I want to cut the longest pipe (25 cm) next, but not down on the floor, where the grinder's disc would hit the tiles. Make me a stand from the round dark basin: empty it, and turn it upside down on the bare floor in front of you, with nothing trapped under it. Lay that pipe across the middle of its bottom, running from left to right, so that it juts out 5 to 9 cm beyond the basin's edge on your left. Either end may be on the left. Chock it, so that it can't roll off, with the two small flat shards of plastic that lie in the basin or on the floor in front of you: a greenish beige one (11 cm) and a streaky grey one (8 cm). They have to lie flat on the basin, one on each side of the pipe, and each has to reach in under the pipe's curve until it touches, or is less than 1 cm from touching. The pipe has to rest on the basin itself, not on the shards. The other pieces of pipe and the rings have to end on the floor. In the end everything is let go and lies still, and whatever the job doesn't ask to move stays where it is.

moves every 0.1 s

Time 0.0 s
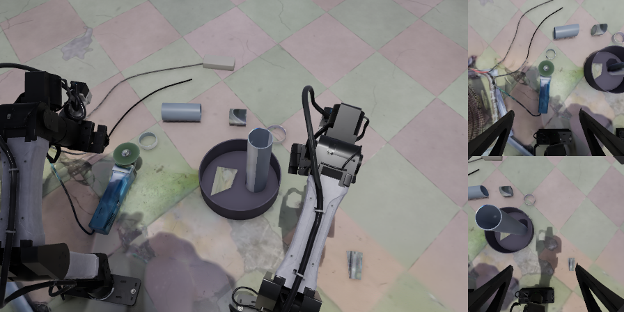C558 R546689362510587549599498484092 L409687387507589545598503479092

R496504502502498501500
R492509504504495502500
R483517508509489503500
R475519509514484505500
R468522509519479506500
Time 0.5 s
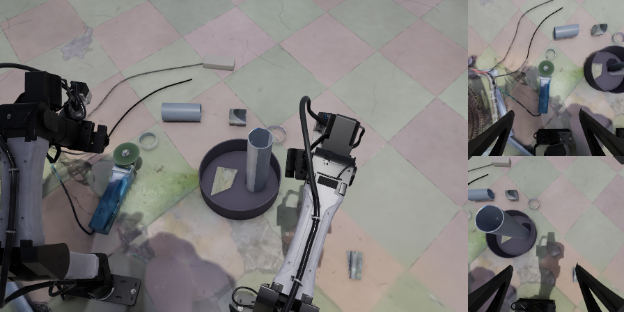C558 R543696366505581558600500491092 L409687387507589545598503479092

R464523510521475507500
R462524509522474507500
R462524510523473507500
R463524510524474507500
R464524510524475507500
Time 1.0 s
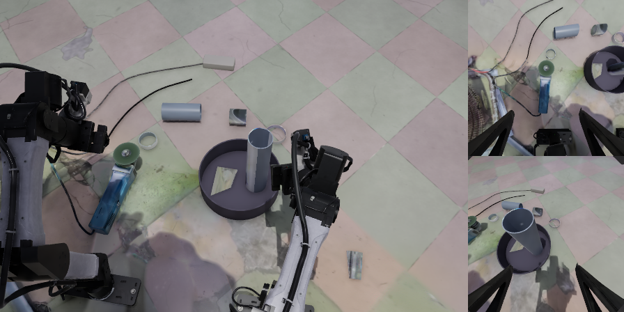C558 R532707374481557580598502521092 L409687387507589545598503479092

R465522511522477506500
R467520511519479506500
R471515508514484505500
R475513506508487505500
R483509502503491505500
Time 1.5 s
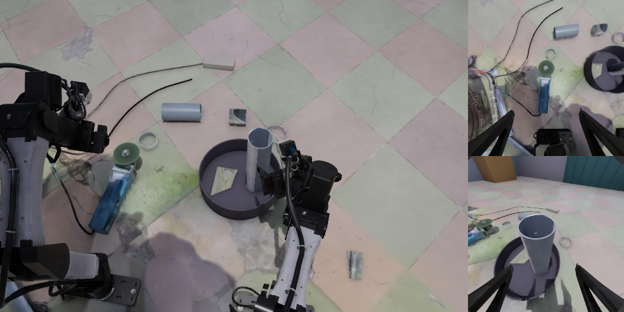C558 R524713380464536586592497540092 L409687387507589545598503479092

R489506500500495504500
R492502498500496503500
R493501498500497502500
R494501498500497502500
R495501498500498502500
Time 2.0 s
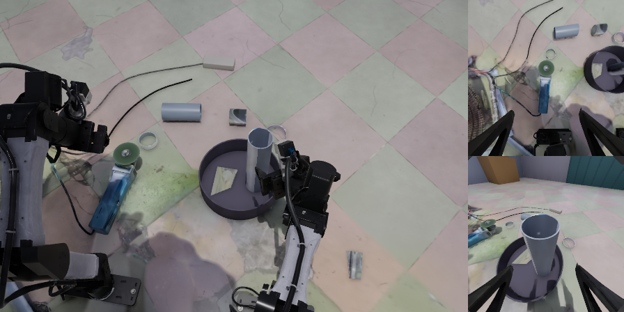C558 R523714380461535585591498542092 L409687387507589545598503479092

R496502498
R497501499
hold
hold
hold
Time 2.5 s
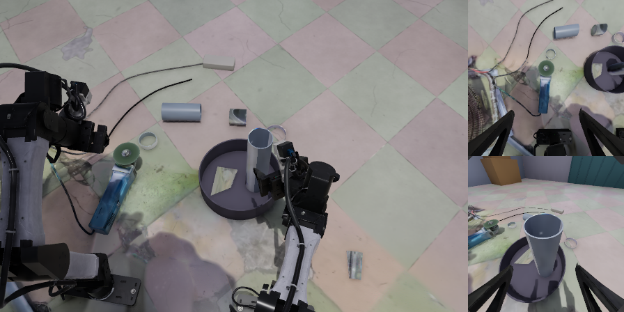C558 R522714380460535585590500543092 L409687387507589545598503479092

hold
R497502506
R493504512
R490511520
R490517526497503500500
R491520529497504500500
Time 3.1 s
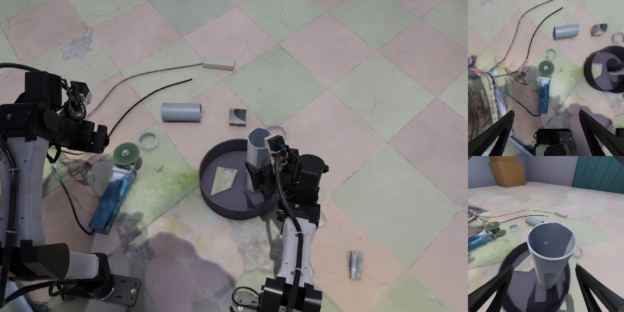C558 R516715387456532584588498547092 L409687387507589545598503479092

R493520530496505500500
R497517526496506500500
R500511523497506499500
R504501517500506499500
R506494513502505498500
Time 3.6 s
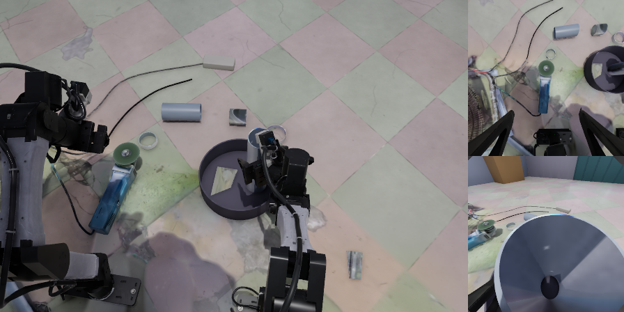C558 R512723393456536583589502546092 L409687387507589545598503479092

R507491510502504498500
R506491509502504498500
R506491508502503498500
R506491508502503498500
R505493507502503499500
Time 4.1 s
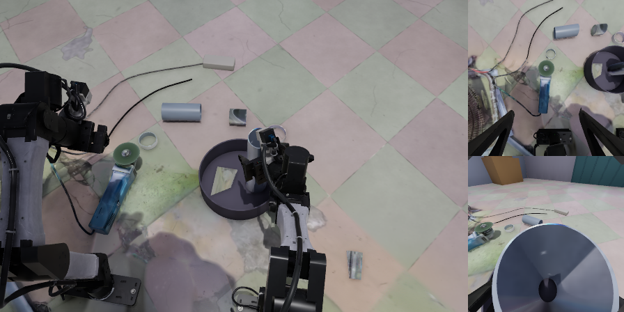C558 R513721395458535584589500545092 L409687387507589545598503479092

R504498504
R502500502
hold
hold
hold
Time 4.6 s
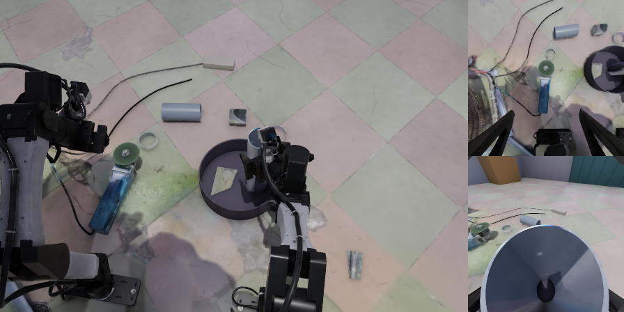C558 R513721395460535585590500543092 L409687387507589545598503479092

hold
hold
hold
hold
R500500500500499500463
R500500500500499500463
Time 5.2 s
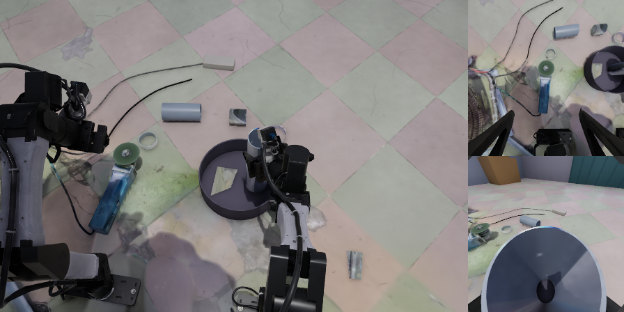C558 R514721396460535585590499543069 L409687387507589545598503479092

R500500500500500500483
R500501499500500500490
R500501499499500500490
R500501499500500500490
R500494499
R500488499
R500476499
R500464499
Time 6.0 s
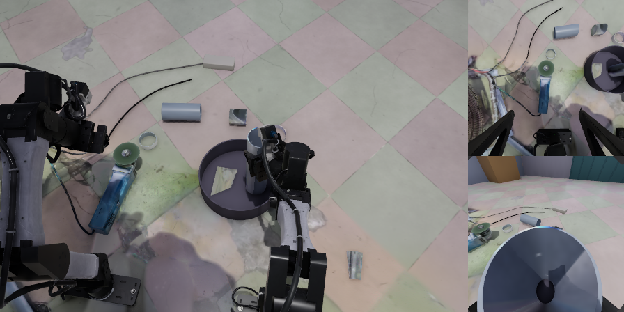C558 R513721396460537584590501543066 L409687387507589545598503479092

R500448500504500499490
R501438500505500499490
R509434500503500496490
R518434500499500493490
R537455501494498487490
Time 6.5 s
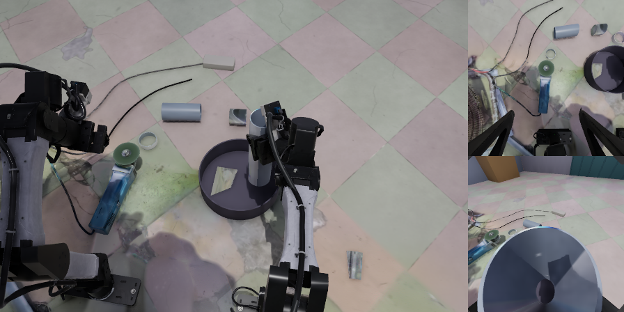C558 R516699395461545581591503542066 L409687387507589545598503479092

R554479505491497481490
R562509506485495477490
R561520505483492475490
R561519505483490473490
R563517505482490472490
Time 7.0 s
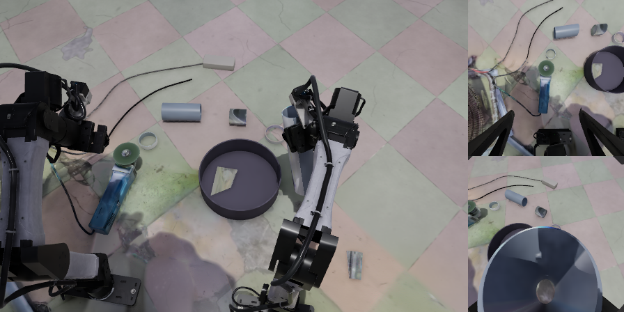C558 R540702395472575560589496545066 L409687387507589545598503479092

R564519505480489472490
R565522503478489472490
R561532501476489473490
R557540499474490473490
R543551496472490475490
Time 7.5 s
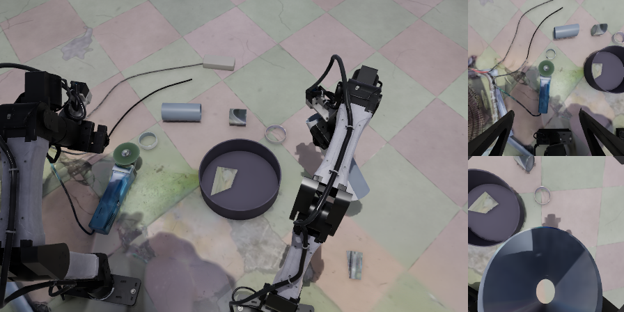C558 R560712397490594532582489557066 L409687387507589545598503479092

R533559494470490476490
R521564491469491478490
R511565492468490479490
R508563491470492482490
R508563489471493483490
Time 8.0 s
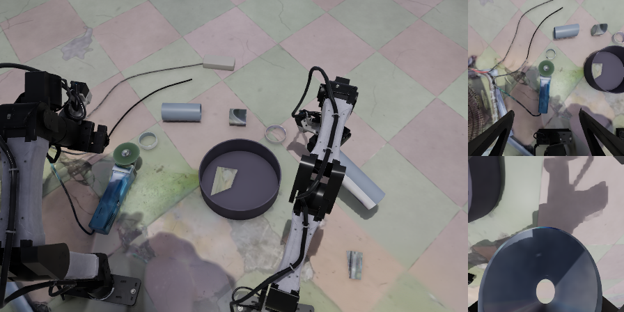C558 R568740397513599492571496570066 L409687387507589545598503479092

R510556489478496487490
R509549490485497490490
R507540490490499493490
R505537489492499496490
R502531489493499497490
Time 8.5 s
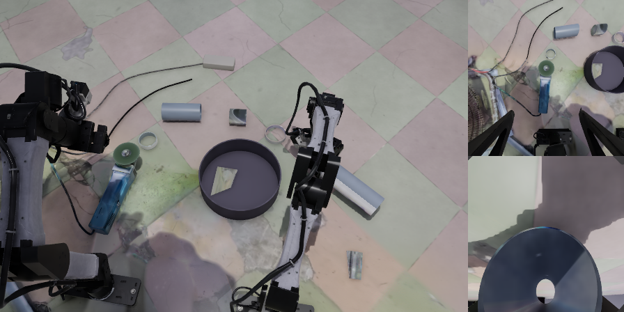C558 R570756396522596481569499572066 L409687387507589545598503479092

R500526489494499498490
R500518489494499499490
R499512489494500499490
R500509490495500499490
R500509490495500499490
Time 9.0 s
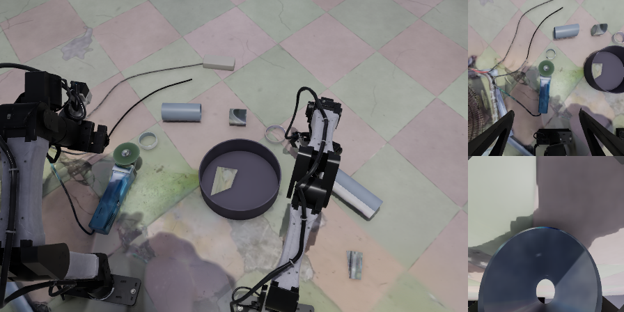C558 R570760395523595480569499572066 L409687387507589545598503479092

R499509490495499499490
R500508491495499499490
R500506493496499499490
R500503496
R499503497
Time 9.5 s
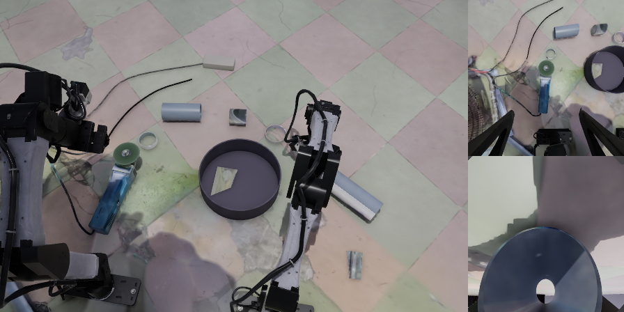C558 R570761394524594477569501573066 L409687387507589545598503479092

R499502498
hold
hold
hold
hold
R500501500 L506504501
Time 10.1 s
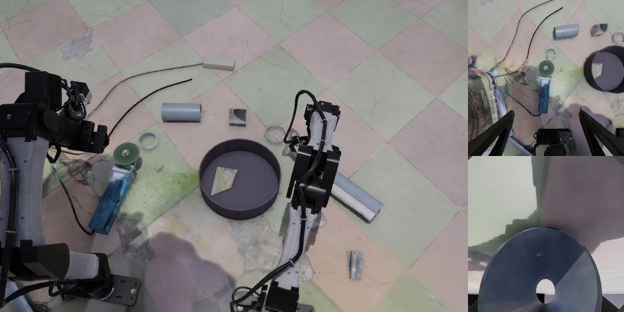C558 R570762393524594476569501573066 L409687387507589545598503479092

R500502501 L513508502
R500502500500500500527 L524515505498500500500
R500502500500501500527 L530519505498499501500
R500501500500501500516 L540525507497498501495
L546532509495497501495
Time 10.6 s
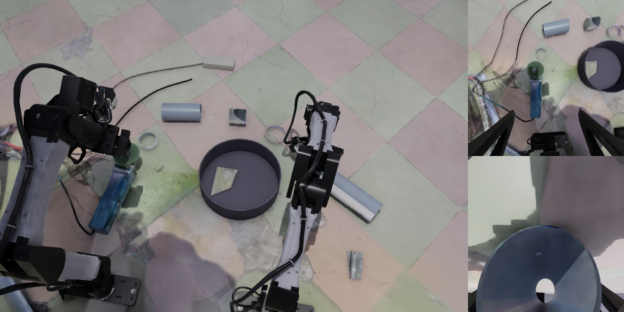C558 R570762393524594475568501573091 L423694389509590542596503473089

L553538512494496502494
L556543513493495502500
R499498502 L558545513492495503495
R500494503 L558544513492495503500
R501488505 L559544514493495503495
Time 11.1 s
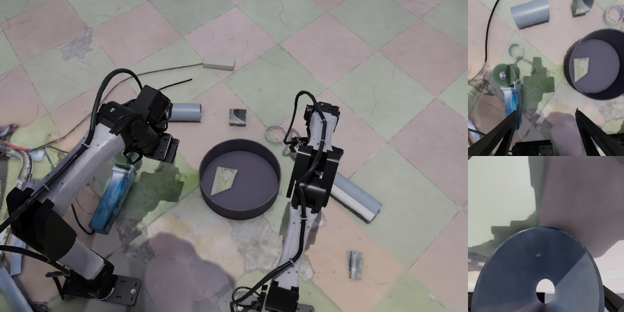C558 R570762393524594475569502573091 L449713393506595531595504469080

R501481506 L561541515494496502500
R501475506 L563535517496496500500
R501472506 L565532519497497499500
R501468505504502500500 L562531518498497499500
R501465506505503500500 L559531516498498500500
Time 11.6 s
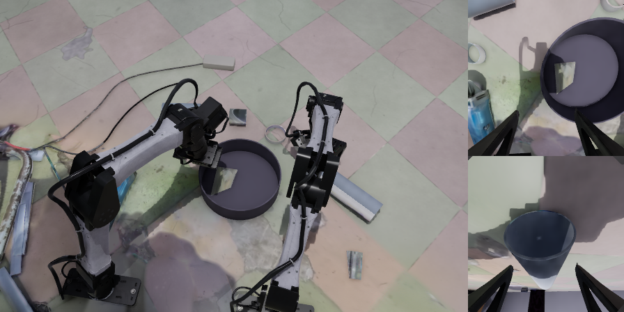C558 R570753393524594475569502572091 L475732398503598522595504468078

R500463504511513500500 L548529513498498499500
R499463504517521500500 L539526511
R494464498521528501495 L525522508
R492456494524532501495 L518518506
R490457489526535502488 L511509504
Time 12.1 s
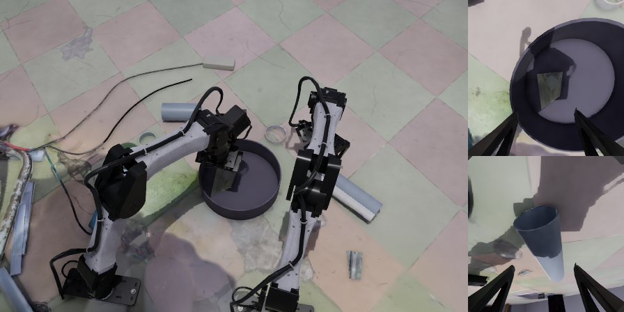C558 R568746393522596481582493556087 L487742401503598520595503469078

R488463485525536503491 L506506502
R485474480523536506486 L504505501
R484480480522536507490 L504505501
R483483479522536509486 L504505501
R482483479522536510490 L504504500
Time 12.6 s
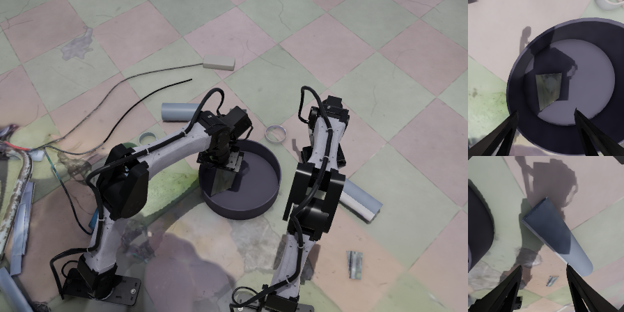C558 R561742385515599501598485510062 L487744401503598520595503470078

R482483479520534511486 L503501500
R483483480519532511491 L502499501
R485484484516527510490 L501498502
R487485487513523509494 L500498502
R492486494510515506500 L500498502
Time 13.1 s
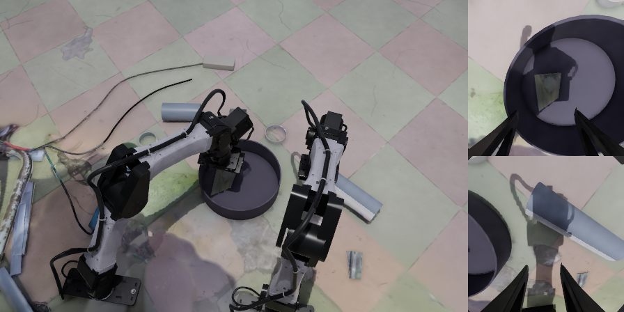C558 R555741378509599512597494475045 L488744401503598520595503470078

R496487498508509504500 L500499502
R499487500507505503500 L500499502
R500486501507503502500
R501485501507503502500
R501485501506502501500
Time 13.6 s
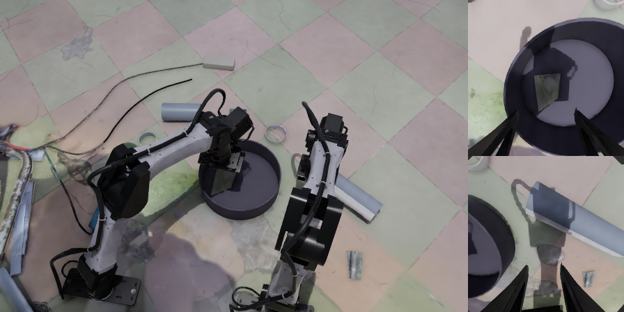C558 R554740378508599515595497470045 L488744401504598521595503470078

R501488501505501501500
R500494501503500501500
R500498501
hold
hold
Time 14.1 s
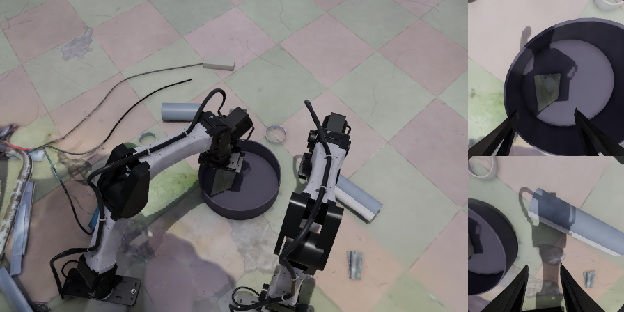C558 R554738378507598519595499469045 L488744401504598521595503470078

hold
hold
L501504500
L501508501
L500514501499501501500
L499519500
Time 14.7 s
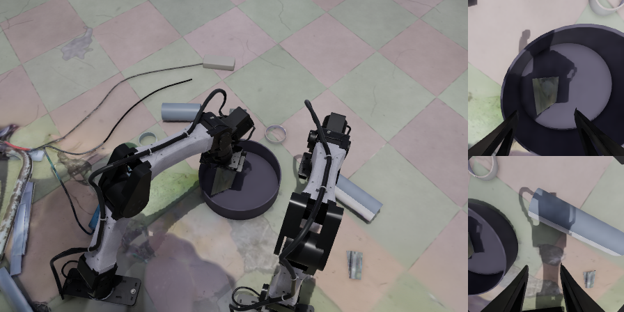C558 R554738378507598519595500469045 L489744403505597522595502470078

L498526498498501502495
L496531497497501503495
L493535494496501504500
L493537493497502503500
L493534493497502503500
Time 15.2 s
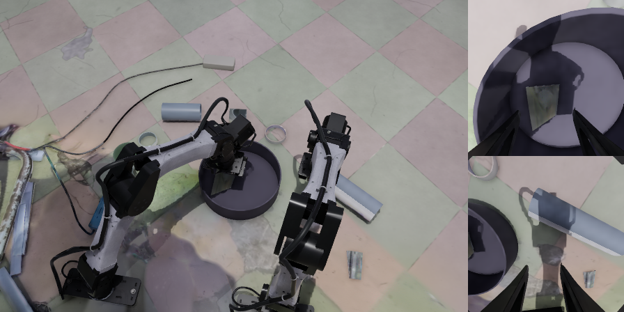C558 R554738378507598519595500469045 L491755404506597523595501470074

L492531492497502503500
L493527492497501503500
L492524492497501503500
L492520492497501503500
L492518492497501503500
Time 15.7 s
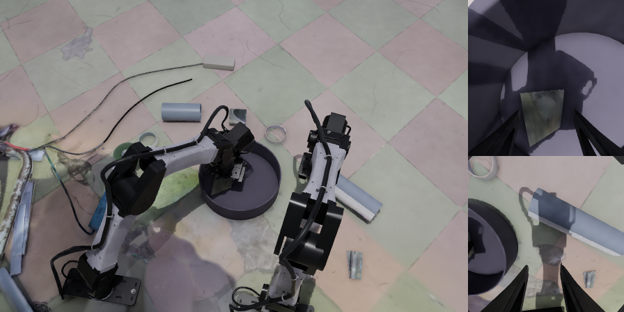C558 R554738378507598519595500469045 L491762404506597523595502470074

L493514492497501503500
L493511493497501503500
L493510493497501503500
L493509493497501502500
L494508493497501502500
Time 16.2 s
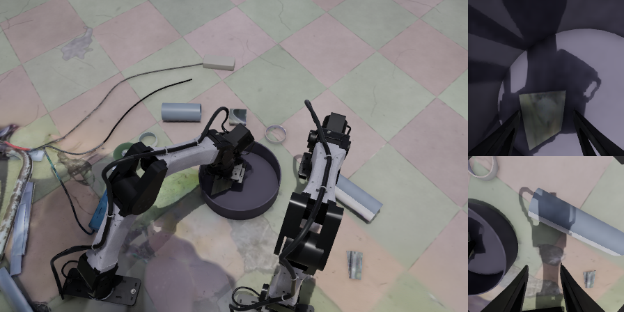C558 R554738378507598519595500469045 L491763404505597522595502469074

L494508493497501502500
L495506494498501502500
L496505496
L497504496
L497504496
L497501496
L497500496
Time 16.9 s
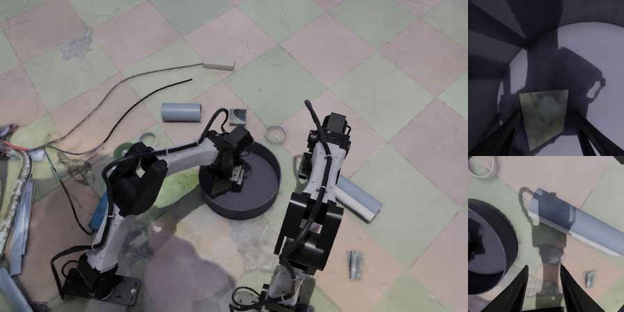C558 R554738378507598519595500469045 L490764403504598521595503469074

L497500497499501501478
L497500497499501501478
L497500497499500501490
L497500497499500501491
L497500497499500501491
L497499498499500501491
L498494498
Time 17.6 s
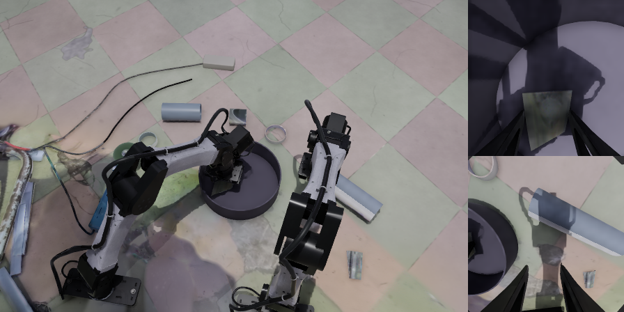C558 R554738378507598519595500469045 L490764403505598521595502469061

L498489499
L499478499
L502468502
L506452506503500497490
L511437511506500494490
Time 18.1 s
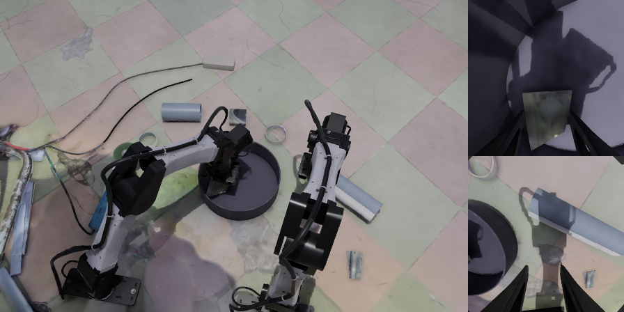C558 R554738378507598519595500469045 L486760399497599514594508468061

L508423509507505493490
L502414505507510492490
L484425490506518491490
L467442478505524491490
L453463464502530493490
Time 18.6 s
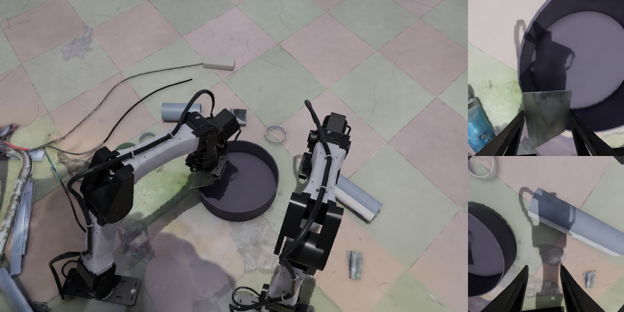C558 R554738378507598519595500469045 L476739393500599514588507453061

L450478460501534494490
L451485457501537494490
L452486457502539493490
L453484458503540492490
L454485459503540491490
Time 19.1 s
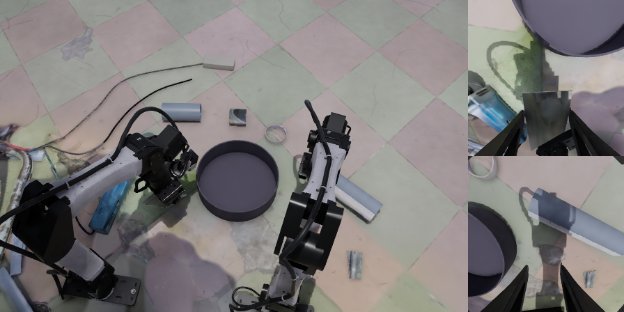C558 R554738378507598519595500469045 L451737374507599508561502421061

R494501502 L455493459503540491490
R488502503 L456502459504539491490
R477503506 L473522471504536492490
R467505508 L489538484505534492490
R458508509 L503545495504525493490
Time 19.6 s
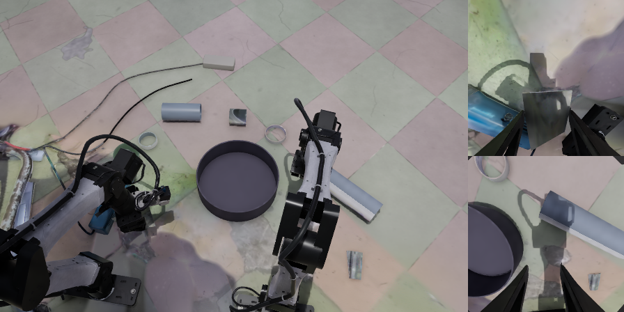C558 R547737381506598520596500472045 L436748360515599504526500403061

R455511507499503500500 L506543498502516494490
R459516504498504500500 L508533501502509494490
R465520501497505499500 L507528502501504495490
R478523498496506499500 L508518504501502495490
R487526495495505499500 L508512504501501495490
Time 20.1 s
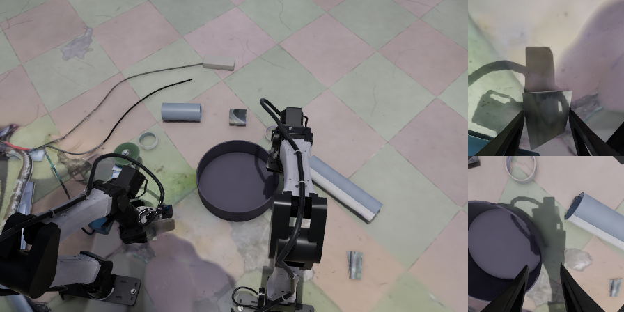C558 R533739386506597524596501471045 L436764358516599502515499401061

R495524493495504499500 L508503505501500495490
R497521492494503499500 L508498506502500495490
R497518492494502499500 L508496506501500495490
R496517493494502499500 L508496506501500495490
R496517493494501499500 L508496506501500495490
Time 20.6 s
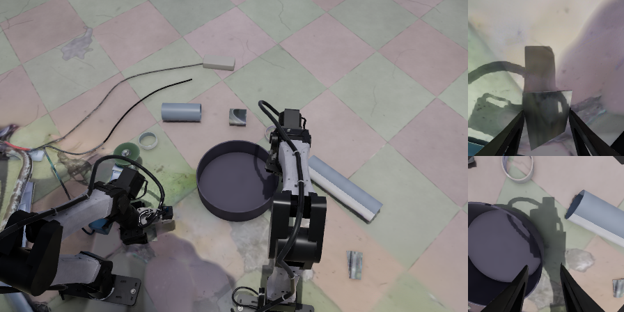C558 R533741386507597523595501469045 L436765358517599502515499401061

R496517493494501500500 L508496506501500496490
R498514493495501500500 L507496505501500496490
R499508496 L506496505501500497490
R499503498 L505496505
L503496505
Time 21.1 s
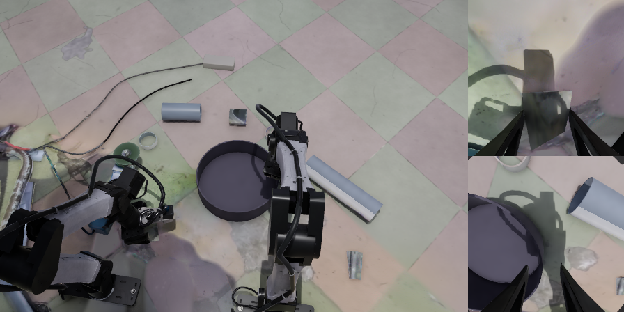C558 R532745384507598519595499468045 L438765358520598501515498401061

L502496505
L502496505
L501497504
L500498502
hold
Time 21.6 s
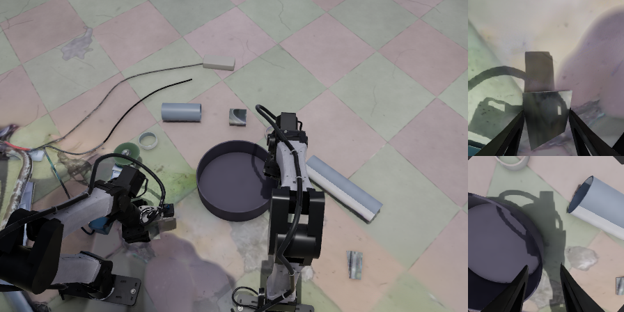C558 R532745384507598518595499468045 L438764359521598502515499401061

hold
R498504498 L500499501501499500523
R496508496 L500499501501499500523
R493516494 L500499501501499500514
R492520493
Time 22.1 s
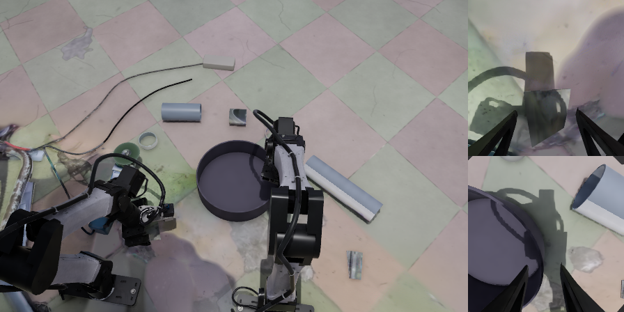C558 R531750383507598518595499469045 L438764359521598502515499401083

R494522493
R496522495
R498517498
R499515499
R500509500
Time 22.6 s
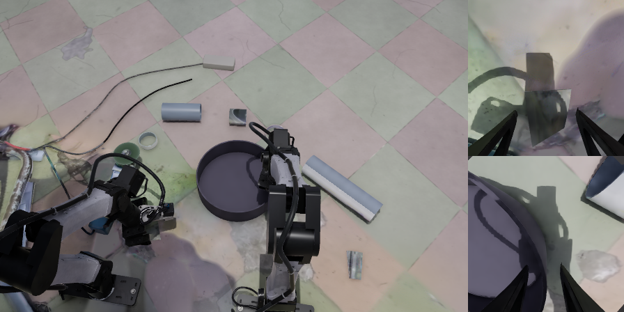C558 R529758381507598518595499469045 L438763359521598503515500401083

R500503500
L499501499
R500499502
R500499502
R500499502 L499501499
L499501499
L499501499
L499501499
L499501499
L499501499
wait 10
R500499500500500500460
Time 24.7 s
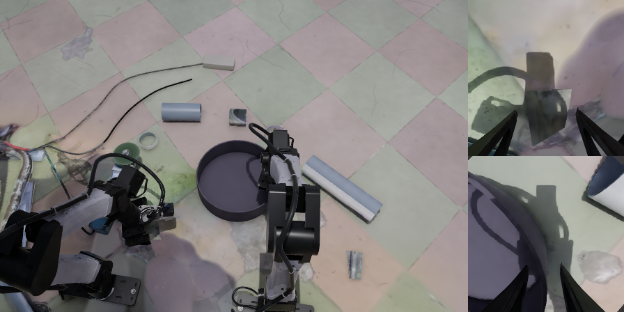C558 R529759381507598518595499468033 L438763359521598503516500401083

R500499500500500500460
R500499500501500500479
R499499500500499501494
R499499500500499501495
R499499500500499501495
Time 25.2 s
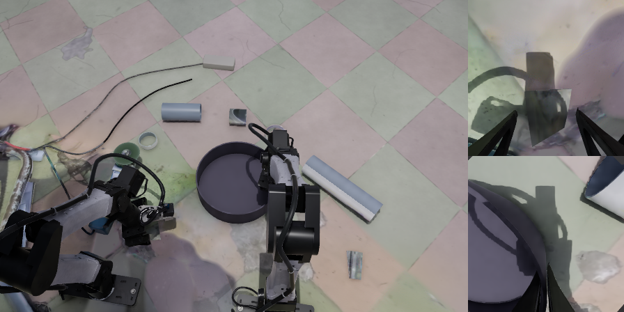C558 R529759381508598518595498468006 L438764359521598503516500401083

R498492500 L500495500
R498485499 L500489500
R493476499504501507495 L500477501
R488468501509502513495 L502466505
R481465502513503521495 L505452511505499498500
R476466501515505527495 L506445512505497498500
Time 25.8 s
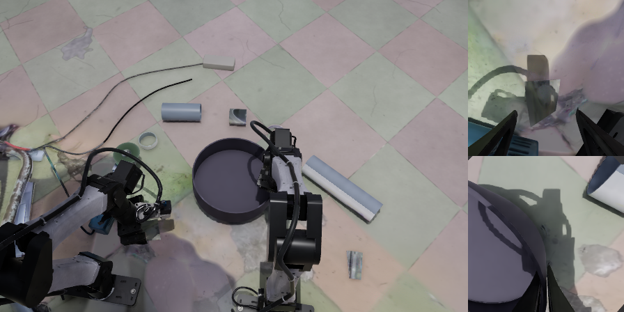C558 R527754379502598520595505468006 L437756357520598500516497401083

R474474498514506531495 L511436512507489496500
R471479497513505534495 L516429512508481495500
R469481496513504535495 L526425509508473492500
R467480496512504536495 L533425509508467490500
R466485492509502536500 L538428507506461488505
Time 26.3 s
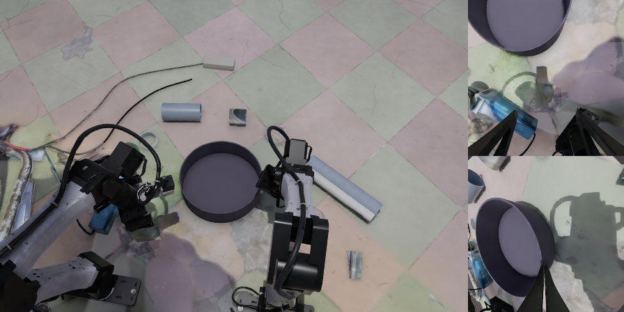C558 R518747379467585540581547466000 L446725360526595515535505407084

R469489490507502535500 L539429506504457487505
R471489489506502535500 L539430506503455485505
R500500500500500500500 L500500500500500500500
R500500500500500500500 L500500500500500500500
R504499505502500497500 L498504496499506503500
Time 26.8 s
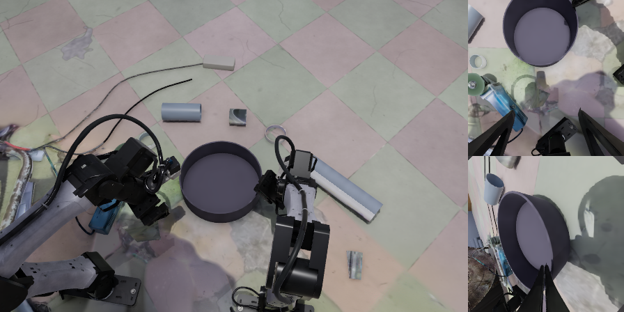C558 R513747378452575545569564467000 L452713360527593524555506417090

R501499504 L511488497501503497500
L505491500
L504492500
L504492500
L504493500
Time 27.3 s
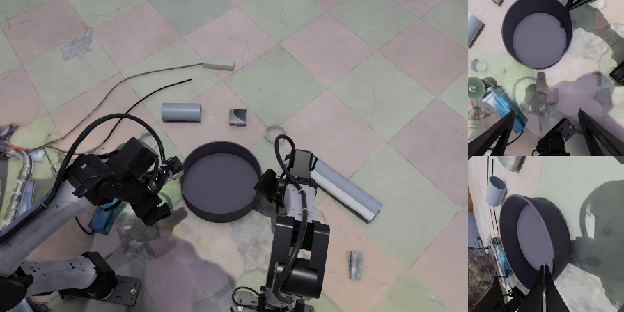C558 R513746379452575546569564467000 L454712360529592525554506416090

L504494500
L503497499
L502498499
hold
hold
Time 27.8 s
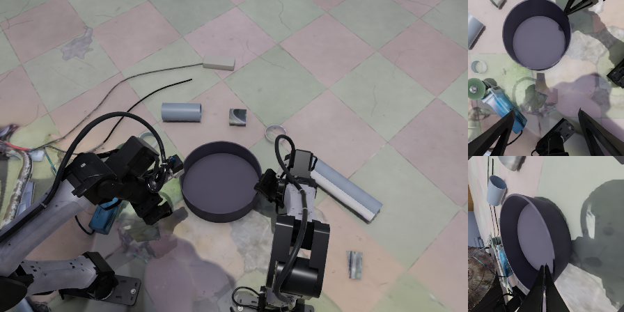C558 R513747379452575546569565468000 L454711360530592525554505416090

hold
hold
R502496500496499488500
R503492502493498477500
R509490509492497466523
R516490518493497460523
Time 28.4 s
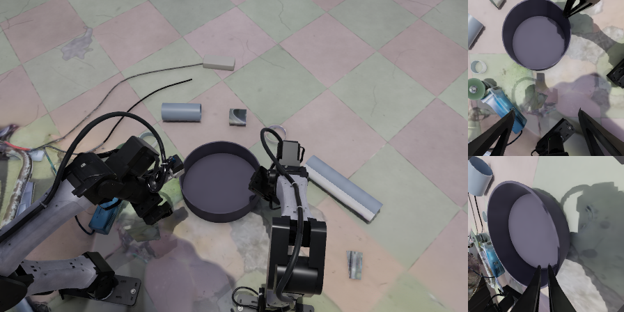C558 R510745378464586535581548467015 L454711360530592525554505416090

R520501514490497458536
R521509509489498457522
R521515507492499464510
R521516507495500471500
R519519506498502480500
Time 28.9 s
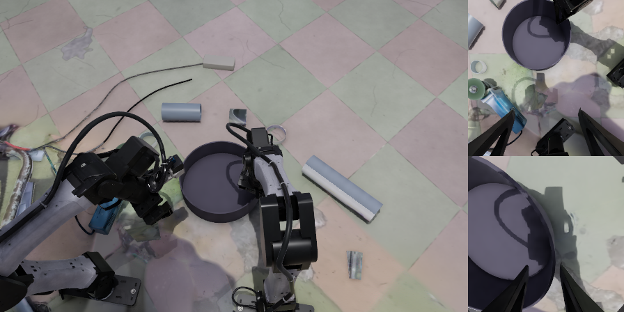C558 R513753378498598518595507470044 L454711359530592525554505416090

R515520506500502487500
R511517506502503492500
R509518498499503494500
R508512497499502495500
R507505498499502495500
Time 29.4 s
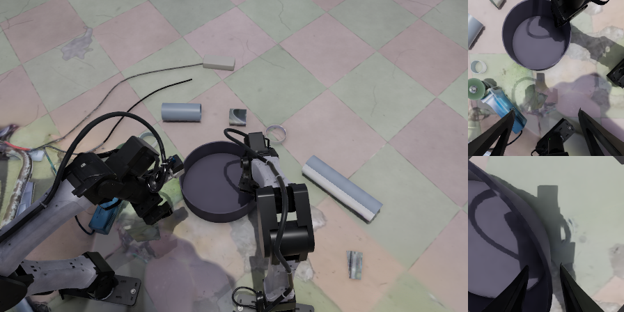C558 R515760380503598519595502470044 L454711359530592525554505416090

R507501499500502496500
R506500499500502496500
R506501499500502496500
R506500499500502496500
R505501499500502496500
R504500499
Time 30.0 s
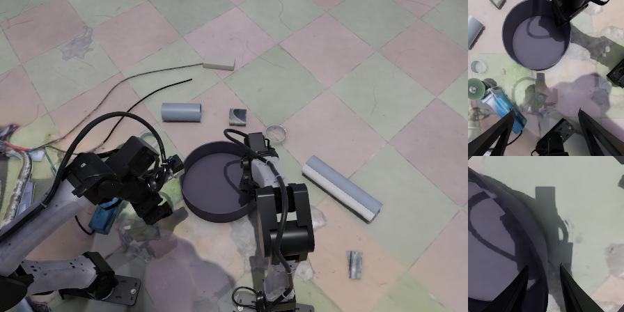C558 R516760380507598519595500470044 L454711359530592525554505416090

R502501499
hold
hold
hold
hold
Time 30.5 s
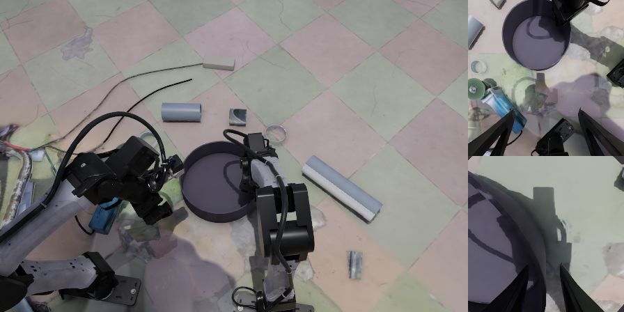C558 R517760380508598519595498469044 L454711359530592525554505416090

R499500500500500501460
R499500500500500501460
R499500500500500501480
R499500499499499501494
R499500499500499501495
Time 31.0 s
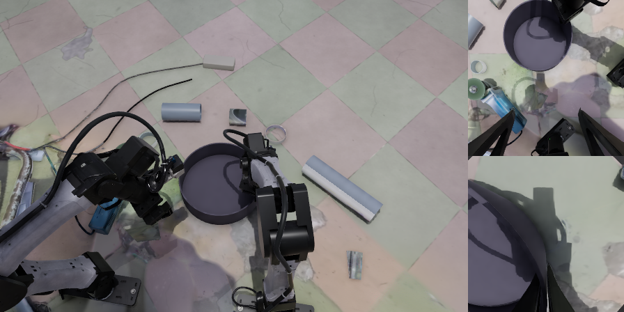C558 R517760380508598519595498468006 L454711359530592525554505416090

R499500500500499501495
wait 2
R499493499
R498486499
R495478499503500507495
R492471501508502513495
R487467503512503521495 L504494501500497499500
R486465505516505527495 L507488501501495499500
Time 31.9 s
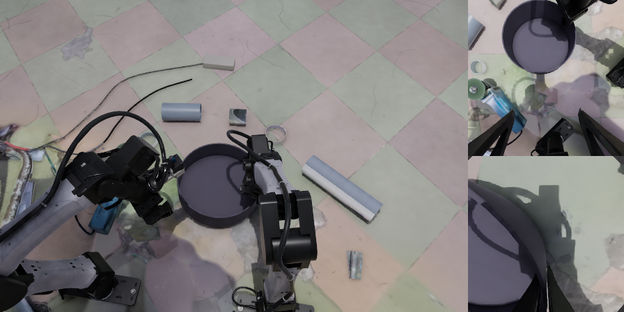C558 R515758376502598518594504467006 L455710359530592525554505416090

R483467507517505530495 L514477502501488496500
R480470504516504532495 L517470504502482495500
R477472502514504534495 L523459507502473491500
R477471502513504535495 L526453509503465488500
R476470502513503536495 L528449511503460485500
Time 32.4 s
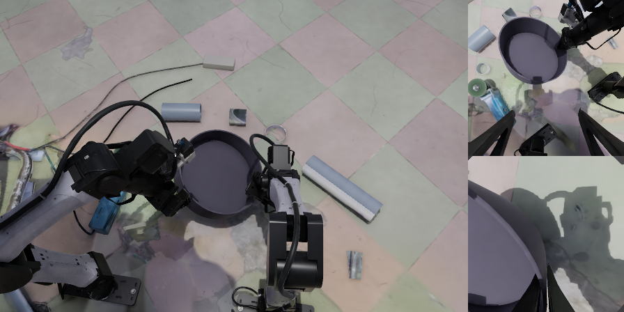C558 R512753376473590534585539464006 L465696358534589531567500425090

R475469502513503536495 L527449513502458483500
R474469501512502537495 L524458517502462484500
R474469500511501538495 L523467519502467486500
R474469498510500538495 L516485519502474491500
R474468496509499538495 L511498519502481494500
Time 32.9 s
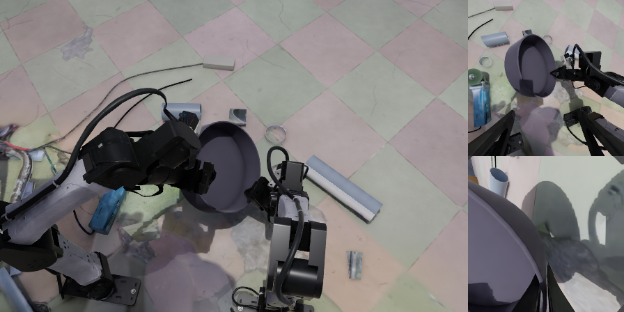C558 R505750376442566548559574468006 L476679362535582546589485457090

R474468494507498538495 L503503514502487497500
R474469493506497539495 L500502510503492498500
R475473491503496537495 L498503508502494500500
R476479487499494536495 L497504507502495501500
R483484487495494527495 L497505506502496502500
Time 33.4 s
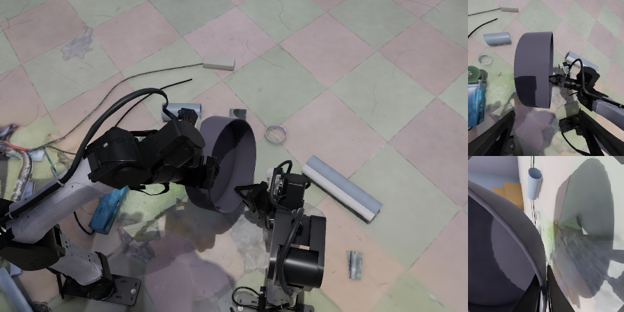C558 R497744376423533555527594481006 L477679363535580549591482463090

R489487489492495518495 L497505506502497502500
R494487494495496511495 L498504505502497502500
R497486499500497507495 L498503503
R498487500502497505495 L499501502
R498488500502497504495
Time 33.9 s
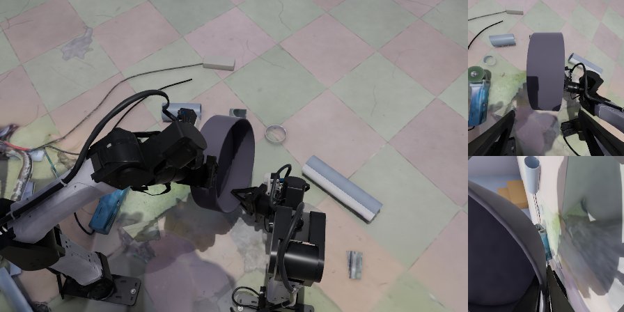C558 R495743373419528551517595474006 L476680364532580551593485466090

R499490500502498503495
R501491502503499501495
R502493503
R501494503
R501495503
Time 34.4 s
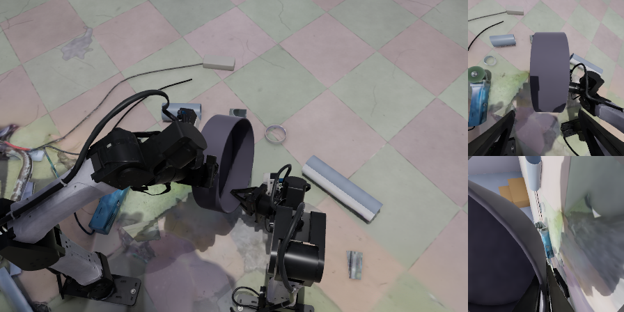C558 R495742373417526550514596474006 L476680365532579552593485466090

R501495503
R501495503
R501496503
R501498503
hold
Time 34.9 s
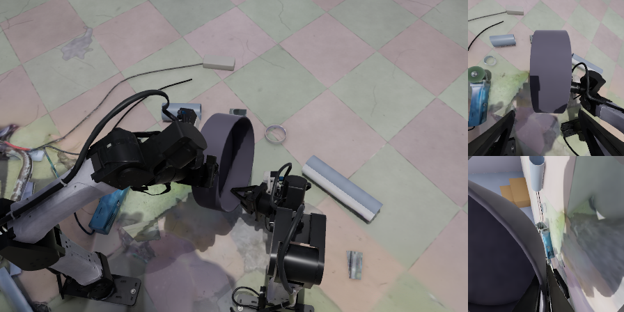C558 R495740373417525550515596476006 L476680365532579552593485466090

hold
hold
L504505502500501500500
L508510506
L511518511500502501500
L512523515500503502500
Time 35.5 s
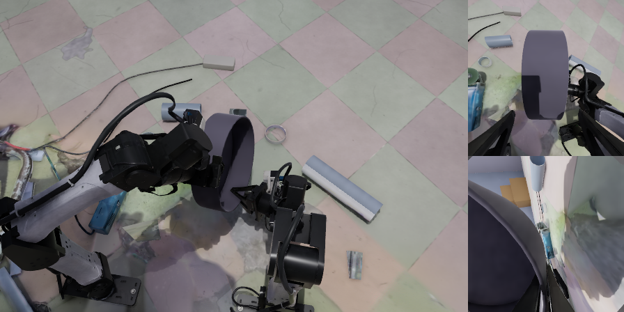C558 R495740373417525550515596477006 L480683367534578553592483466090

L509524514499503503500
L506521511498503503500
L503512506498503502500
L501505502499503501500
L500502501
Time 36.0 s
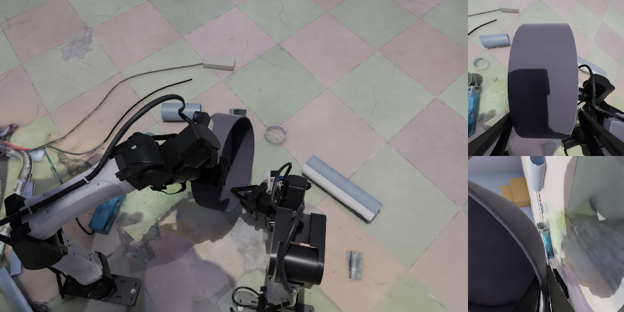C558 R495740373417525550515596477006 L482689370533579552592485465090

hold
hold
hold
hold
hold
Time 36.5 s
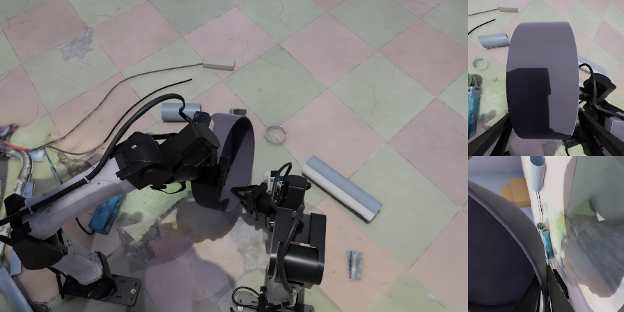C558 R495740374418525551515596477006 L482690370533579551592485463090

hold
L499499500500500500468
L499499500500500500468
L500499499500500500485
L500499499500500500488
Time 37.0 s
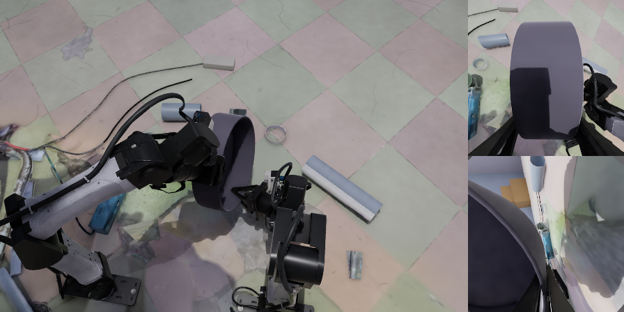C558 R496740374418525551515596477006 L482690371533580551592485463071

L500499499500500499488
L500499499500500499488
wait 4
R499500499499499501531
R499500499499499501531
R499501499499500500520 L500498500
R499504497 L499494502
R499505497 L499494503
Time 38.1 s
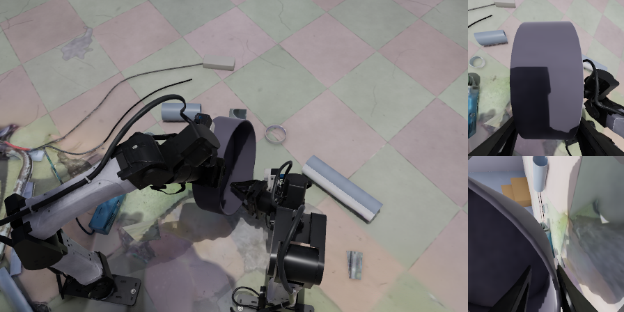C558 R496739374417524551515596478036 L482691370534581548591485462071

R500505497 L499494503
R512502493 L498494503
R525499489 L498494503
R543487488505500495500 L499494502
R552474490514498489500 L499495502
R559469491525496471500 L501501501506504504490
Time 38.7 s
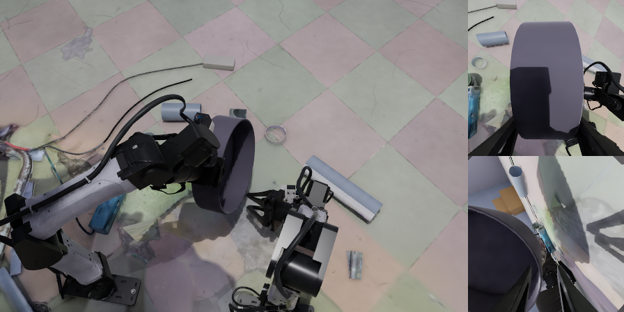C558 R508740366419534547510588453036 L482691370533580550592486463071

R563471492531493453500 L503508499510508508490
R563478490529490441500 L504516498515514514490
R563486486520489436500 L502525495518518520490
R562493481509489437500 L500527496519519524490
R562494477502490438500 L499525497520519526490
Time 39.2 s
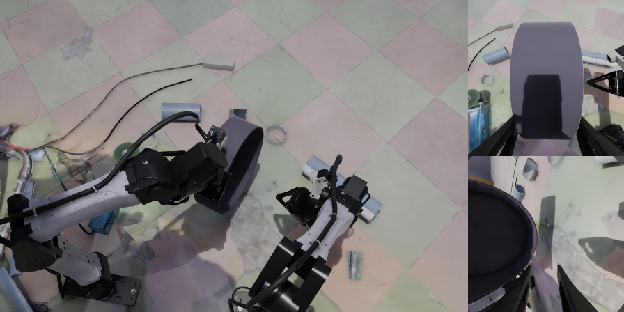C558 R530731360448566553566571477036 L486695369532575559584506447071

R564493475496490440500 L498522499521518527490
R566491473492490442500 L497521500521518528490
R563491474489491450500 L496521500521518529490
R558491474488493457500 L495521501521517529490
R547492478489495467500 L495521501521516530490
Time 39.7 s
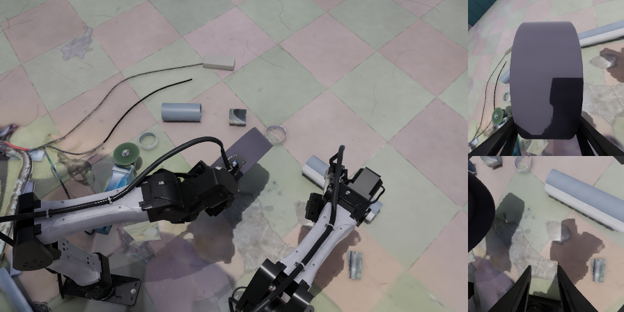C558 R549728352488589544596522483036 L489701367527568568566539435071

R537492481491496475500 L495520501521516531490
R525493488494498484500 L495520501520515532490
R517494492497499490500 L495522501520514533490
R511495495499500494500 L495526502519513535490
R508495497499501495500 L495529502519513536490
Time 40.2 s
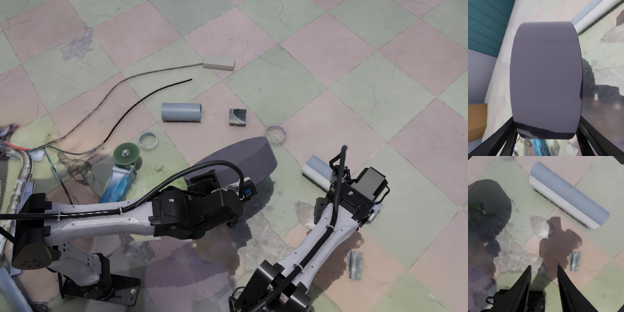C558 R557728347502593537599503487036 L491705366523558578536570438071

R507495498500501496500 L495532503518512538490
R506495498500501496500 L495532502518512538490
R505495499 L494537502516509534490
R503496499 L493541501514507531490
R502498500 L492543502510504524490
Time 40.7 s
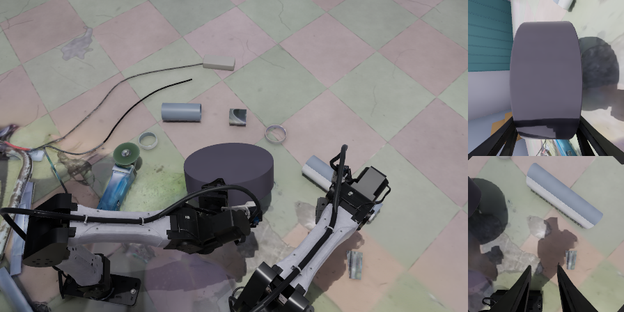C558 R559727347506593537599499486036 L494718365516549586498587451071

L492542502507502517490
L491536500505501512514
L490533498504500510500
L490530496503500509510
L490534494501500510500
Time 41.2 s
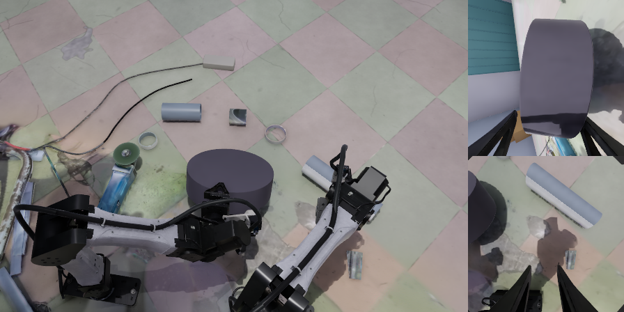C558 R559727347506593537599499486036 L494725364515544589493590457083

L491537492499500509508
L492539491499500508508
L491543491499500506500
L490546491499500506500
L489547491498500507500
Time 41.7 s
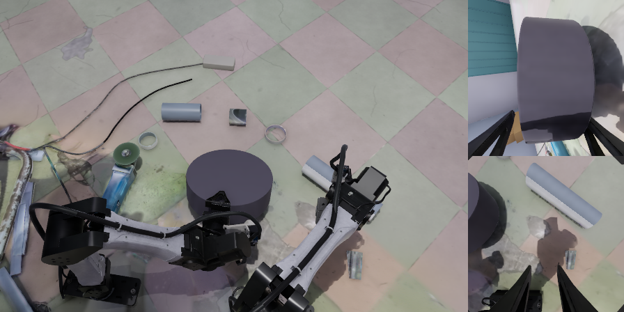C558 R559727347506593537599499486036 L494734362515544589491590457091

L489546492498499507500
L489542493499499506500
L488540494499499506500
L487535495499499506500
L487531496499500506500
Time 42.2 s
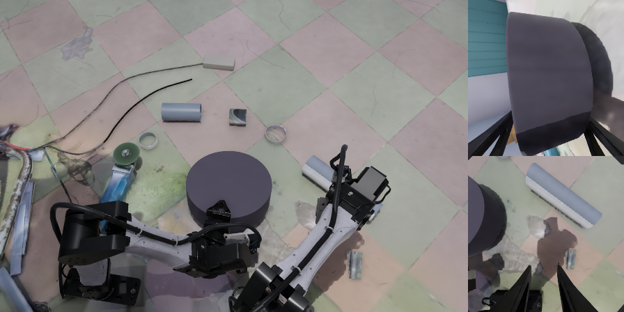C558 R559727347506593537599499486036 L494743360514544589490590457091

L488527497499500506500
L488524497499500506500
L488522497499500507500
L488520497499500507500
L488520497499500506500
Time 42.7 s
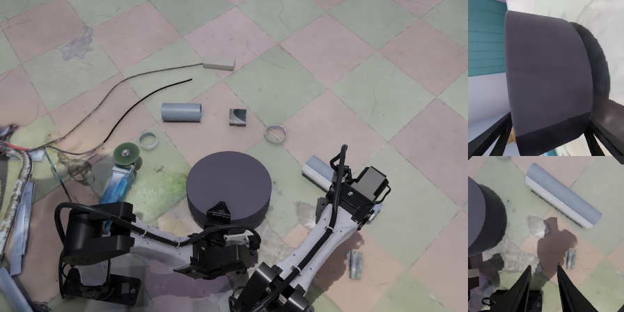C558 R559727347506593537599499486036 L494745360514544589491590457091

L488519497499500506500
L488519497499500506500
L490515498499500506500
L494508498500500503500
L497504499
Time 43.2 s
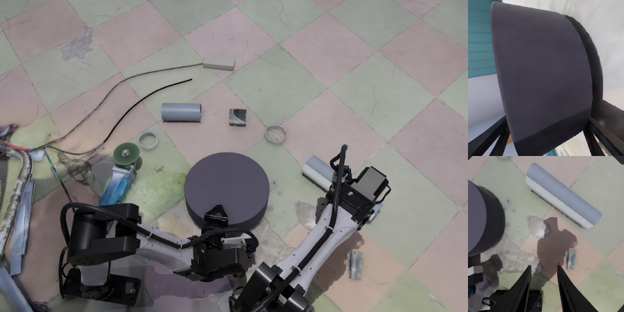C558 R559727347506593537599499486036 L491750360512545588487589456091

L498502499
hold
hold
hold
L499500493
L498500486
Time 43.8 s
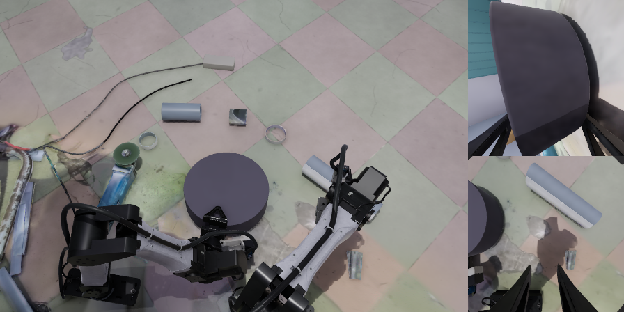C558 R559727347506593537599499486036 L490751358511545588484589456091

L498499477
L500496472500499496500
L504480473498498493500
L506467477496497490500
L493464490487495487500
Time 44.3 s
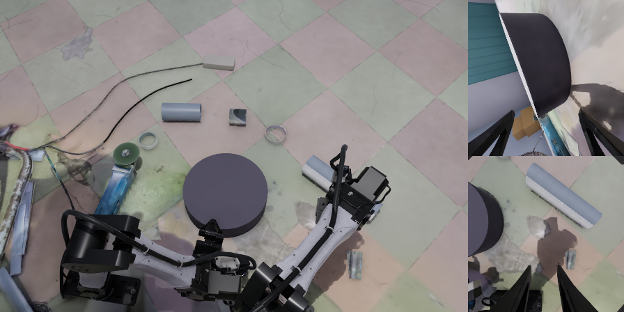C558 R559727347506593537599499486036 L486747348509546588477587457091

L480465500479494483500
L464479505470495486500
L449499508465496492500
L445512505460498498500
L447516501458501499500
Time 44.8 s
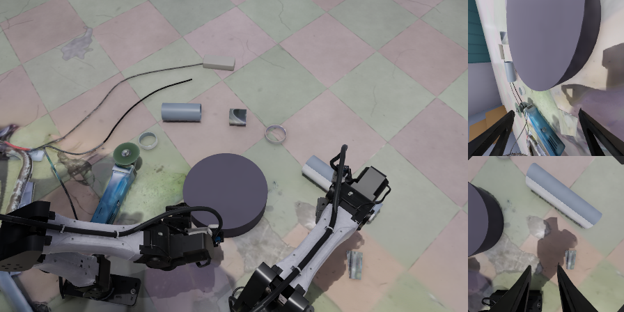C558 R559727347506593537599499486036 L466738356506571570500570429091

L451515497456502497500
L453514494456504496500
L458513492457506495496
L463510492459508493500
L479513493466509490500
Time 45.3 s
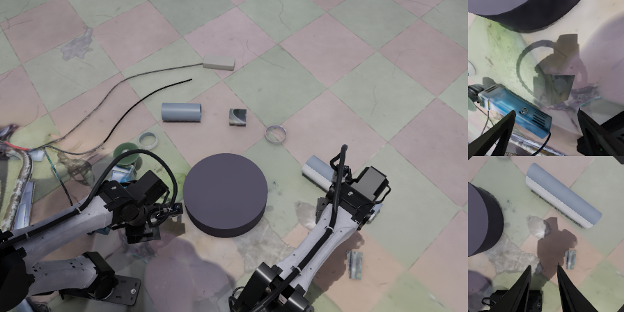C558 R559727347506593537599499486036 L437746360494597525514525404088

L494516497473510488500
L506521496480510489500
L512522496485508489500
L514518497492506490500
L511516494494505491500
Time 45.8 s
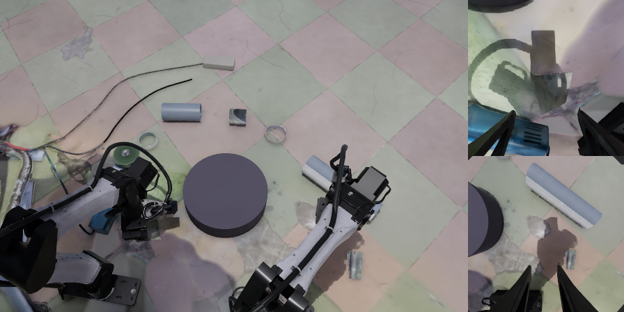C558 R559727347506593537599499486036 L435756360499600503511504401088

L509509494496504492500
L509504495496503493500
L509501496497502493500
L509500497497502493500
L508500497498502493500
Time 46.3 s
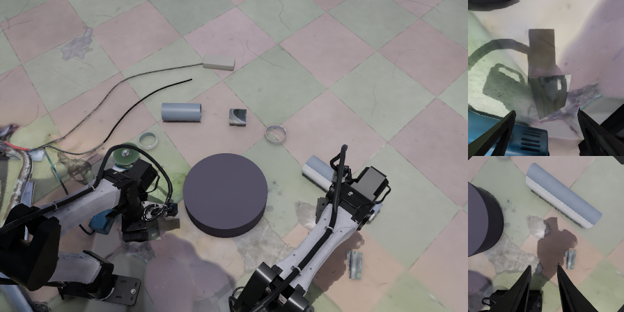C558 R559727347506593537599499486036 L435758360500600502510502400088

L508500497498502494500
L507500497498502495500
L506499498498501496500
L504499498499501497500
L502499499
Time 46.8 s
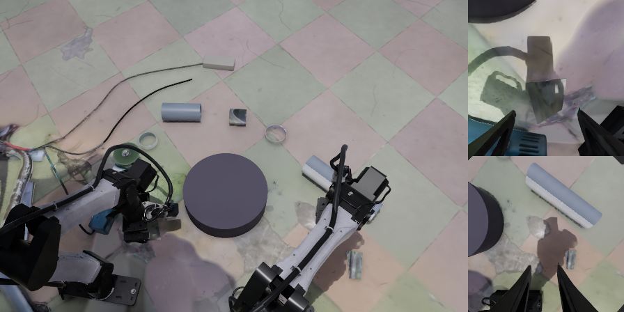C558 R559727347506593537599499486036 L438758359505600500508499400088

hold
hold
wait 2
L498504500
L498507500
L497512499
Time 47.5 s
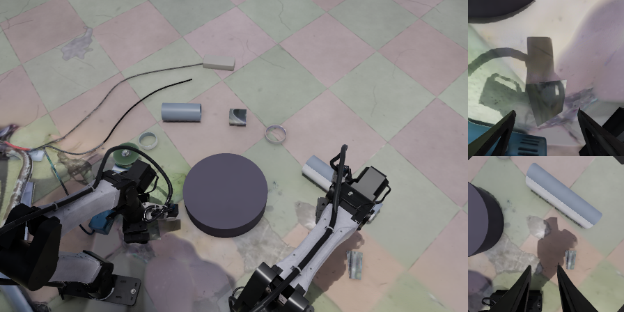C558 R559727347506593537599499486036 L438759359506600500508500400088

L497515499
L497517498
L497517497
L498513497
L498510498
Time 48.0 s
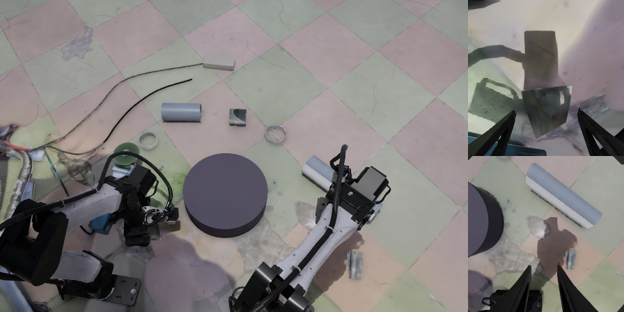C558 R559727347506593537599499486036 L437764359506600501508500400088

L499507499
L499505499
L499503498
L499503499
L499503499
L499502499
L499502498
L499502499
L499502499
L499501499
L499499499
L499499499499500501464
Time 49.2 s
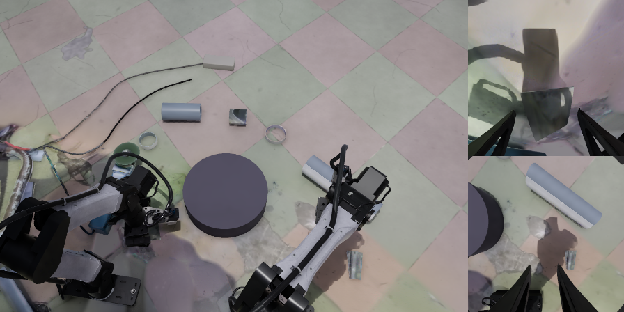C558 R559727347506593537599499486036 L437766359506600501508500400078

L499499499499500501464
L499499499499500501484
L499499499499500501491
L500499500500500501491
L500499500500500500491
L500492500
L500485500
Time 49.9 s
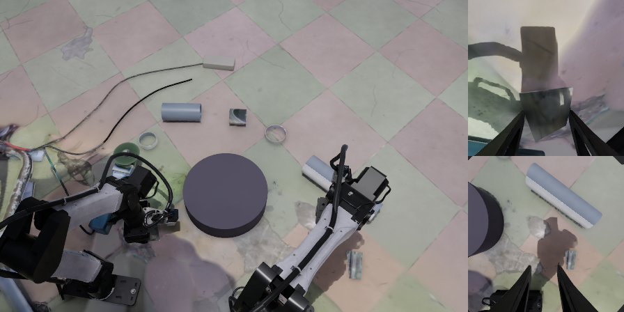C558 R559727347506593537599499486036 L437766358505600499508499400061

L502471504
L505459510505500498490
L509445515507501497490
L511438515507502497490
L532445520507506497490
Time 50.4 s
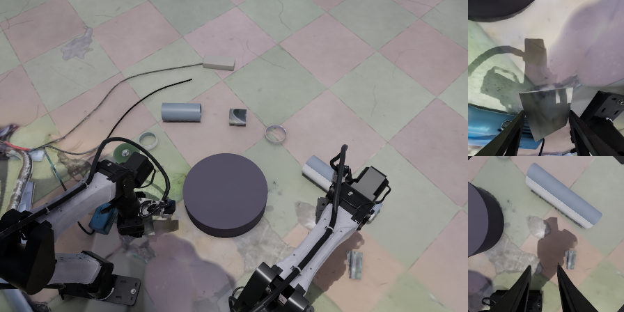C558 R559727347506593537599499486036 L437748357503600495506495400061

L552456524507510496490
L567475524505512498490
L571488521503511499490
L573494521502510499490
L573495522502510499490
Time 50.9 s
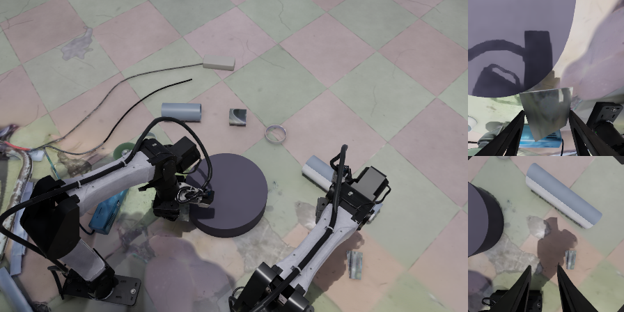C558 R559727347506593537599499486036 L462741364503600496486496401061

L570495522503509498490
L566495520503509497490
L553500515503507498490
L545504513502505498490
L529509508502503498490
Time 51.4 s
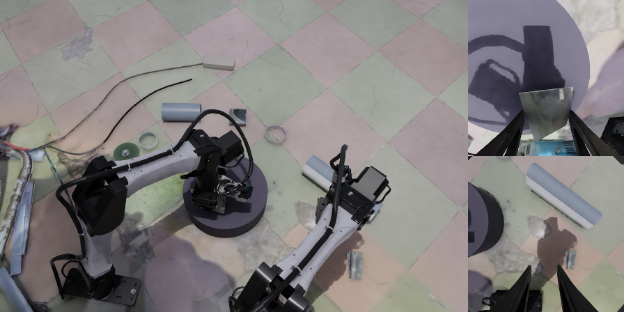C558 R559727347506593537599499486036 L489743371503600496473497404061

L519511506
L511505503
L508502502
L506500501
L506500501
L506500501
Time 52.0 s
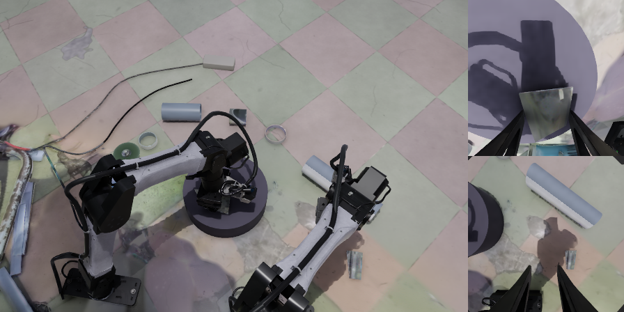C558 R559727347506593537599499486036 L491745372504600497472498404061

L506500501
L504500500
L502500501
hold
hold
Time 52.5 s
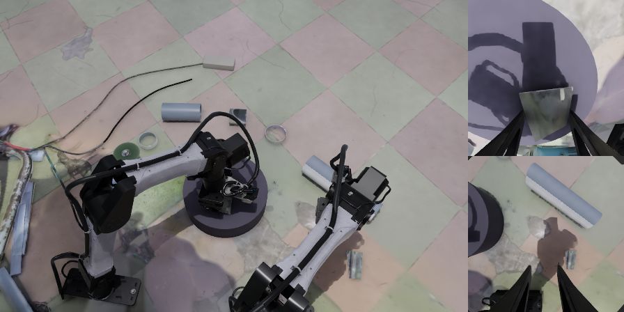C558 R559727347506593537599499486036 L492745371505600498472499404061

hold
L501502502
L501505503
L500507503
L498506502
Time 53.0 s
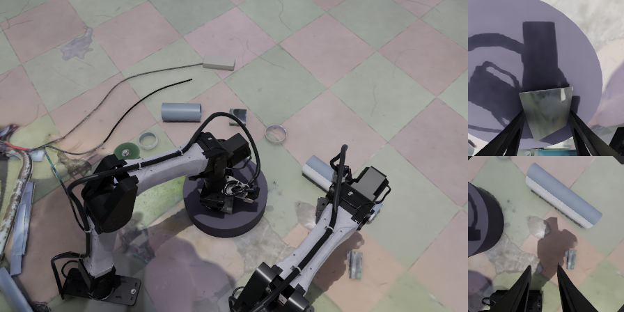C558 R559727347506593537599499486036 L493746372506600498472500404061

L497505501
L496504500
L496504500
L495503500
L495503500
L496503499
L497502499
L498501500
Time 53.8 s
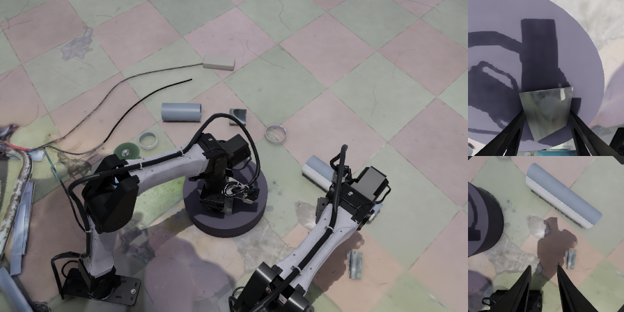C558 R559727347506593537599499486036 L493747372505600498472499404061

hold
hold
R504505496499500501500 L499500500500501501520
R509511493498500501500 L499500501500501501520
R516522486495500501509 L500496501500501500512
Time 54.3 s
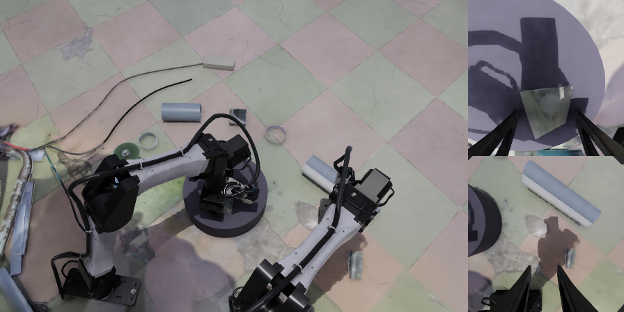C558 R561728345506593536599499484038 L493748372505600498472499404079

R520531481492498501509 L500491500
R526544473488497502514 L501483501
R531552467485496502510 L502476502
R533556463483495502514 L501465505503498497500
R533556461481494502510 L496458506503496497500
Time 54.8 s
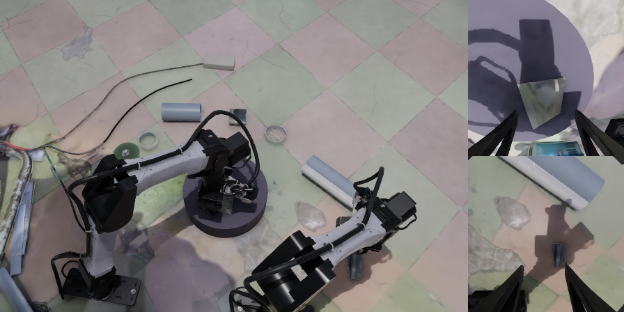C558 R575744336503597523598501482061 L491744371501600495472496404079

R526551466483494501506 L478455508506485496500
R520547470486494501500 L463452511510475495500
R509537478490495500500 L444457510513463494500
R503531483492496501500 L433466508513455495500
R497520487494497501500 L429475507512450494500
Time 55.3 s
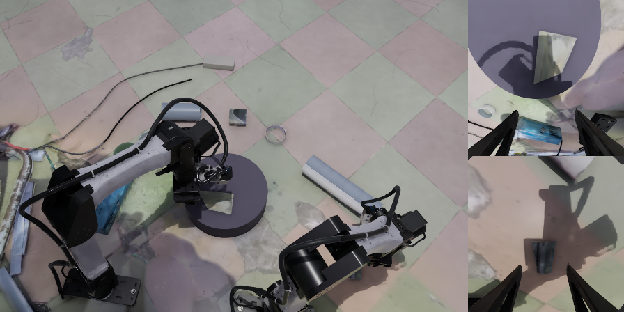C558 R583758329502599513599500485065 L474731374504600505501505400079

R496513489495498501500 L431479509512448493500
R495508491496498501500 L433480508512448491500
R496507492496498501500 L434480508513448489500
R496507492497498501500 L433481507513449487500
R496507492497499501500 L432481506513449485500
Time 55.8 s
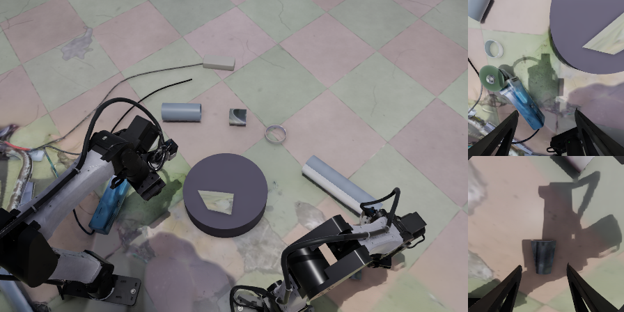C558 R582760328501599511599500486065 L438724379505596526569515429079

R496506493497499501500 L435482505511454484500
R498504496 L440483504510459484500
R499502498 L451486503508469486500
L462488502507477486500
L476490501506485488500
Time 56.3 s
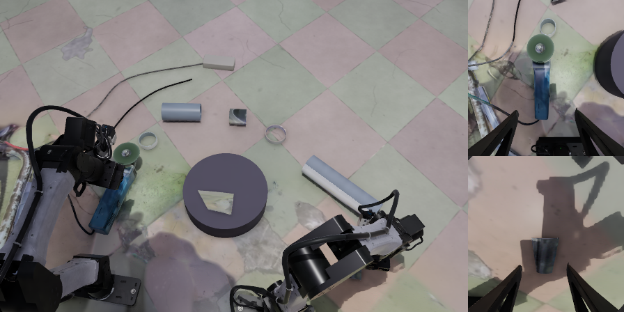C558 R582761326501600508599501487065 L410719381501592539596509475079

L485491501505491490500
L496493500504496493500
L502494500504499495500
L505494500504501496500
L504494500503501497500
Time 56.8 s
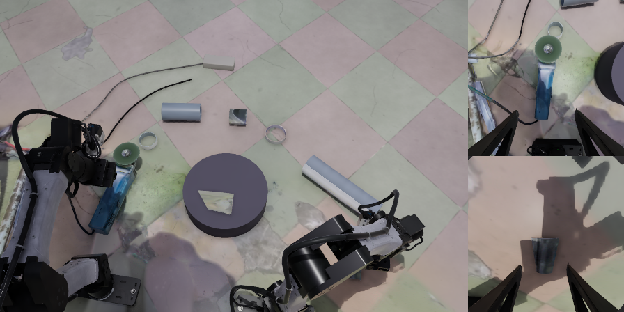C558 R582761326501600508599501487065 L407718381504592540598504481079

L503494500503501498500
L503494500503501498500
L502494500503500498500
L502496500
L501498500
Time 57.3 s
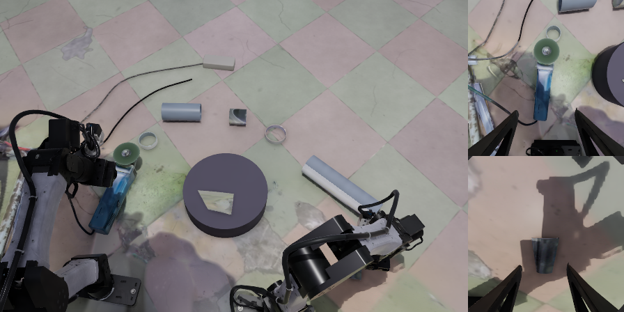C558 R582761326501600508599501487065 L408717381506590543598502481079

hold
hold
hold
R501503501
R501507501500501500500
R500512501500503500500
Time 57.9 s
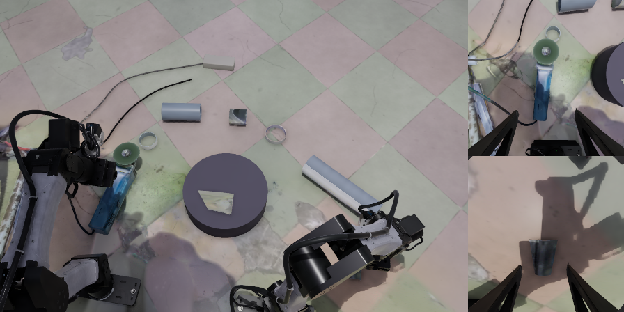C558 R582762327502600509599499487065 L408717381506590543598502481079

R499515501500503501500
R499515501500503501500
R499514501
R498510500
R498508500
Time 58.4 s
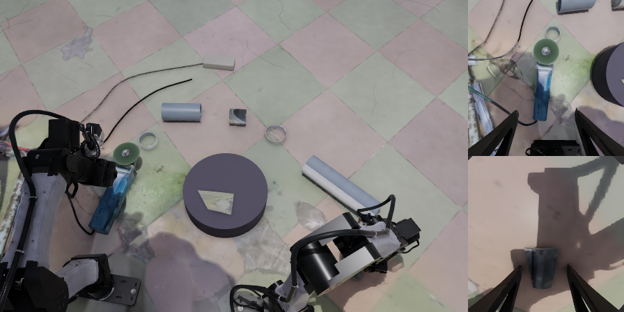C558 R583767327502600509599499486065 L408717381506590543598502481079

R498505500
R498505500
R498505500
R498505500
R498505500
R498505500
R498505500
R498505500
R498502500
R498500500
R498500501
hold
R498500500499502501466
R498500500499502501466
R499500500499501501484
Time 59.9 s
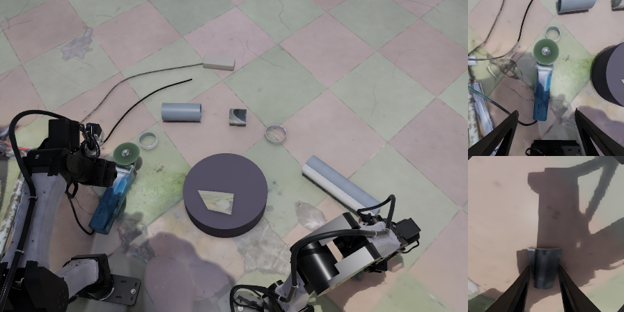C558 R583767327502600509599500485040 L408717381506590543598502481079

R499500500499501501492
R500500500500500500492
R500500500500500500492
R500492500
R500485500
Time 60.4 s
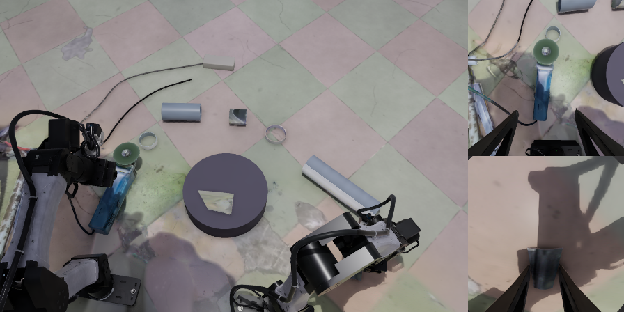C558 R581767326500600508599501484040 L408717381506590543598502481079

R502470501
R508457504502500496490
R511439508503497493490
R510429510504495492490
R490437522504486492490
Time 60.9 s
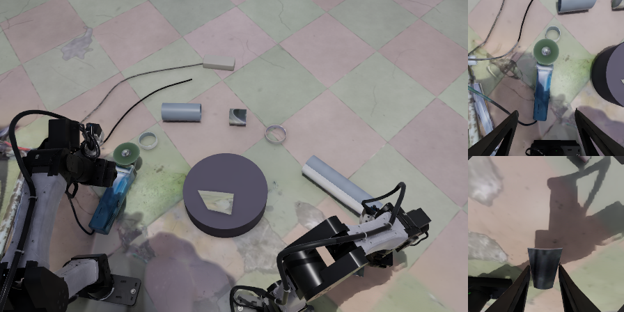C558 R579750326496600505599505486040 L408717381506590543598502481079

R471450533504479492490
R451469541503472494490
R446481543503471495490
R441488542503471496490
R437494538501471498490
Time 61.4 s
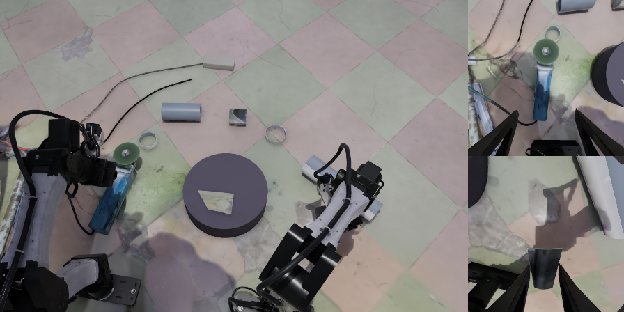C558 R561741343498600506597501523040 L408717381506590543598502481079

R435496536501471499490
R436496536501470499490
R437496538501470499490
R438495542502469499490
R439494545503469500490
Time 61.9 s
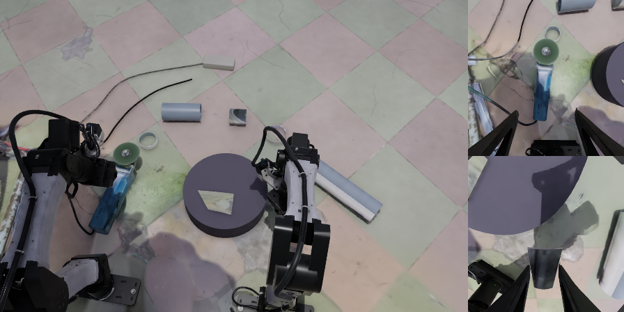C558 R533742358495600503576502565040 L408717381506590543598502481079

R438493545503469500490
R437494545503470501490
R436494545504469501490
R440494541504472502490
R443494539503474502490
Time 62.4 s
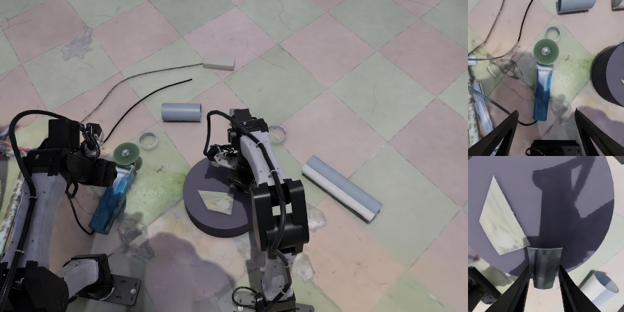C558 R505742378494600501542501591040 L408717381506590543598502481079

R453500532503478502490
R460506527503481503490
R474510517502487502490
R483511511502492502490
R490505509503495503490
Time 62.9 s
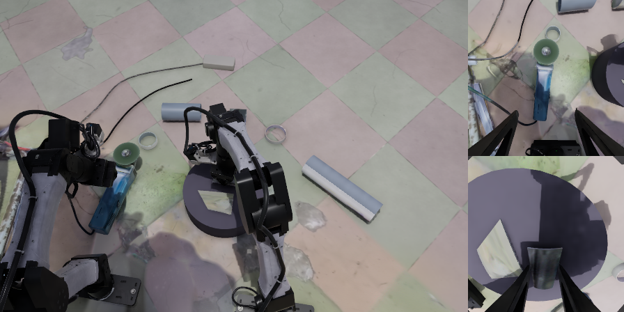C558 R494747386494600500526502596040 L408717381506590543598502481079

R493500506503496503490
R494499503502496502490
R494498503502496502490
R494499503501497502490
R494498503502497502490
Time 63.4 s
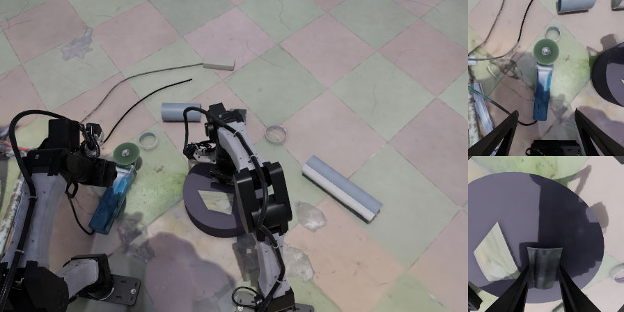C558 R493747386494600501525501597040 L408717381506590543598502481079

R495498502501497502490
R496498501501498502490
R497498501
R498498501
hold
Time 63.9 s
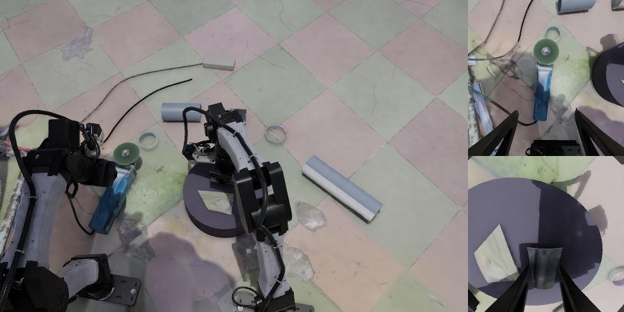C558 R493747387493600501523501597040 L408717381506590543598502481079

hold
hold
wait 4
R500501503500497500490
R500504504500494500490
R501507505500492500490
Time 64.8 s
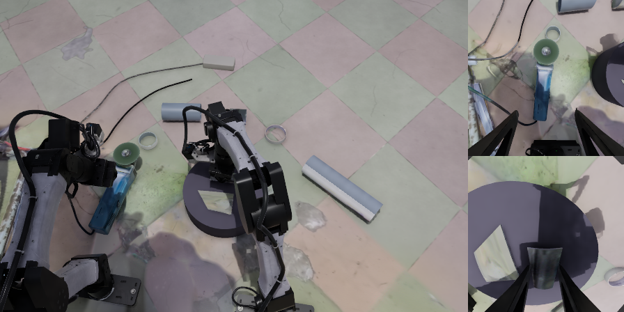C558 R492747388492600502520500598040 L408717381506590543598502481079

R502509503499494500490
R502507502499496500490
R502505501
R502504500
R502504500
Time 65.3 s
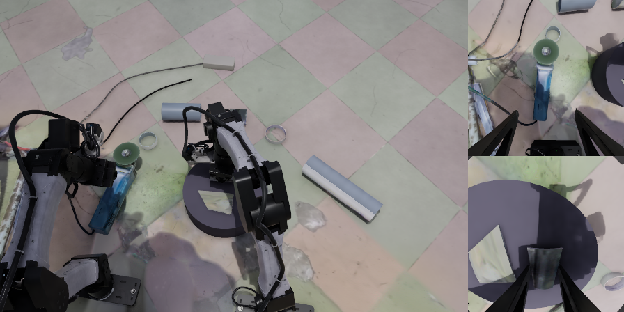C558 R492748388491600502515499599040 L408717381506590543598502481079

R502504500
R502504499
R501503499
R501502500
hold
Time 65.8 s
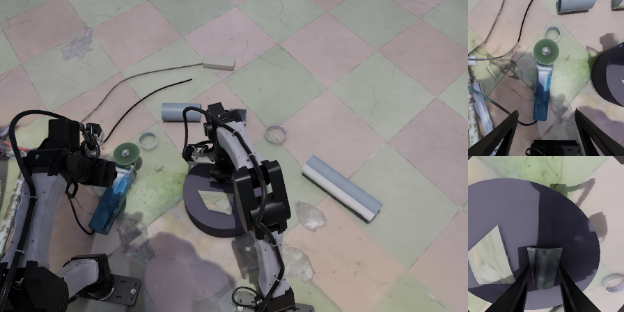C558 R492748388491600501515500599040 L408717381506590543598502481079

hold
hold
hold
hold
R501500500500500500520
R501500500500500500520
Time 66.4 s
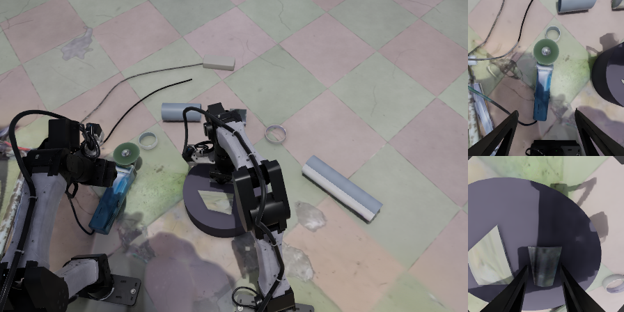C558 R492749388492600501515500599052 L408717381506590543598502481079

R501500500500500500513
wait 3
R501495500
R501491500
R501483500
R501477500
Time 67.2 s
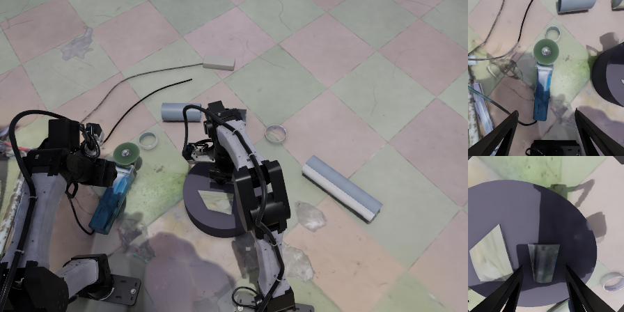C558 R492746389491600501515500599058 L408717381506590543598502481079

R510470500501502500500
R518464500502503501500
R539469500504506503500
R554474500507509504500
R568480495508512506507
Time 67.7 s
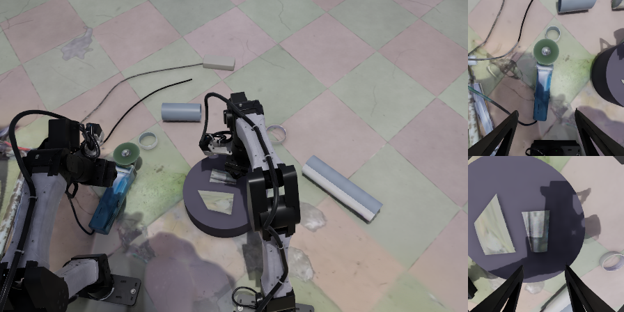C558 R506739389489599503525500597060 L408717381506590543598502481079

R573488492507512507507
R573494490506513508512
R572496490506513509509
R570496491507513509513
R568495492508513510509
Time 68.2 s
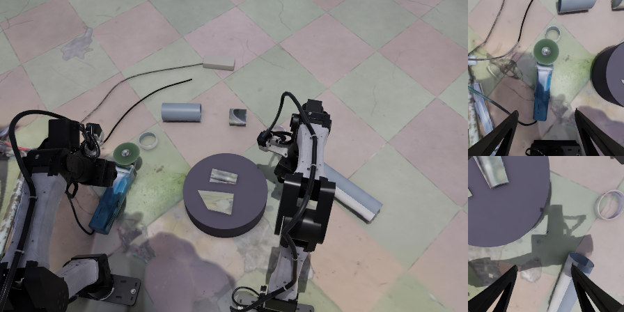C558 R537740387482598512547498588078 L408717381506590543598502481079

R567494493507512510513
R567496494507511511509
R564499498506509510505
R559502498504508510500
R546505499503506509500
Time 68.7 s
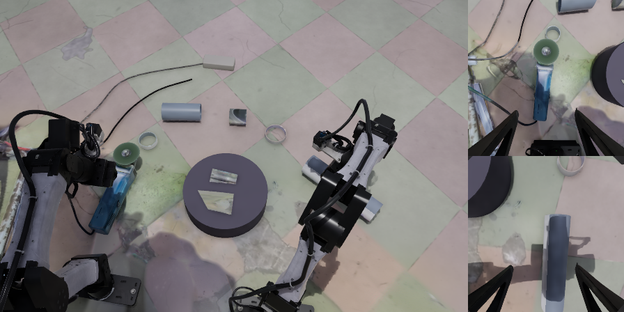C558 R571740384475593525566498575091 L408717381506590543598502481079

R538507501504504507500
R521510502503501505500
R510512502502500504500
R501507502
R498502502
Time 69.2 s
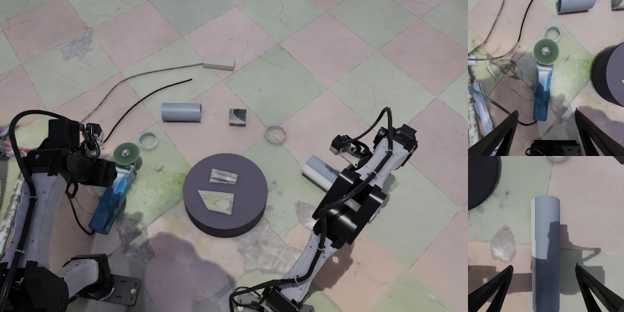C558 R579745383470591527569501573091 L408717381506590543598502481079

hold
hold
hold
R500506501
R501513501
R501526500
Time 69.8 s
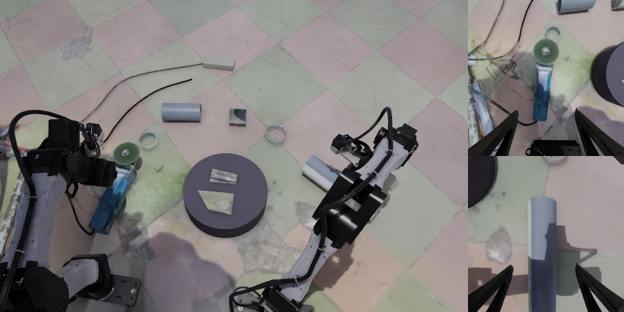C558 R581746385472591530569497573091 L408717381506590543598502481079

R498537496498500502500
R495543493496500503500
R494543492496500503500
R495534493497500502500
R495527493497500502500
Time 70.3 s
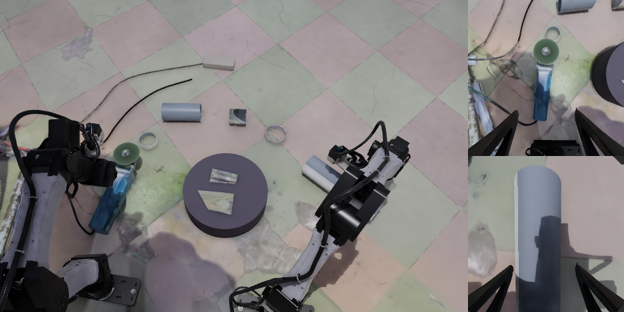C558 R581760385471591530569498573091 L408717381506590543598502481079

R495517494497500502500
R496511494
R496507494
R496506495
R496506495
R496506495
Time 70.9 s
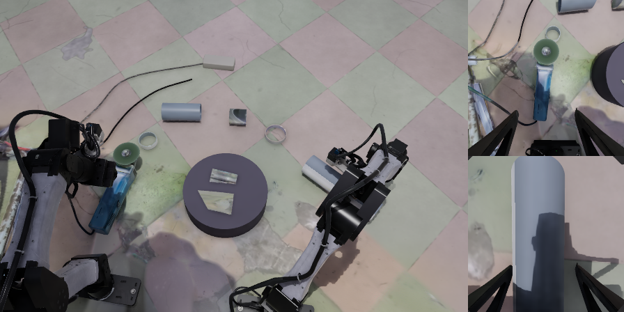C558 R581762385470591529568499573091 L408717381506590543598502481079

R496506495
R498504497
R499502498
hold
hold
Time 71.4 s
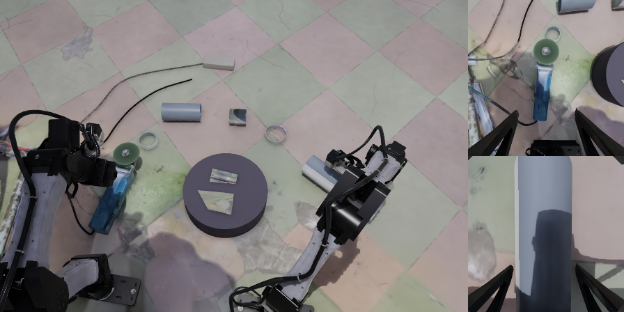C558 R580763384469591528568501573091 L408717381506590543598502481079

hold
hold
R501500500500500499466
R501500500500500499466
R501499500500500499484
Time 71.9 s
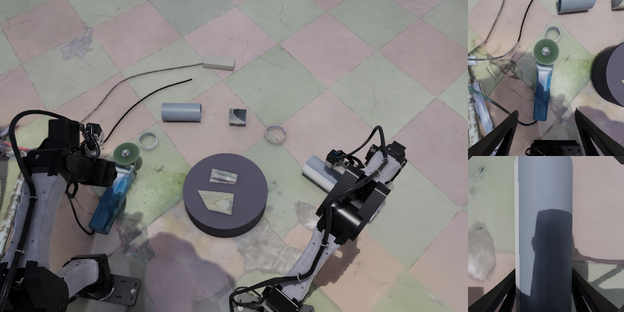C558 R580763384469591528568501573067 L408717381506590543598502481079

R500499500500500500492
R501499500500500500492
R501499500500500500491
R500492500
R499484500
R499470501
R499455503
R500438508504498496490
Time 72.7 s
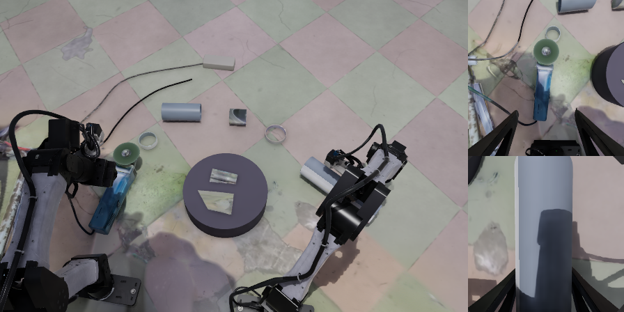C558 R578761381466591523568507573067 L408717381506590543598502481079

R499424511507496494490
R489421512508493493490
R477425511509491493490
R458444509507489494490
R447460508506488496490
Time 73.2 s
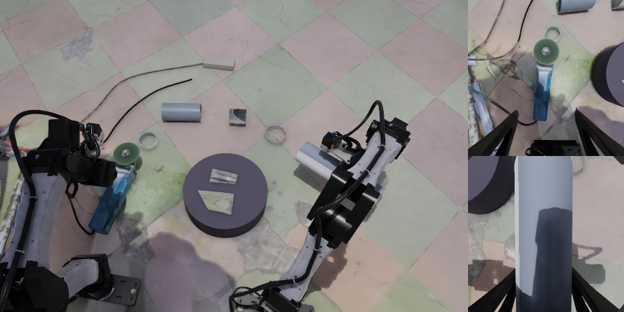C558 R570739383467592522562503579067 L408717381506590543598502481079

R439474503504489497490
R437483499503490498490
R437486498503491499490
R438485499503491499490
R438485500503491499490
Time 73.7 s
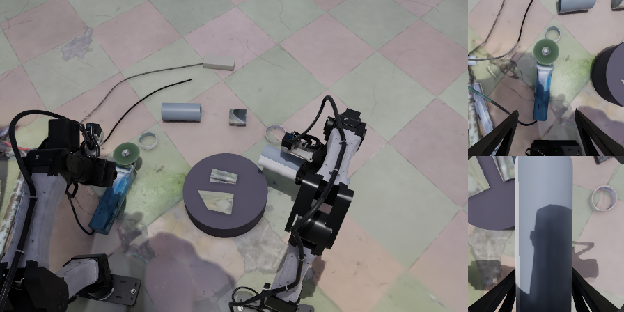C558 R545737383464592516547503588067 L408717381506590543598502481079

R438485500503491499490
R438486499503492500490
R438486498503492500490
R438487498503493500490
R438487498503493501490
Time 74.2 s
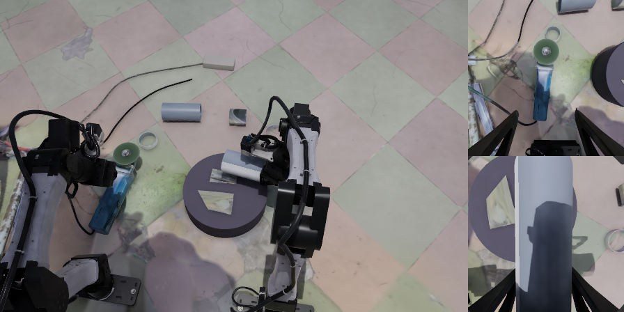C558 R522736383463592510533502594066 L408717381506590543598502481079

R439487497503493501490
R439487497502493501490
R439486497503494502490
R438486498503494502490
R439487500503495502490
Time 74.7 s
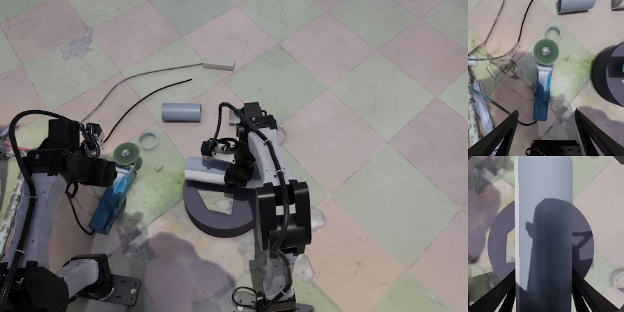C558 R494736381462592504517502599066 L408717381506590543598502481079

R439489501503495502490
R448498505503497502490
R457509505501498502490
R473513504
R484514502
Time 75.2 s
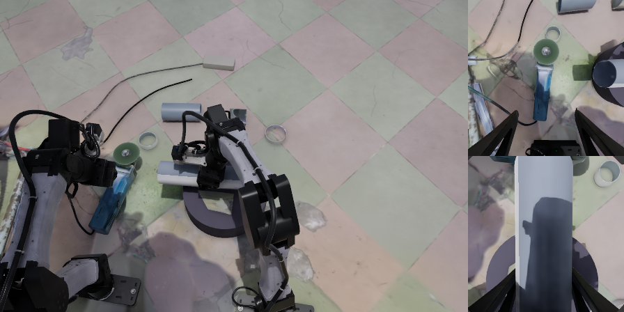C558 R477740382460592505510499599066 L408717381506590543598502481079

R492508500
R495504498
R494500498
R494499498
R494499498
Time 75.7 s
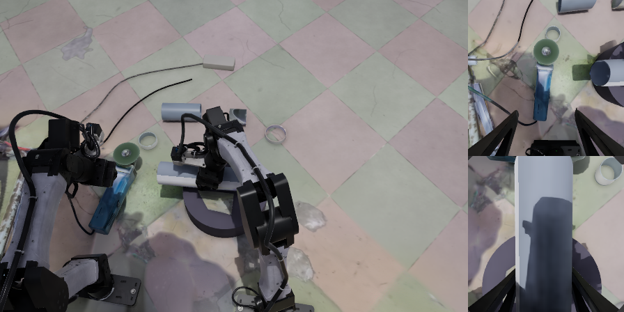C558 R477741382460592505511500599066 L408717381506590543598502481079

R495499498
R497499499
R498499500
hold
hold
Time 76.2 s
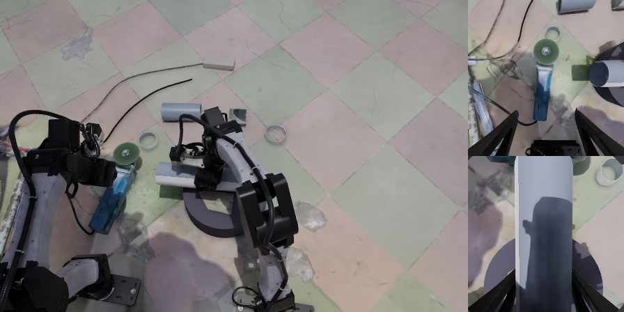C558 R476741382460592504512500599066 L408717381506590543598502481079

R499502500
R499505500
R499508499
R499509498
R499510498
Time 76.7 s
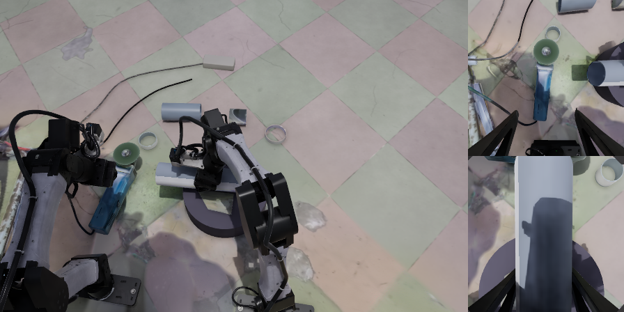C558 R476743382460591506512499599066 L408717381506590543598502481079

R500509498
R500506498
R500503499
R500502499
hold
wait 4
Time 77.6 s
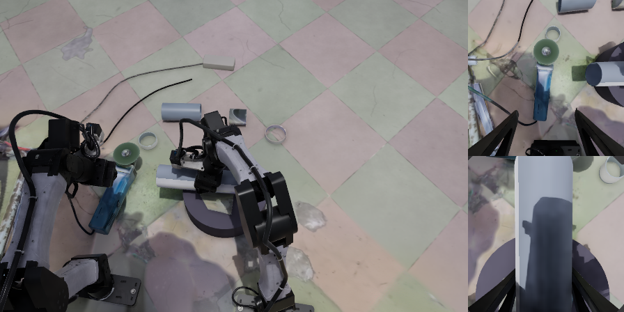C558 R476745382460592505512500599066 L408717381506590543598502481079

hold
R499500500500500500527
R500500500500500500527
R500500500500500500516
hold
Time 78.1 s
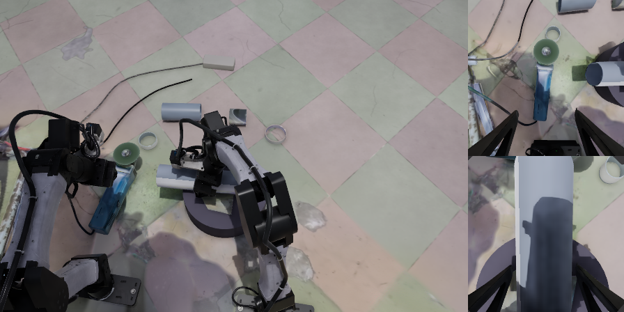C558 R476745382460592505512500599091 L408717381506590543598502481079

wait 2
R499497500
R499494501
R499488502
R498482503
R497474506
R497470506
R498465505
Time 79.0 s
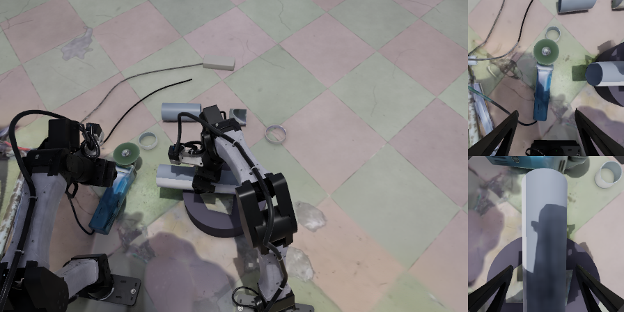C558 R475739382460592503512501599091 L408717381506590543598502481079

R499461505
R504456505503500501500
R510454504503500501500
R522457501503500501500
R533459501505500502500
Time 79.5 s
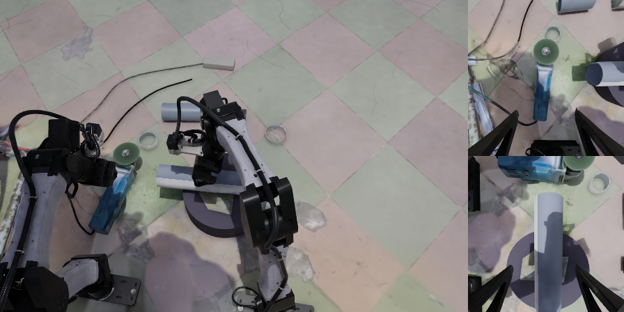C558 R478726380461592500512505599091 L408717381506590543598502481079

R540462501506499502500
R540459499507498502500
R535457498509497502500
R532459498509497502500
R528464498509497502500
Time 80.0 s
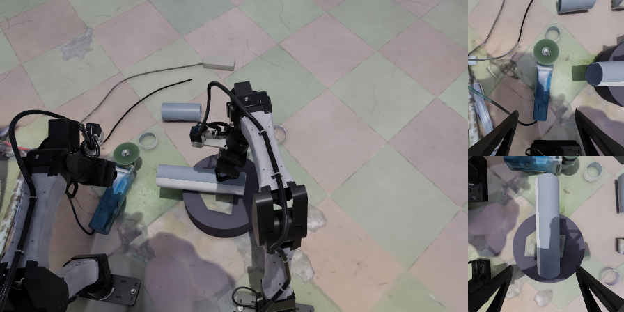C558 R493717379461592500514506599091 L408717381506590543598502481079

R526467498508497502500
R517473498508497501500
R510478499508497501500
R505482498507497501500
R505482498506498501500
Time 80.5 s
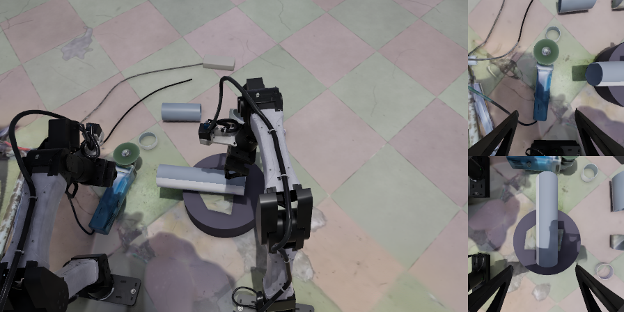C558 R497714379460592501512504599091 L408717381506590543598502481079

R505483498506499501500
R505483498506500501500
R504485499505500500500
R502490499503500500500
R501496500
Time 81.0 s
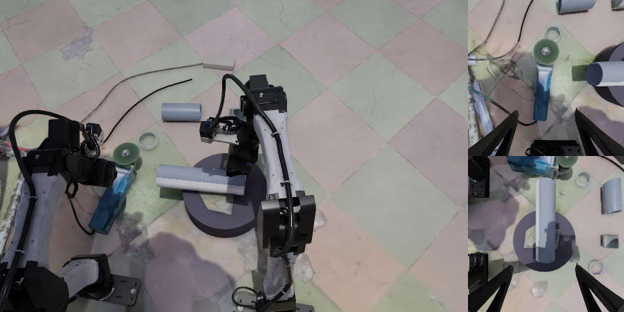C558 R498710379459591506511499599091 L408717381506590543598502481079

hold
R501502500
R501502500
hold
hold
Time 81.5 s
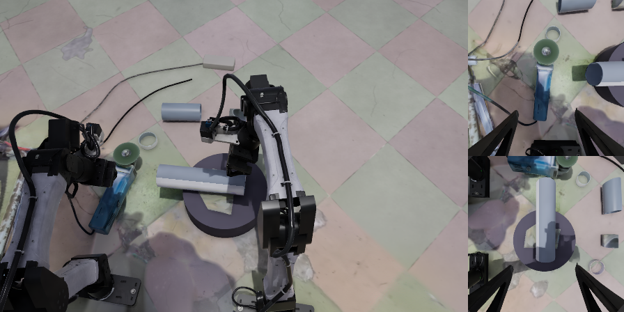C558 R498710379459591506511499599091 L408717381506590543598502481079

hold
hold
hold
hold
hold
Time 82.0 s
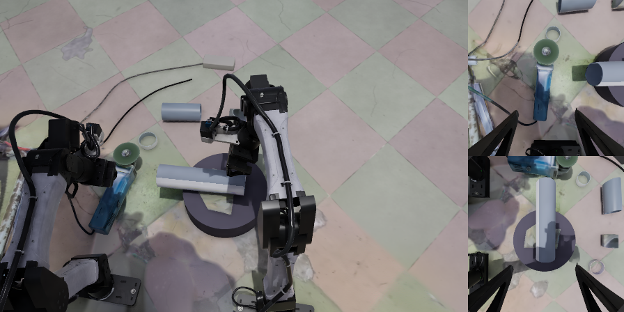C558 R498710379459591506511499599091 L408717381506590543598502481079

hold
hold
hold
hold
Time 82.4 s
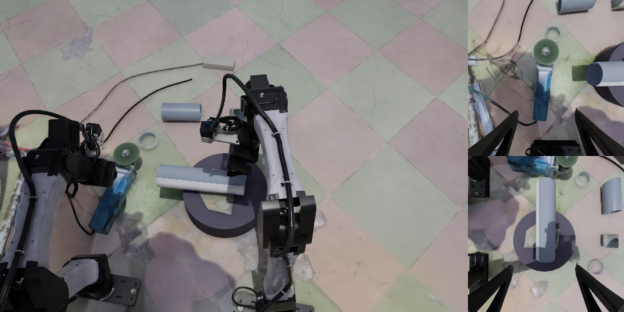C558 R498710379459591506511499599091 L408717381506590543598502481079

hold
hold
hold
hold
hold
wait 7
done
